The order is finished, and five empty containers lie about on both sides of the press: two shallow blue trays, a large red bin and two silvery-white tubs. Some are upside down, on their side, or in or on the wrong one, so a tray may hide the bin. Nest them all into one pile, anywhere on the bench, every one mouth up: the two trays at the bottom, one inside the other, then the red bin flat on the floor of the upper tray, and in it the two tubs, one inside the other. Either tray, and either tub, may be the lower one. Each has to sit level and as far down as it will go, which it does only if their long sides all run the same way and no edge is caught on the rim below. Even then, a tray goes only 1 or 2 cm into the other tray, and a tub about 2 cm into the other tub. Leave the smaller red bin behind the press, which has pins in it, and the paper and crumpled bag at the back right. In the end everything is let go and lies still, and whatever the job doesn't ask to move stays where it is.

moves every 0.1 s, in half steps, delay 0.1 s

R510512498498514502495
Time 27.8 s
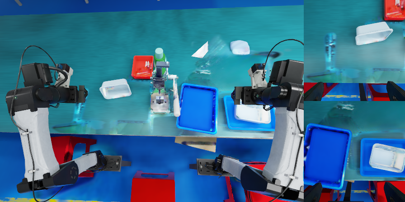C566 R586642319501591542600500498093 L409639328498587549600504497092

R522526497498528506495
R546552492499558512488
R565566487499584514490
R577576477499602516484
R583580476501612516489
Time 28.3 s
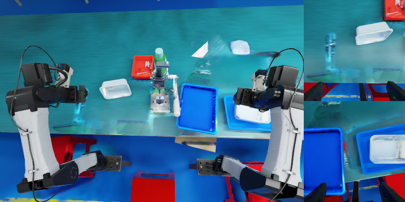C566 R593654318504593537596507471076 L409639328498587549600504497092

R585584472503616516485
R585584470505620514489
R583584468507620512491
R583586468509620512500
R581588468508616510500
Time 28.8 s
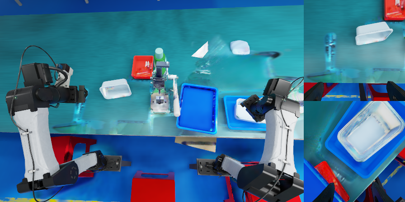C566 R609674313518594527552515416055 L409639328498587549600504497092

R575590469506610510500
R563574471506594508500
R553560474506582504500
R541538482504560500500
R531524487504544498500
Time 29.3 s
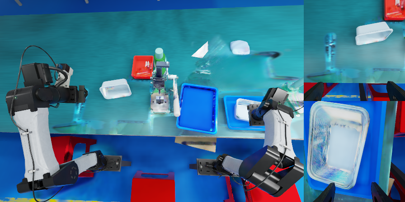C566 R620691308524596517494519402055 L409639328498587549600504497092

R524510491502528496500
R518504493502518496500
R516502495500512496500
R516500495500508494500
R514500495498506494500
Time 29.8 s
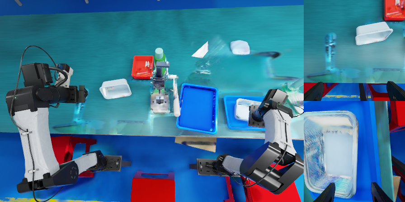C566 R622693307525596515481520404055 L409639328498587549600504497092

R514500495498506494500
R512500495498504496500
R510500498
R506498500
hold
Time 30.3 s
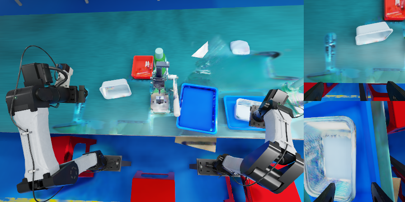C566 R624694306527595513479519404055 L409639328498587549600504497092

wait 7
R500496502
R500496502
R500496502
R500496502
R500496502
hold
hold
hold
R504512504
R508526506
R512546505498502502500
R508566496492502506500
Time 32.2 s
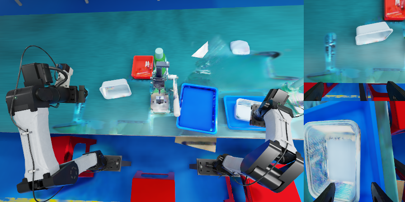C566 R626694308529594515479522405055 L409639328498587549600504497092

R501572488490500508500
R497570482490500508500
R493554484492498506500
R489544484492496506500
R487534485492496506500
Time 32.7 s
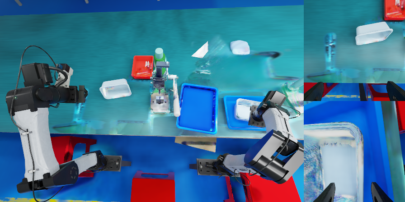C566 R629702309529595514477521405055 L409639328498587549600504497092

R487528485492498506500
R487526485494498506500
R487524485494498506500
R487522485494498504460
R485522487494498504460
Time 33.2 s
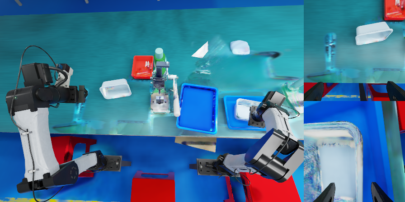C566 R629704309528595513477520405044 L409639328498587549600504497092

R487518489496498504467
R492512494498498502484
R494508498498498502494
R494506498498498502494
R494506498498498502494
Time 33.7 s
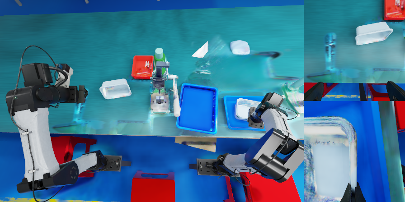C566 R628705307527596511477518404006 L409639328498587549600504497092

R494506498
R494506498
R496506496
R496506496
R496506496
R496506498
R496506498
R496506496
R496492496
R496478496
R496454498
R498432500
R504418510506500498494
R513410519512500493494
R519414527518500489494
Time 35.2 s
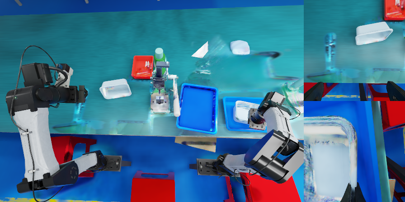C566 R625702303521598504477509403006 L409639328498587549600504497092

R521420529517502487494
R519434525516502489494
R517444523514502489494
R517448521514502489494
R517448521514502489494
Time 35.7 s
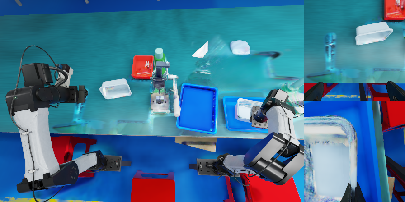C566 R625698304522597505478510403006 L409639328498587549600504497092

R518444541514500489494
R519438561516496489494
R514442597516492491494
R503456618510488496494
R494464642512486495494
R491462653516486495494
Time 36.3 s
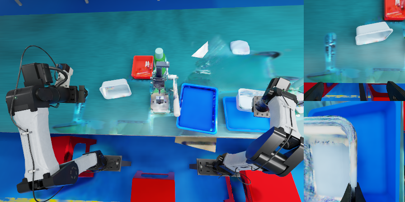C566 R627690320525596512485516402006 L409639328498587549600504497092

R485472657512484497494
R483486657508484500494
R478514643500484500494
R478532627496486502494
R480538597498490500494
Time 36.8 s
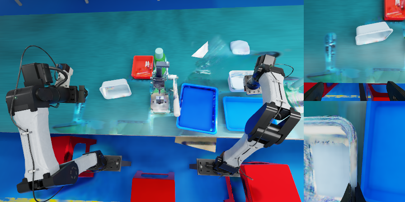C566 R623691350522596518500518402006 L409639328498587549600504497092

R485536579502492498494
R490520556504494496494
R496506548508496496494
R499494534508498496494
R503488526508500496494
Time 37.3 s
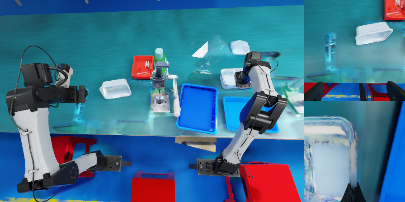C566 R619700361520597515505514401006 L409639328498587549600504497092

R503488524506500496494
R503488522506500496494
R503488522506500496494
R503488520506500496494
R503490516504500496494
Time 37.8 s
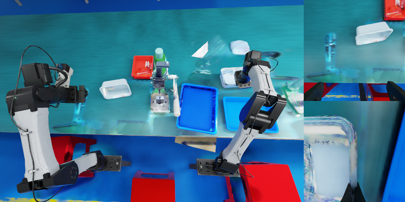C566 R620699362520596517506516401006 L409639328498587549600504497092

R502494510
R504498504
R504500500
hold
hold
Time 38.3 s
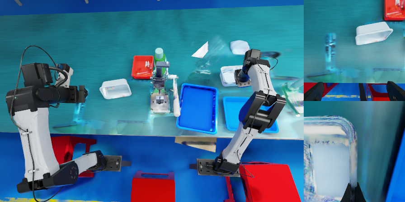C566 R620698364521596518506517402006 L409639328498587549600504497092

hold
hold
hold
R500508502
R498514504
R498524502
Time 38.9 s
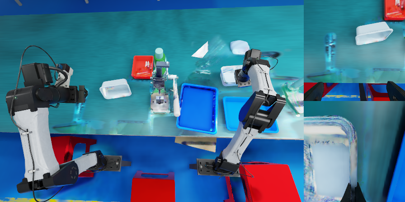C566 R620698364522596519506518402006 L409639328498587549600504497092

R496532500
R494538494
R493544488
R491544480492500502494
R491542476490500502494
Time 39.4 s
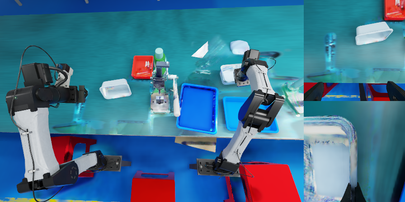C566 R621701368523595522507521403006 L409639328498587549600504497092

R491536476490500502494
R493528478492500502494
R493526478492500504494
R493526476490500504494
R493524478490500504494
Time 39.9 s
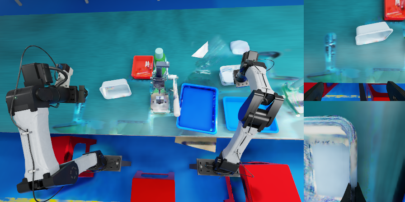C566 R620703367524595522507521402006 L409639328498587549600504497092

R493518482494500502494
R495512486
R498506492
R500496500
hold
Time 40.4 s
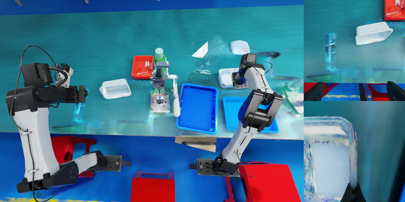C566 R620706365523596518506517402006 L409639328498587549600504497092

R498496500500500500524
R498496500500500500524
R500496500500500500516
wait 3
R498486498500500500505
R496476496500500500505
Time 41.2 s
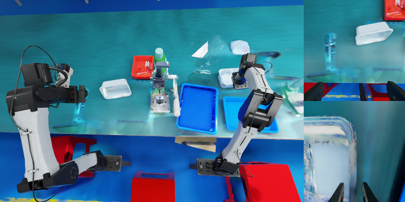C566 R620706365522596518506517402030 L409639328498587549600504497092

R492458498502500500506
R492440502
R480412497508486504500
R470386493508474508500
R453384478509446516505
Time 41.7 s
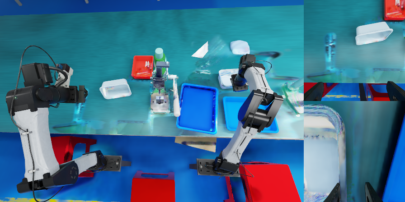C566 R616704359519598510508508401036 L409639328498587549600504497092

R439396469509422524505
R423422443509402532505
R412448418506392536500
R410458404512388540500
R408458400518386541500
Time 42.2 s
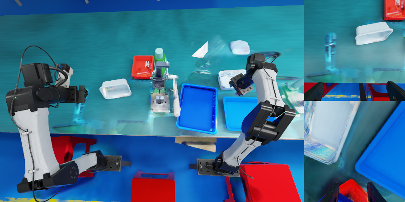C566 R603690346496599512551513415043 L409639328498587549600504497092

R408460404526390541500
R408468412530394539500
R421482427528410535500
R431492441527422529500
R452494462523444523500
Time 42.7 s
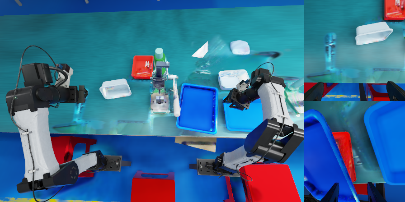C566 R587687325466594506585533460043 L409639328498587549600504497092

R465490476521460517500
R480486493517476513500
R486486499514486509500
R490486502510492508500
R492486502508496508500
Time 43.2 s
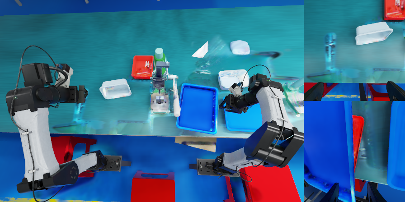C566 R582688321459591504589541480043 L409639328498587549600504497092

R494486502508498508500
R494486502508500508500
R494486502506500506500
R494490502504500504500
R496496500
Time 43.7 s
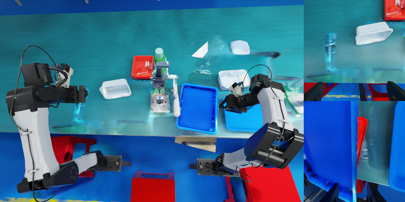C566 R581686321457590506588544482043 L409639328498587549600504497092

hold
hold
hold
hold
R494516502
R488530503
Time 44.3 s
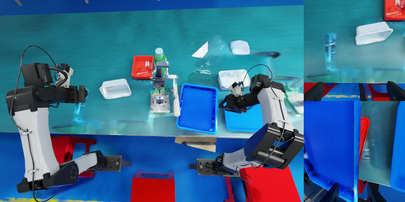C566 R580686321456589506588545483043 L409639328498587549600504497092

R480544505
R474550507
R472548507
R474544505
R480532505
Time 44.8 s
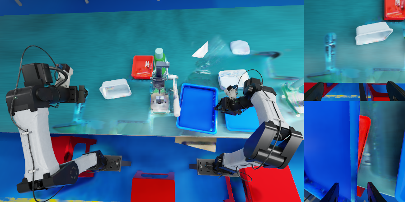C566 R577694321456590507588544483043 L409639328498587549600504497092

R484524503
R488516505
R492512504
R492510504
R494510506
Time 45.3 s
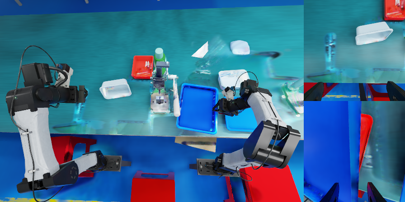C566 R576697321456590507588544482043 L409639328498587549600504497092

R494510506498500502460
R494510506498500502460
R494510504498500502480
R496508502498500502493
R498508500498500500493
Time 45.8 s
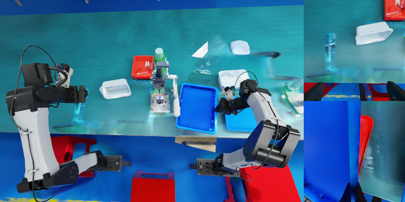C566 R575697322456589507588545483008 L409639328498587549600504497092

R498508500498500500493
R498508498
R500508498
R500508498
R500508498
R500508496
R502506496
R502506496
R502506496
R502494496
R500480496
R502464498
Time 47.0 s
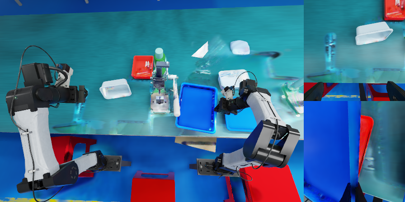C566 R575697322455589508587545482008 L409639328498587549600504497092

R502450500
R506448508
R509448520510500496493
R511454522512500495493
R509460520510500496493
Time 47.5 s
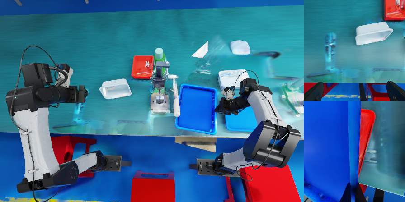C566 R574694320454589503587545480008 L409639328498587549600504497092

R509464516510500496493
R509466516510500496493
R529458515508514498493
R547446514506528500493
R584442502504560502493
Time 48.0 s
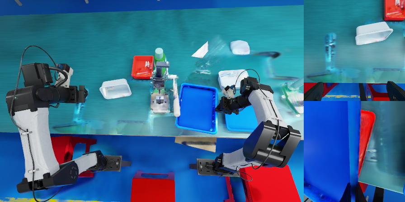C566 R575692320455589503587545478008 L409639328498587549600504497092

R616440489502586502493
R629448468502602500493
R626460454502606498493
R615484437498604502493
R609506425494604506493
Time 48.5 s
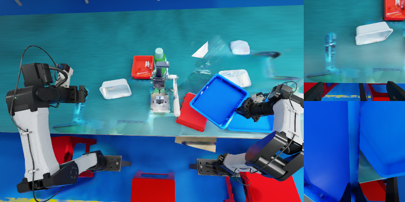C566 R600686315464589526560544433008 L409639328498587549600504497092

R601518422490598506493
R597520422486592503493
R579516432484578499493
R567516441482566497493
R546510456486548495493
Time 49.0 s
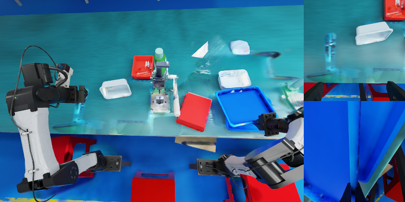C566 R621691301481591536509538408008 L409639328498587549600504497092

R532508465488534495493
R519504473492522496493
R511500481496512496493
R509498486498508496493
R507496488498506496493
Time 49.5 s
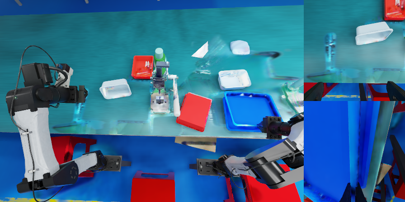C566 R625693297487594533493532406008 L409639328498587549600504497092

R507496488498504496493
R507496488500504496493
R506496490
R502496494
R502494498
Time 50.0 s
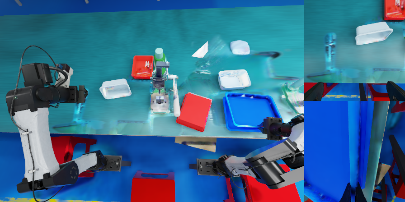C566 R626694296487594532491531405008 L409639328498587549600504497092

R502494500
R502496500
hold
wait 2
R494498496500500498493
R488498493500502496493
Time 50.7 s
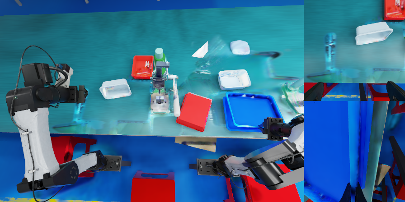C566 R626693296489594533492532406008 L409639328498587549600504497092

R488506491
R490514492
R494524496
R496530498
R500524500
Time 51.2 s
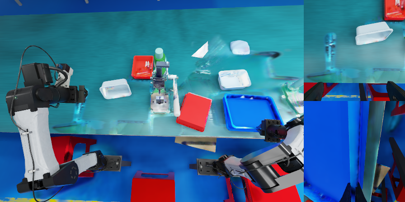C566 R625695294492594533492533406008 L409639328498587549600504497092

R498522500
R498516500
R498514500
R498512500
R498512500
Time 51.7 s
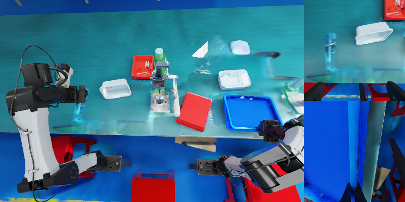C566 R625696294493594534493533406008 L409639328498587549600504497092

R498512500
R498512500
R498512500
R498508500
R498504500
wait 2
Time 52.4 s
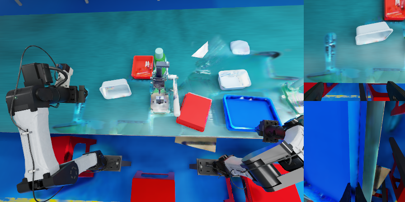C566 R625698294491594533491532406008 L409639328498587549600504497092

R508500504
R516500509
R527498515
R537490522
R537492520508500492493
R531500515509502488493
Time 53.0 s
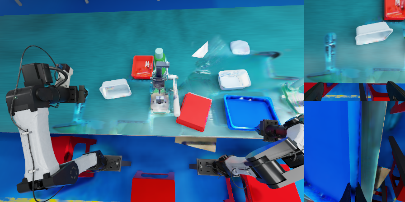C566 R626700295489594532491531405008 L409639328498587549600504497092

R518508507513500487493
R504518496514500489493
R496518492514500491493
R494514490514500489493
R494512490512498489493
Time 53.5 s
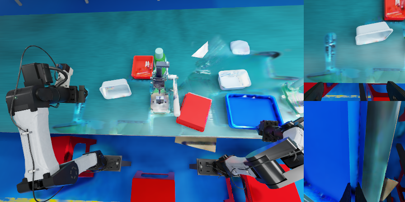C566 R630704297497591541492541409008 L409639328498587549600504497092

R494510490510498492493
R494504492506496494493
R494498492502496496493
R494496494
R496494494
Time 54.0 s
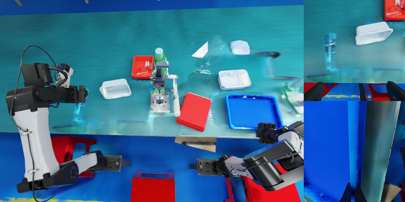C566 R630706297500589545493545411008 L409639328498587549600504497092

R496494494
R496494494
R498494496
R498494498
R500496500
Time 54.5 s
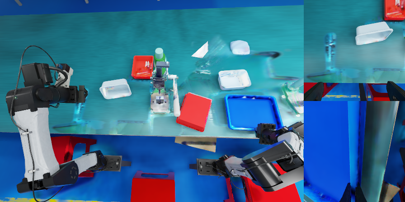C566 R629706296501589545494545411008 L409639328498587549600504497092

hold
hold
hold
R500498500500500500514
R500498500500500500510
R502498500500500500506
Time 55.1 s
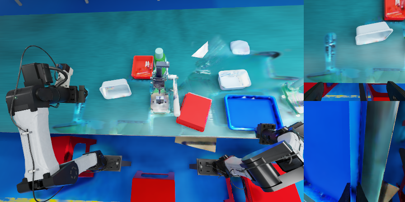C566 R629706296501589545496545411014 L409639328498587549600504497092

hold
hold
hold
hold
R502490498500502500510
R502482494500502500510
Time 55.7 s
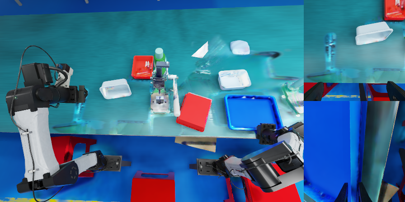C566 R629706296500589545495545411019 L409639328498587549600504497092

R504464490502502498516
R510446490504500494511
R500420506498486492512
R489402521490472492507
R462408558480450491516
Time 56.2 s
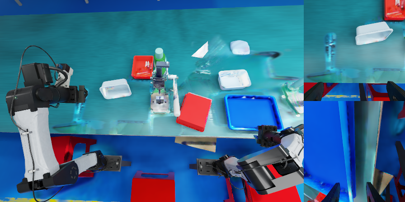C566 R624699292494591541493540409042 L409639328498587549600504497092

R442426589472432489513
R427458609471426487517
R423486615471432487511
R417504616475438487515
R413508620481444485511
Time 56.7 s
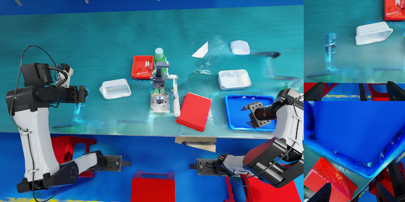C566 R606688312481596519540525412069 L409639328498587549600504497092

R411510618485448481512
R405510618487450479508
R403512614491450476505
R401518612493450474500
R404526600495454476500
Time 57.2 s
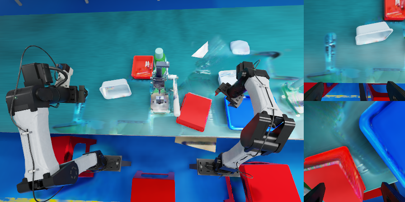C566 R583690336485599502575513436084 L409639328498587549600504497092

R410534594499456478500
R427534573499466482500
R443532559499472484500
R464522542501482488500
R475518531502486490500
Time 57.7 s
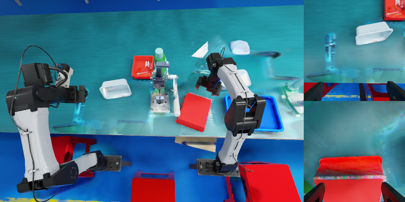C566 R564696351494600497590504457084 L409639328498587549600504497092

R489510523502492492500
R495508518502496494500
R497508512502496494500
R497508512500498494500
R496508510
R497508512
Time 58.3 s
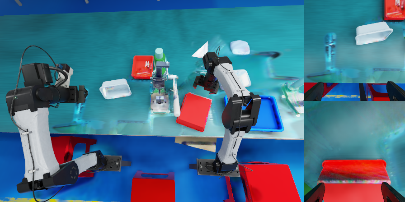C566 R563697353496600498592503461084 L409639328498587549600504497092

R496506508
R498504506
R498500504
hold
hold
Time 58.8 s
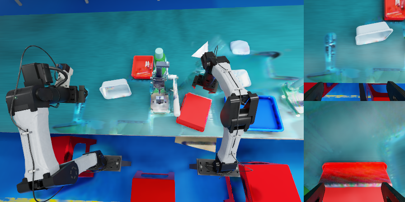C566 R562698354498600498592501462084 L409639328498587549600504497092

hold
hold
R500520498 L520510497504508506500
R500538500 L538522494509514512500
R500560494 L579546483519530523500
R499580482494500500500 L605558471530540535500
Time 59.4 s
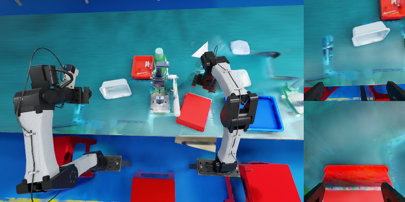C566 R562699356498600500592502462084 L415642329500585552599507489092

R494570464492500500500 L614572459538546538500
R490550450490500500500 L604580457544544540500
R483526439492500500500 L596590458546542542500
R479504439 L592592460548540544500
R475488433 L588590460548538546500
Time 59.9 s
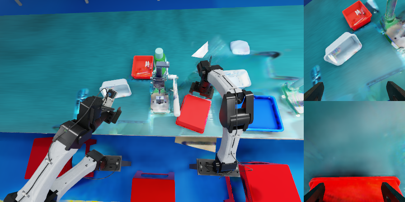C566 R560712350499600495593499463084 L447658320513565574582535455092

R475478437506502502500 L586586460550536546500
R475478433506502502500 L584584454550534546500
R477484431504504502500 L582582448550532548500
R477488431504504502500 L577584437548530550500
R477492431504504502500 L575584429546528552500
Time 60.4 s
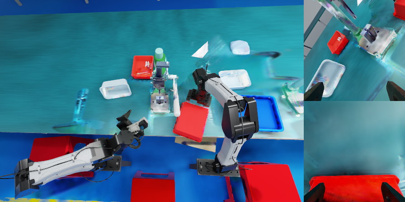C566 R555710338499600495593499464084 L475677306533542584553566446092

R479492437 L573580423548528550500
R483492441 L575576421548530548500
R490490456502504502500 L577574425548530550500
R495490466 L581574428550530552500
R503474484 L584568444548526550500
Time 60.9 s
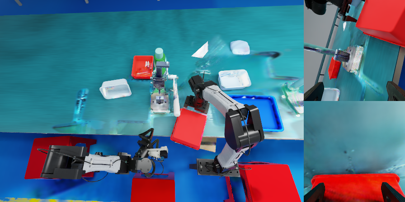C566 R550710328499600496593499464084 L497695286550527582522588458092

R508458492 L594556454546526546500
R520422503508508504500 L587540470540520536500
R529388521520512505500 L573536477535518532500
R557364532536522508500 L551526484525514527500
R584358534546530508500 L537520486519512521500
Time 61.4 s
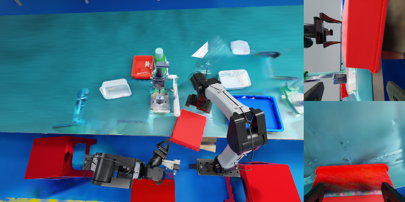C566 R553700327499600496592499461084 L514707278558519579496598479092

R601362526548534506500 L526508489511508512500
R603368520548534504500 L518504489506506506500
R585392512540528504500 L512502491
R568412509534524503500 L512502491
R544438504524516501500 L512502491
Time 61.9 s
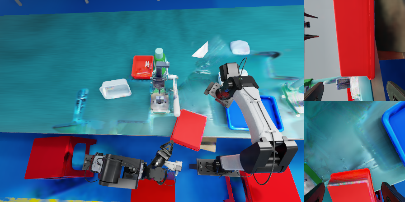C566 R572676333498597524580516443084 L516709278559518579489598486092

R530452503518510501500 L512502491
R518462501516506501500 L508500494
R512468499512504501500 L504500498
R508472500512502501500
R508474500510502502500
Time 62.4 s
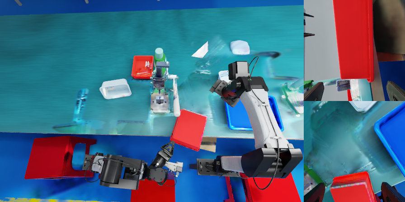C566 R576672334499596529578519440084 L517709277560518578489598486092

R508476500510502502500
R506476500510502502500
R502480500510500502500
R500486500506500502500
R500496502
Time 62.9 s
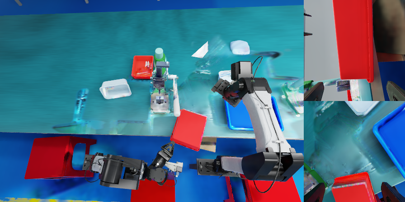C566 R577669333500594533577521439084 L517709277560518578489598486092

R498502502
hold
hold
hold
L500502510500496500500
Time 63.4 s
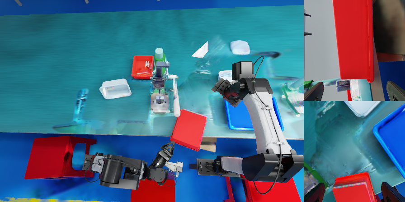C566 R577668333500594534577522439084 L517709277560518578489598486092

L499506520
L512510536
L522512551
L526512551
L526510543
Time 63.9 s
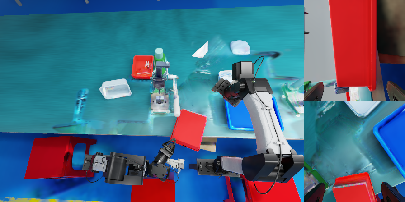C566 R577668333500594534577522440084 L520710282559518579490598485092

L519508527
L513506519
L507502512
L502502510
L498502510
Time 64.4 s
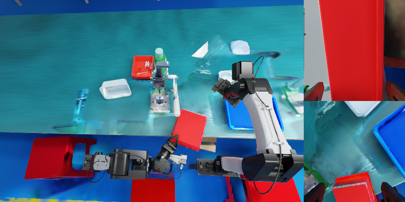C566 R577668334500594534577522439084 L523711285559518579489598486092

L496502510
L497502512500496502460
L497502512500496500460
L496502508500496500460
L496504504500498502460
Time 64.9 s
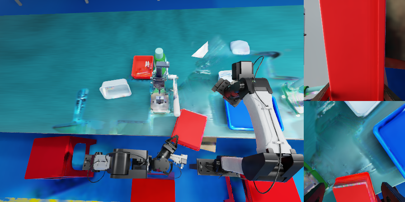C566 R577669334500594533577522439084 L524711286559518578490598486064

L496504504500498502460
L496504504500498502460
L496502504
L496502502
L496502502
L496502502
L496502502
L496502502
L496502502
L496502502
L496502500
L496502502
L496502502
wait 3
L498488500
L498474500
L498448500
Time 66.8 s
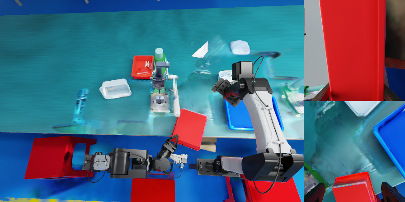C566 R577669334500594533577522439084 L524711286559518579489598485064

L498428500500500496490
L500418498493498480490
L508408492486496463490
L515408485473492435490
L517410483464490415490
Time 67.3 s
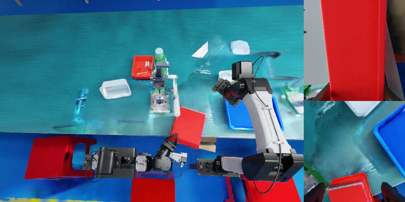C566 R577669334500594533577522439084 L522704287557522579489598481064

L517420479456488404490
L517426477452488400490
L517428473447488396490
L517428471445490392490
L519432471441490388490
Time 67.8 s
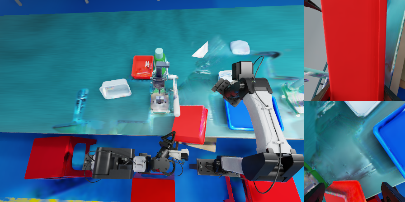C566 R577669334500594533577522439084 L523696287557515581536584459063

L519434471439490387490
L519438471437490385490
L521440471435492383490
L523442471435492381490
L523444471433492381490
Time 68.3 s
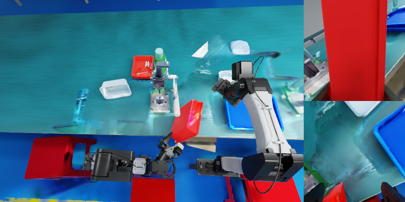C566 R577669334500594533577522439084 L523691286556512582576531443063

R490498494500486498500 L523448469433494381490
R480496491498474496500 L521452469433494381490
R457492478496444492486 L521452469435494381490
R436488467494418490486 L521456469435494381490
R422482459496398490483 L519460471435496383490
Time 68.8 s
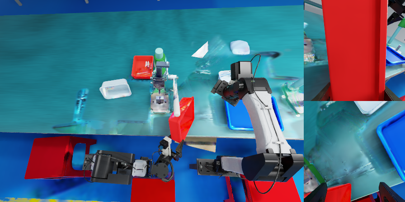C566 R574669332497595531586519452075 L522686285555507583577456453063

R420476455500390492489 L517466471435496385490
R422478455504386494489 L517466471439498389490
R422478453506384494493 L517466469441498392490
R428486455508388496500 L517470471450500408490
R432490459508394496500 L517472471456500420490
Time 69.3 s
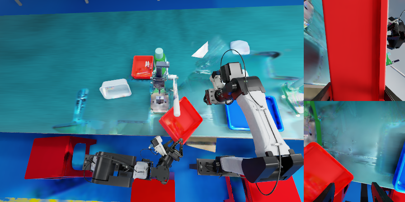C566 R558667325483597519598514516055 L520685284553504584534408483063

R446498462506410496500 L517474475469502437490
R454504466504422496500 L517474475478504451490
R469504473502444498500 L517478477487504469490
R477506477500460498500 L517476475491506478490
R485506481498476500500 L517476475495506482490
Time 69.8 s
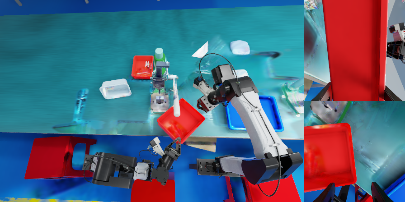C566 R549667320478597513578510562055 L520685284552503585507400499063

R489506482496486500500 L517474475497506484490
R493506484494492502500 L517474477497506486490
R493506484494494502500 L517474477499506488490
R493506484494496502500 L515478481500506490490
R493506486494498502500 L510484490500504494490
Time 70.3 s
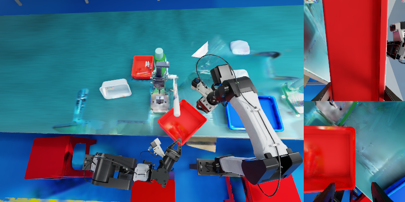C566 R548667319477597512573509568055 L521683282553502585502400501063

R495506488 L506492496
R498506490 L504494498
R498506492 L504494498
R500506494 L502496498
R500506494 L502496498
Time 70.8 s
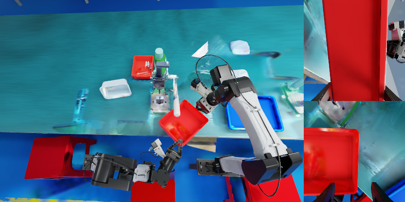C566 R547667318476596511572510568055 L522682281554501584501400501063

R502506494
R502506496
R502502498
hold
hold
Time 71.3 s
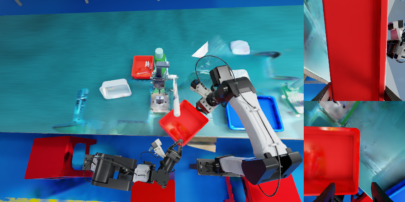C566 R547668318476597510572511568055 L522682281554501584501400500063

hold
R502514500496500502500
R502528500490502506500
R504542502486502511500
R502550508485502515500
R503556512485502515500
R498558510487502515500
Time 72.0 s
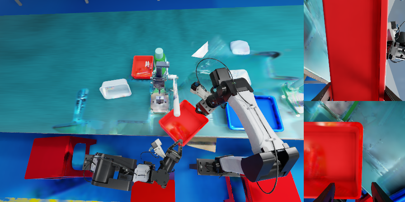C566 R547675316472596502573520566055 L522682281554501584501400500063

R490556510493500512500
R484556509496500508500
R482550507
R484546505
R486534505
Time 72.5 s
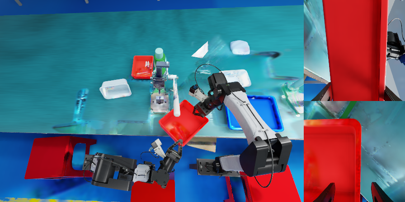C566 R546686317467594499572526565055 L522682281554501584501400500063

R490524504
R492514506
R494510506
R496508508
R496508506
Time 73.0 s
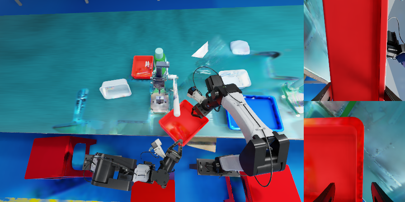C566 R545688317467594498572527564055 L522682281554501584501400500063

R496508508498502502460
R496508508500502502460
R498506506500500500467
R498502502500500500484
R498500496496500502494
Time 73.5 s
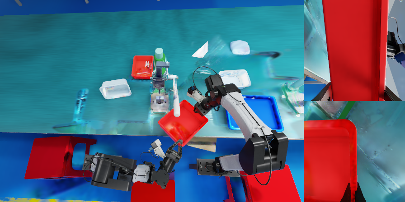C566 R545689318467594499572526564006 L521682281553501585500400501063

R498502496496500502494
R498500498498500502494
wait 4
L502500500500502500529
L502500498500502500529
L502500498500500500523
R502496502 L498504502
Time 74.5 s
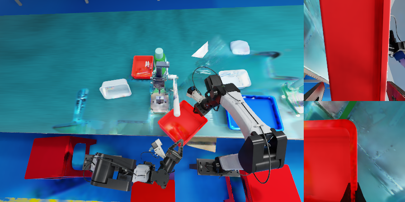C566 R544690318465594497571528564006 L522682280555500584500400501090

R504494502 L494506504
R504496502 L494506504
R502496502 L490506494
R504496502 L485506487
R504496500 L479508481
R504496500 L473508473
R526492507500504496494 L458510458
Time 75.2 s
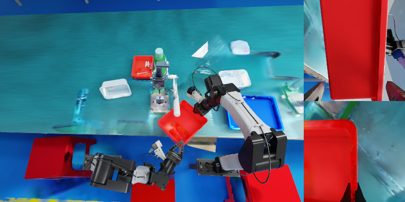C566 R544690318465594497571529564006 L522681278556500583498400501091

R549490512498508494494 L446512446500496506500
R597482526496518492494 L444510446500494506500
R636472544500524490494 L446508456500492504500
R660468551504528490494 L455508474500490504500
R666474543504526490494 L461510486500492504500
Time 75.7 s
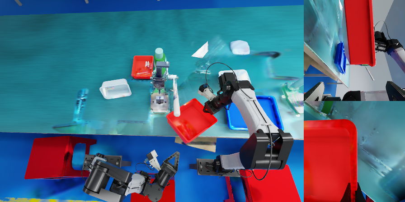C566 R560687319467594497581530550006 L516681266557500582499400501091

R670476531508526490494 L470510497502492504500
R671476527512524489494 L476510503502494504500
R673480516514526489494 L480514505502494508500
R673484512514526489494 L482518505504496510500
R672494504512526489494 L484516503502496508500
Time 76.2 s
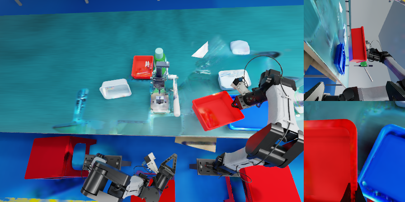C566 R596682323472596510593524528006 L514680264555500583497400501091

R674502502512524489494 L484514503502496506500
R670514499508524490494 L488514503502498506500
R668520497505524488494 L492508502
R654528495505522488494 L496506502
R648530496505520486494 L500504500
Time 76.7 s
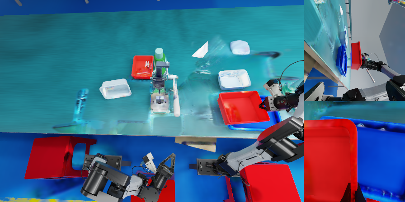C566 R630683321480596520598519506006 L512681265554500584500400500091

R624528495503516488494
R606526495501514488494
R578520499502508490494
R560514501502504492494
R542508504502502494494
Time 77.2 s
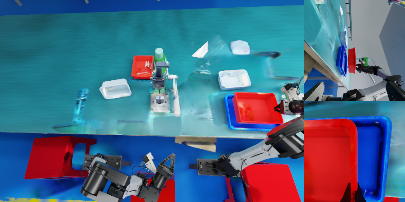C566 R649688319488596523599514494006 L512681265554500584500400500091

R532506507502500494494
R526506505502498494494
R526506505500498494494
R524506505
R524506505
R518506503
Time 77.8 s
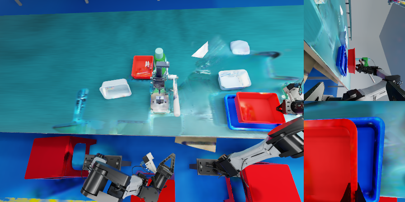C566 R652688319489596524599513494006 L512682265554500584500400500091

R512504501
R508500502
R504498502
hold
hold
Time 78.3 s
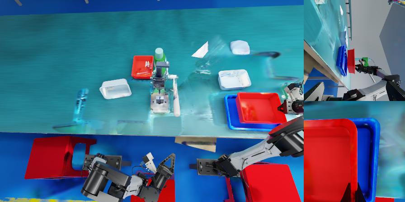C566 R654689320491597524599511495006 L512682265554500584500400500091

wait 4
R502508500502502500494
R502516500
R500526500504502502494
R492538494
R484554491498500508494
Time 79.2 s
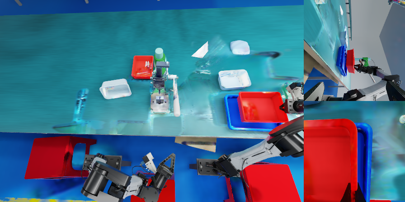C566 R657689321495596526600507494006 L512682265554500584500400500091

R480564493498500510494
R478560493498500510494
R476554491496500510494
R476542491498500510494
R478534491498500510494
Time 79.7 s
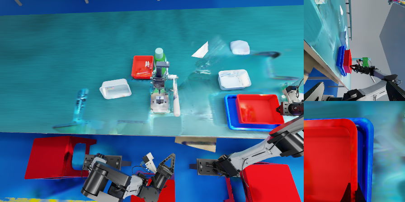C566 R657697321496596527600506494006 L512682265554500584500400500091

R478526493498500510494
R478522493498500510494
R478522493498500510494
R478522493498500510494
R478522493498500510494
R482516497498500508494
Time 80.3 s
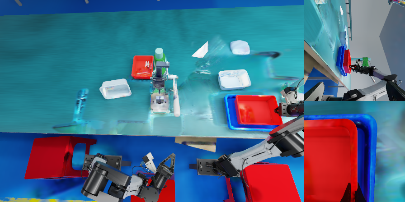C566 R656699320494596526600508494006 L512682265554500584500400500091

R490508498
R492504500
R494502500
hold
hold
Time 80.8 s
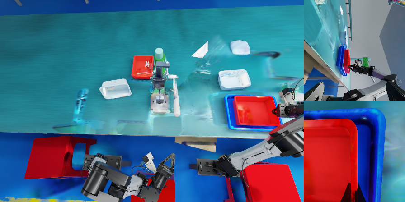C566 R655701320492596526599510494006 L512682265554500584500400500091

hold
R500500500500500500516
R500500500500500500516
R500500500500500500512
hold
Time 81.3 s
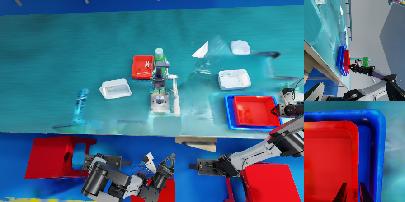C566 R655701320491596527599511494021 L512682265554500584500400500091

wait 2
R502492496498500500508 L491502514505498512500
R502482494498500500508 L483502529511498524500
R506470494500500498512 L463500562522496545493
R514456495502500494509 L448490590531496563493
R520436495504500492505 L439488605535496577491
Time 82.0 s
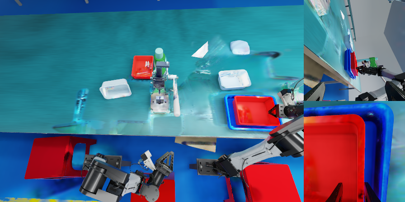C566 R652701319488596524599514494035 L508684270552503585519402492087

R526420495506500490500 L438492603538500586494
R526426497507498488500 L438498601536502593491
R526436499507498486500 L436500601536504599493
R518450501505498488500 L436498599532506601491
R518454505507498488500 L436498597531506603494
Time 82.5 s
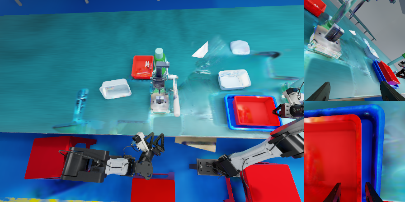C566 R653694317487596524598516492037 L494684293542513590571433476072

R516458505507498488500 L436496595529508603491
R516460505505498488500 L434498595527508605493
R516460505505498488500 L432498593523508609491
R516460505507498488500 L430498591519510611494
R512466503506498490500 L430492589515512609495
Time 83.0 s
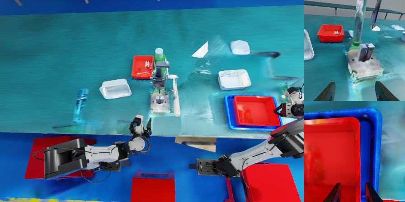C566 R654693317488596524599514493037 L479686314526524594597497474058

R508474500504498492500 L430486591513512608500
R506480500504498494500 L434476591511514608500
R502488500 L438466595509516606500
L436458595507516606500
L432456597505518608500
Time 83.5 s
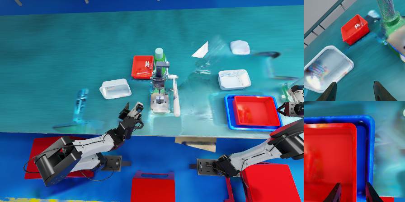C566 R656689317492596527599510494037 L462689333505534594575561474055

L434460591500518602500
L436470585496516600500
L447476568494516584500
L457476560495514572500
L470476543496512552500
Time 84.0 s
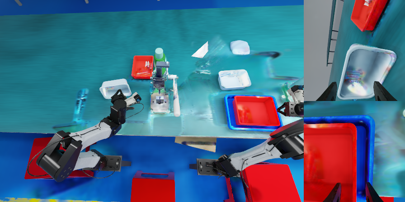C566 R656689317492596527599510494037 L446687349488535593526592469055

L481478533498510536500
L491478522501506520500
L497480516502504510500
L499482512
L499482512
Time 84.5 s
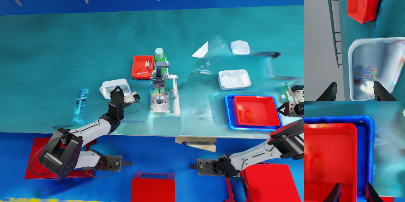C566 R656689317492596527599510494037 L443687353485535593505594466055

L499482512
L499482512
L498484510
L500488506
L500494504
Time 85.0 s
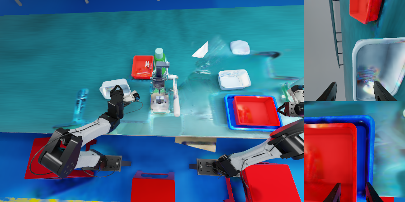C566 R656689317492596527599510494037 L443686354485534593505594467055

L500496502
hold
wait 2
L499502514
L495508530498500500500
L496516544
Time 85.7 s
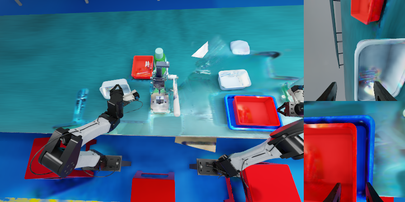C566 R656689317492596527599510494037 L443685356485533593505594467055

L496522548
L498524546
L498522540
L501518528
L503512518
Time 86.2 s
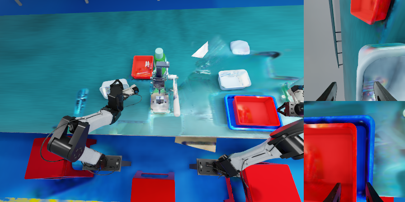C566 R656689317492596527599510494037 L441688365484534593506594466055

L504508510
L502506504
L502506502
L502508502
L502508502498502502460
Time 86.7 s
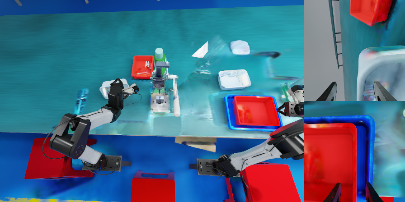C566 R656689317492596527599510494037 L441689367485534593505594466055

L500508500498502502460
L500504500498502500467
L500504500500500500484
L500502500500500500494
L500502498500500500494
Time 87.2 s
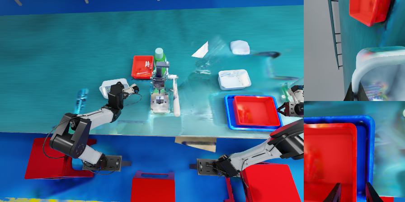C566 R656689317492596527599510494037 L441690367486535593505594466006

L500500498500500500494
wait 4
R480496497 L500482498504500498494
R460488494498502498500 L500464498508500496494
R411476482496502496500 L503440488505494488494
R375466479494502494500 L505418478501488478494
R353468474492504494500 L512404461490474460494
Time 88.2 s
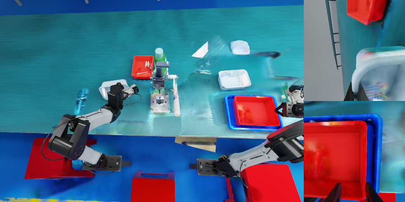C566 R647685316492596527599509494037 L441689365485539591505592461006

R352474468492506492500 L520398449484462447494
R352492458490510496506 L523412437479450435494
R354502454490512498506 L523428431477440427494
R354510452490512500505 L525452427473432423494
R354512450488512503500 L531468425470428419494
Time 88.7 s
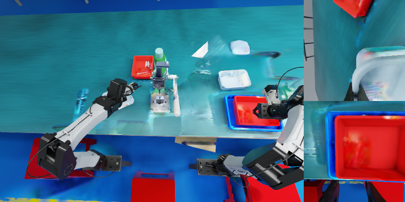C566 R614675311497596528600504497043 L443680350478569569537571440006

R354516448486512505500 L539482422470426417494
R356520448486512507500 L546498418464426419494
R358526448486512507500 L552510412457426422494
R360528450486514507500 L558516411451426424494
R364530448486514505506 L558518417449430432494
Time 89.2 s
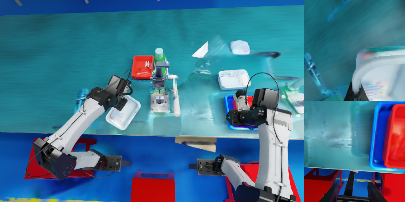C566 R579672304492596527600508503044 L447678332488593536584528454006

R370532448488516503506 L557516423447434440494
R373536445492518502505 L547508438452442452494
R377536445496520500500 L540504450458450462494
R382532449502522502500 L530500465469464471494
R384528453506524504500 L523498475477474479494
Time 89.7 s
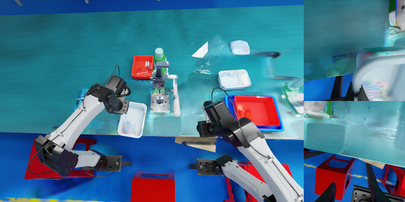C566 R545673291482595524598514515052 L453682319510599505598491485006

R384526455510526506500 L515496485485484487494
R382522457512526507500 L510496492492490492494
R379510469516526509500 L506496496496494496494
R373494484521528513500 L504496496496496498494
R366476510525530517500 L502496496
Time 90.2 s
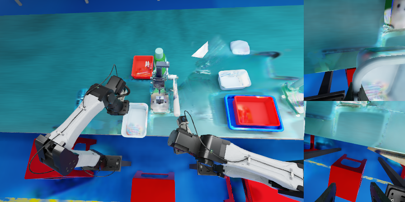C566 R516675277475593527596521517052 L455682317516599500598484493006

R365468530527530519500 L502496498
R380472559527530513500
R395476577526528507500
R418484582524524501500
R433488579522520499500
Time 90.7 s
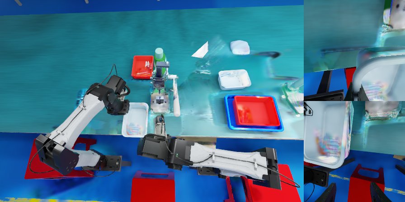C566 R488669282469587539595530508052 L456681317517599499598483495006

R457494566518518499500
R472496551516514497500
R488502537514510497500
R495504528512508495500
R499508526512508495500
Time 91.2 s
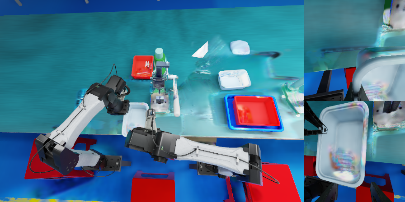C566 R480666288470584545595532504052 L456681317517599499598483495006

R499508524510508496500
R499510524510508496500
R499510524510508496500
R499508520510506496500
R501504512506504496500
R500502508
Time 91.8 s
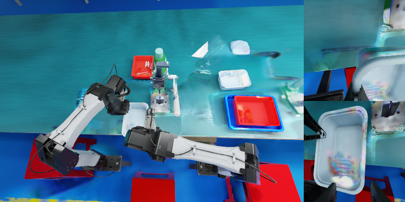C566 R480667291472583549595530503052 L456681317517599499598483495006

R500500504
hold
hold
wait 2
R498514502500502496500
R498528506498504490500
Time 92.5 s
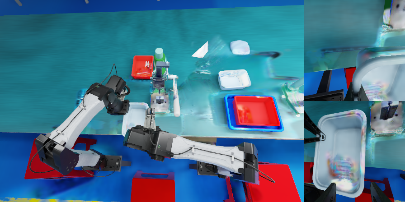C566 R480668292474582550596529502052 L456681317517599499598483495006

R499546512497506484500
R503554516497508480500
R507550514497508482500
R507542512497506486500
R506526510498504492500
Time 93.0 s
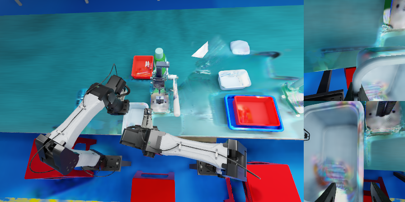C566 R480677294484586549598519498052 L456681317517599499598483495006

R506516506498502494500
R504510502
R504508500
R504506498
R504504498
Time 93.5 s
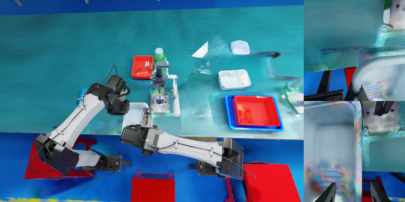C566 R480679296487586549598517497052 L456681317517599499598483495006

R504504498500500498460
R504504498500500498460
R504504498500500498469
R500502500500500498486
R498502500500500500494
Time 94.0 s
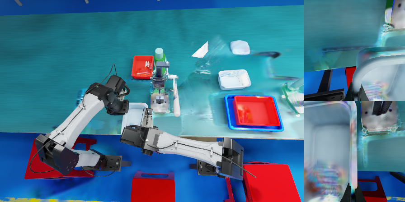C566 R481680295488587549599516497006 L455681317516599499599484495006

R498502500500500500494
R498502500500500500494
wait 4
L500500500500498500540
L500500498500498500540
L500502498500500500532
R500494498 L500502500500500500510
R500492498 L498502498500500500505
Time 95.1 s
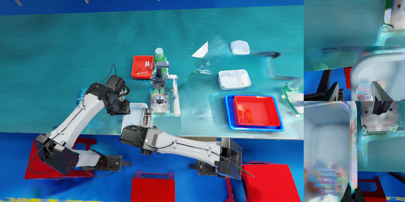C566 R481681296489587548599515497006 L455681317517599499599483496051

R500492498
R500492500
R500492500
R500492500 L496490498
R500494498 L494480498
R500494498 L494460498
R500494500 L494440502
R522498495500506502494 L492424508
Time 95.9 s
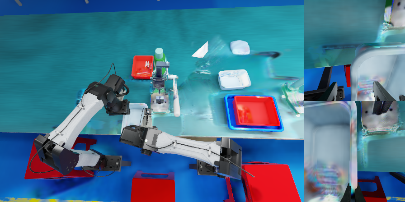C566 R480681296489587549599515497006 L455678316516599497599484496053

R542500488502510500494 L488418509
R591510476502522500494 L490434510
R633522468504532496494 L492456510
R659526469506538496494 L494480506
R663524477508542498494 L496492506
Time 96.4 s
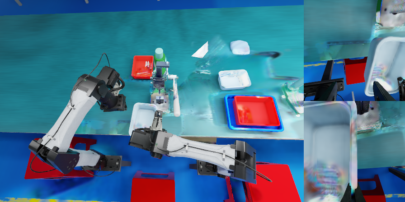C566 R494680292492586550598517486006 L454665316517599500598483496053

R670518493508544502494 L496498504
R672516504508546504494 L496498504
R675512516506546504494 L496498504
R675512524506546502494 L496498504
R673510526504546498494 L498498504
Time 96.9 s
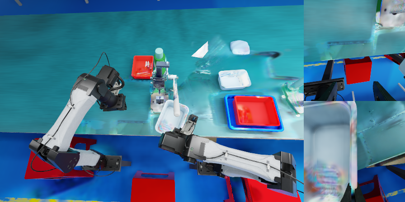C566 R527679292501584554588525459006 L453664316517599500598483496053

R671510525502546494494
R669506525498548490494
R667504521495546486494
R661506519487546483494
R657508515481546481494
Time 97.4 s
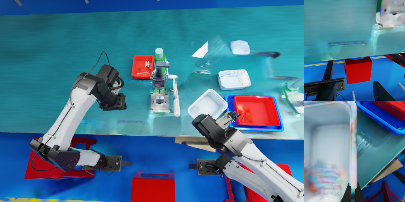C566 R563673300521581555561533428006 L453664317517599499598483496053

R649512517475546483494
R641506526475546489494
R636512532478546495494
R633520530480544501494
R621532521484538505494
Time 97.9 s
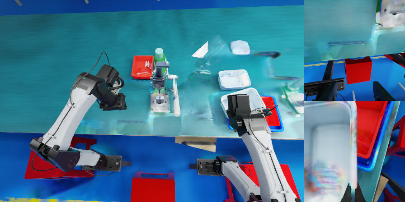C566 R598673304547583530523521405006 L453664317517599499598483496053

R609530515490534506494
R585532510492526508494
R568532507494520510494
R544526506496512508494
R528520507498506506494
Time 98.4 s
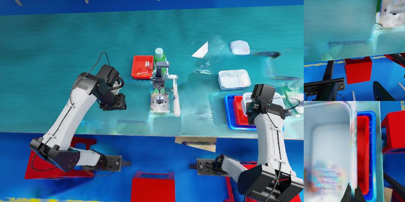C566 R619678306550585513496518402006 L453664317517599499598483496053

R512514507
R504512506
R500512506498496504494
R500512506496496504494
R500512506496496504494
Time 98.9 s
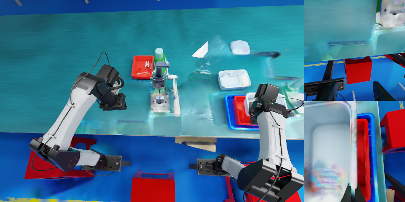C566 R621679306550586513493519402006 L453664317517599499598483496053

R500512504496496504494
R500510502
R500504502
R500504502
hold
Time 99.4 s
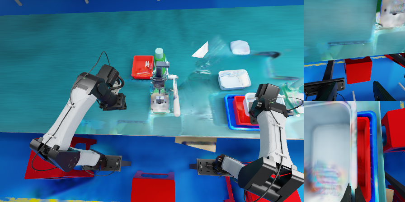C566 R621680307548587512494517402006 L453664317517599499598483496053

hold
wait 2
R500508502
R500516504
R500530502
R498546496
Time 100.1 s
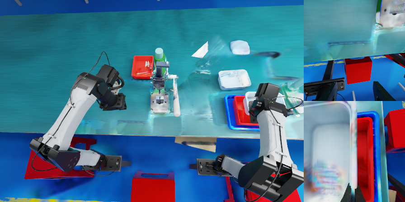C566 R622680309549586514495519402006 L453664317517599499598483496053

R493566488492500502494
R489584480490500504494
R489588476488500505494
R487588477488500505494
R487578477488500505494
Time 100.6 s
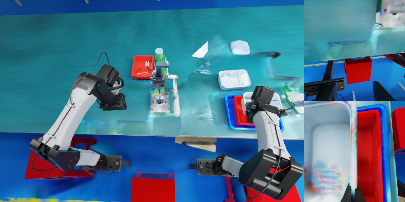C566 R623689311550585517495522403006 L453664317517599499598483496053

R487570475488500505494
R487552475490500504494
R487542477490500504494
R489534476490500504494
R489530478490500504494
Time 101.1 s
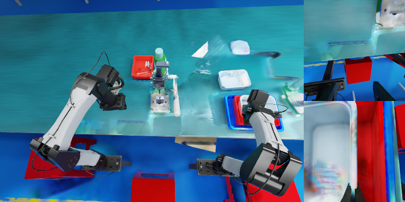C566 R623696311550585516495521402006 L453664317517599499598483496053

R487530477490500504494
R489528476492500504494
R489528476492500502494
R489528476492500502494
R491520482492500502494
R496508492
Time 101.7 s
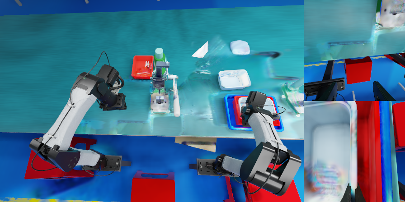C566 R622699309549586513495518402006 L453664317517599499598483496053

R498504496
R498504496
R498504496
R500502496
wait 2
R500500498500502500514
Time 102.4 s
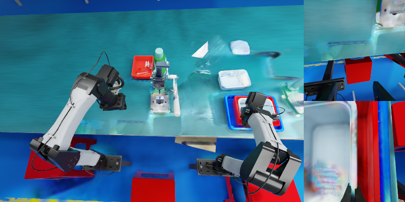C566 R622699308548587513495518402006 L453664317517599499598483496053

R500500498500502500512
R500500498500502500509
hold
hold
hold
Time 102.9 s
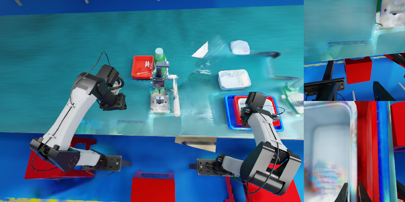C566 R622699308548587512495517402017 L453664317517599499598483496053

R496490498
R490482496
R486464501
R484444509506498498500
R484418535512498497508
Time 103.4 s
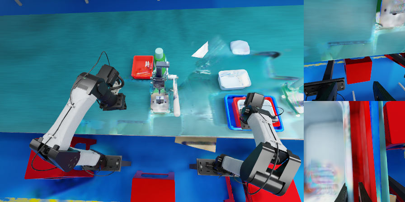C566 R619700304546588507493511401017 L453664317517599499598483496053

R486400557518498497508
R496406594522496499512
R501420618520494503509
R502440640516490509515
R497448652517486513511
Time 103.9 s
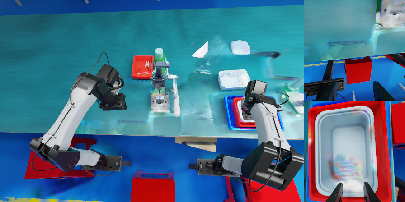C566 R618687316545589510496513401035 L453664317517599499598483496053

R493460666523482515514
R492470675527480517509
R489500665523480519506
R487520659521480521500
R486534627517482519500
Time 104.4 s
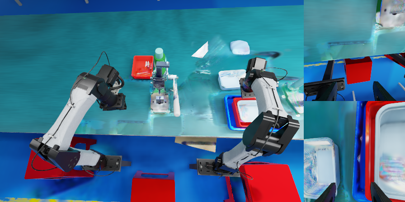C566 R619686346537591520501521402053 L453664317517599499598483496053

R484538603515486517500
R485520575513488513500
R487506563513490511500
R488488549512490507500
R490480540514492505500
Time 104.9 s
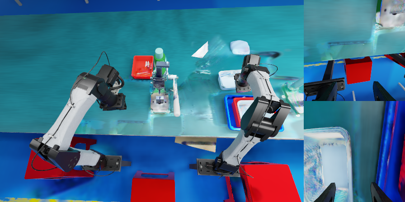C566 R619697358528594522502522403053 L453664317517599499598483496053

R492476536512492503500
R493476534512492501500
R493476534512494501500
R493480530510494502500
R493484526508494502500
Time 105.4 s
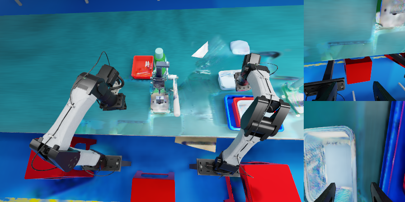C566 R618695360527593525503525403053 L453664317517599499598483496053

R493492516506494502500
R496498508
hold
hold
hold
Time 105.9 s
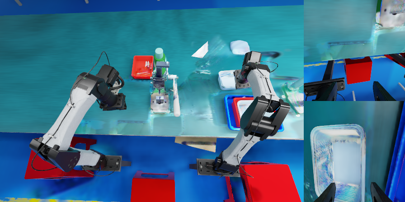C566 R617694363525592529506528404053 L453664317517599499598483496053

hold
R502516496496500500500
R506532494492500502500
R508552492486500503500
R510562490484500505500
R510556490486500505500
R508546490488500503500
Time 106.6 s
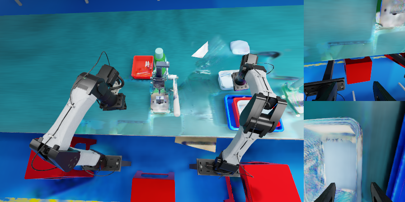C566 R617702362523595523506522403053 L453664317517599499598483496053

R508528492492502502500
R510520492
R510510496
R510504496
R510504496
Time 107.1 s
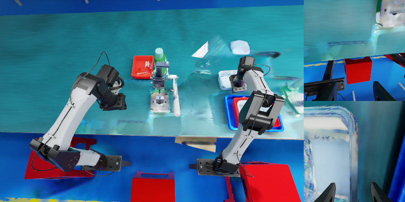C566 R617707361522596519507518402053 L453664317517599499598483496053

R510502496
R510502496498502500460
R510502496498502500460
R508502498500502500467
R504498498500502500485
R500498500500500500494
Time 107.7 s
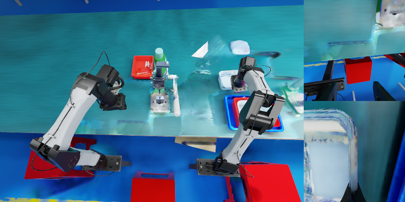C566 R618708361522596518506517402006 L453664317517599499598483496053

R500498500500500500494
R500498500500500500494
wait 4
R500482502504500498494
R500466504508500498494
R502438504514500495494
R506408504520500493494
R513374481520500493494
R522352461518498493494
R533348430514498495494
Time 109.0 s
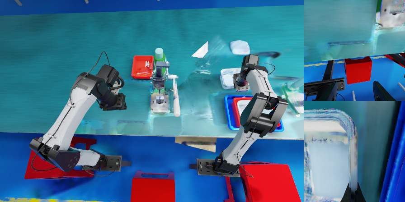C566 R619699359523595521506520402006 L453664317517599499598483496053

R536356412510498498494
R529378391502496500494
R523398379498496502494
R512432369490496506494
R506460360483498513494
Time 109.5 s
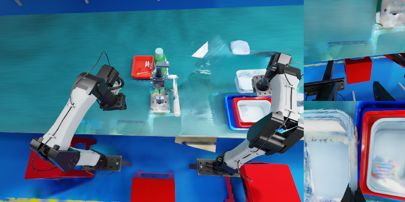C566 R627676337521596518503518402006 L453664317517599499598483496053

R498492360477500515494
R496512366475500515494
R493518390477500513494
R492516410480500511494
R491512438488498507494
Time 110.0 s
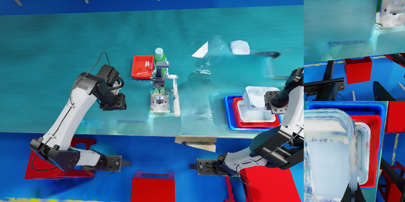C566 R629674312512599502498502400006 L453664317517599499598483496053

R490508452492498502494
R489502466494498500494
R487500475
R489500478
R489500480
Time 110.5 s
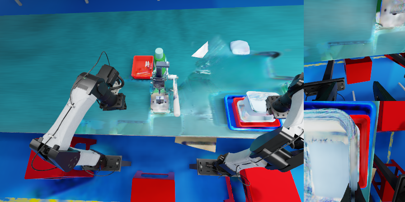C566 R630675307510600498498499400006 L453664317517599499598483496053

R489500480
R489500480
R493498484
R496498490
R498502494
R500502496
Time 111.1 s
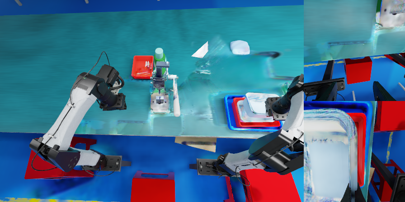C566 R629675305510599498498498400006 L453664317517599499598483496053

hold
hold
hold
R498510500
R498520502
R496530500
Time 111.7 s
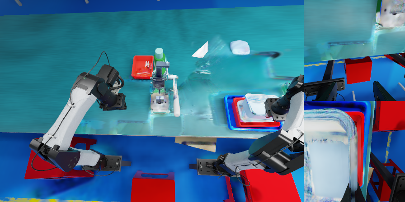C566 R628676304510599496498496400006 L453664317517599499598483496053

R498532506
R500526508
R504518510
R509510512
R509508512
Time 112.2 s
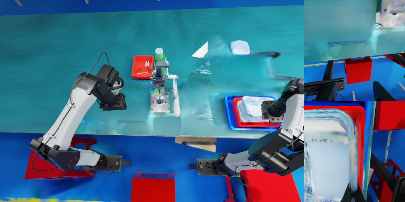C566 R628682303509599496498496400006 L453664317517599499598483496053

R507508512
R504508510
R504508510
R504508510
R504508510
R502508506
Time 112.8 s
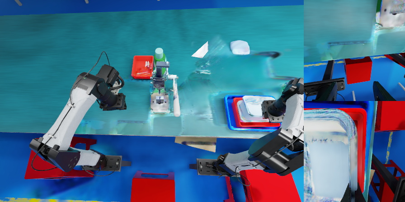C566 R628682304510599497498497400006 L453664317517599499598483496053

R500508504
R500508502
R500506502
hold
hold
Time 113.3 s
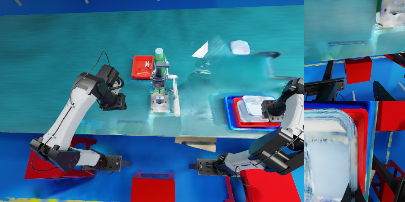C566 R629682305510599496498497400006 L453664317517599499598483496053

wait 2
R506500506
R513498511
R521498517
R525492523
R521496521508498496495
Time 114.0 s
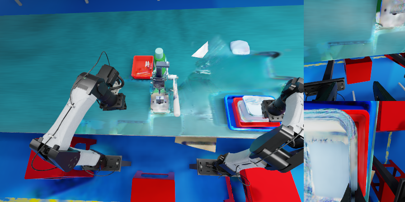C566 R630683306510599495498495400006 L453664317517599499598483496053

R517500515512498493495
R508508508518498491495
R496518490520498491495
R489512482522498489495
R487506483524498489495
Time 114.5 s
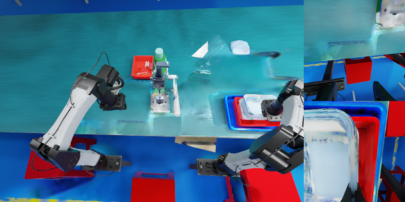C566 R633688308517599503498504400006 L453664317517599499598483496053

R487506487524496489495
R487508489522496491495
R488504491516496495495
R488502493510496500495
R488500497506496502495
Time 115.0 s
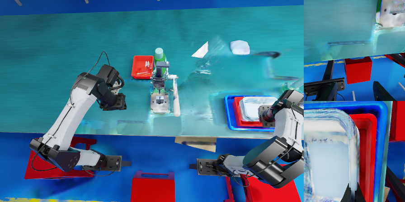C566 R632691306525596515498516401006 L453664317517599499598483496053

R488502497504494502495
R490502496504494502495
R490502496502494502495
R490502496
R490500496
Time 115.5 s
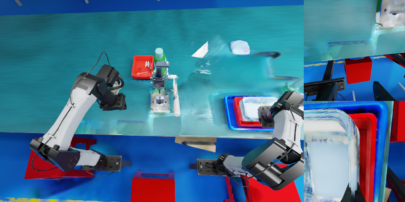C566 R632691306525595517498518402006 L453664317517599499598483496053

R490502496
R490502496
R490502496
R492500498
R496500498
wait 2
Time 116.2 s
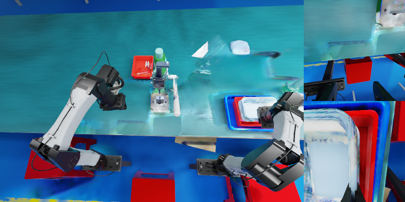C566 R631692306524595518501518402006 L453664317517599499598483496053

hold
hold
R498500498500502500514
R500500498500502500513
R500498500500502500509
R504492504
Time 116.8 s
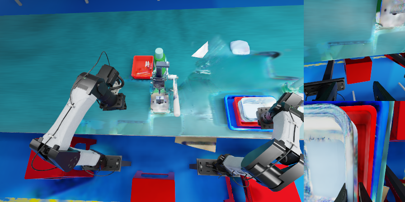C566 R630693305523596517500517401018 L453664317517599499598483496053

R506492506
R506492506
R502482504502502498510
R500472502502502498510
R500454502504500496515
R502434506508500494511
R498400504515500485512
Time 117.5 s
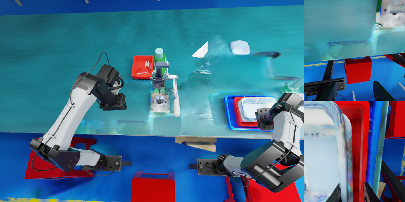C566 R628691302520597514500514401035 L453664317517599499598483496053

R492378498521500481507
R492382496525502477509
R494396498527502475506
R496432498519502483500
R498454500513500487500
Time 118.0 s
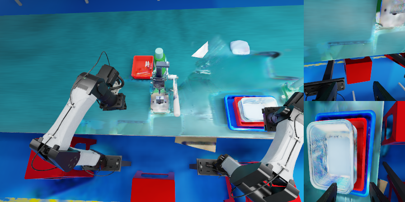C566 R626672300531591526501527404049 L453664317517599499598483496053

R502474504506500494500
R502484506
R504486508
R504486508
R504486508
R504486508
R504486508
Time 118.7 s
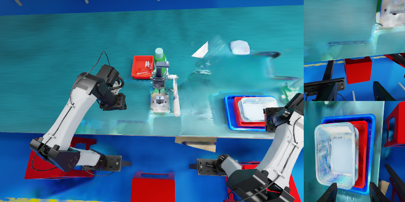C566 R625669299534590529502530405049 L453664317517599499598483496053

R504492506
R502496504
R502502502
hold
hold
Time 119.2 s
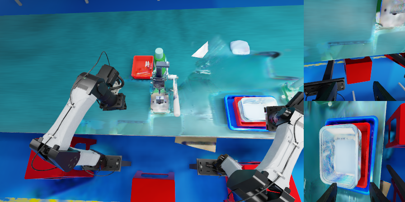C566 R625667300534589530502531405049 L453664317517599499598483496053

hold
hold
hold
hold
hold
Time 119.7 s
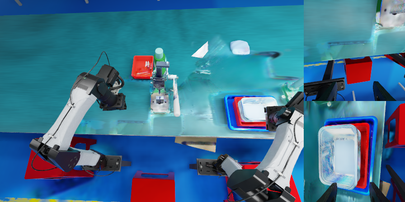C566 R626668300534589529502530405049 L453664317517599499598483496053

hold
hold
hold
hold
hold
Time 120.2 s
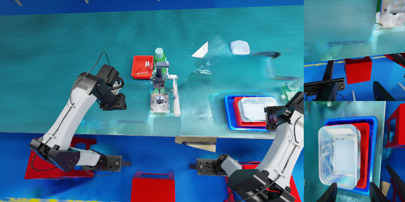C566 R626668300534589529502530405049 L453664317517599499598483496053

hold
hold
hold
hold
hold
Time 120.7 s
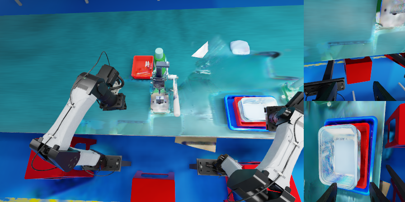C566 R626668300534589529502530405049 L453664317517599499598483496053

done
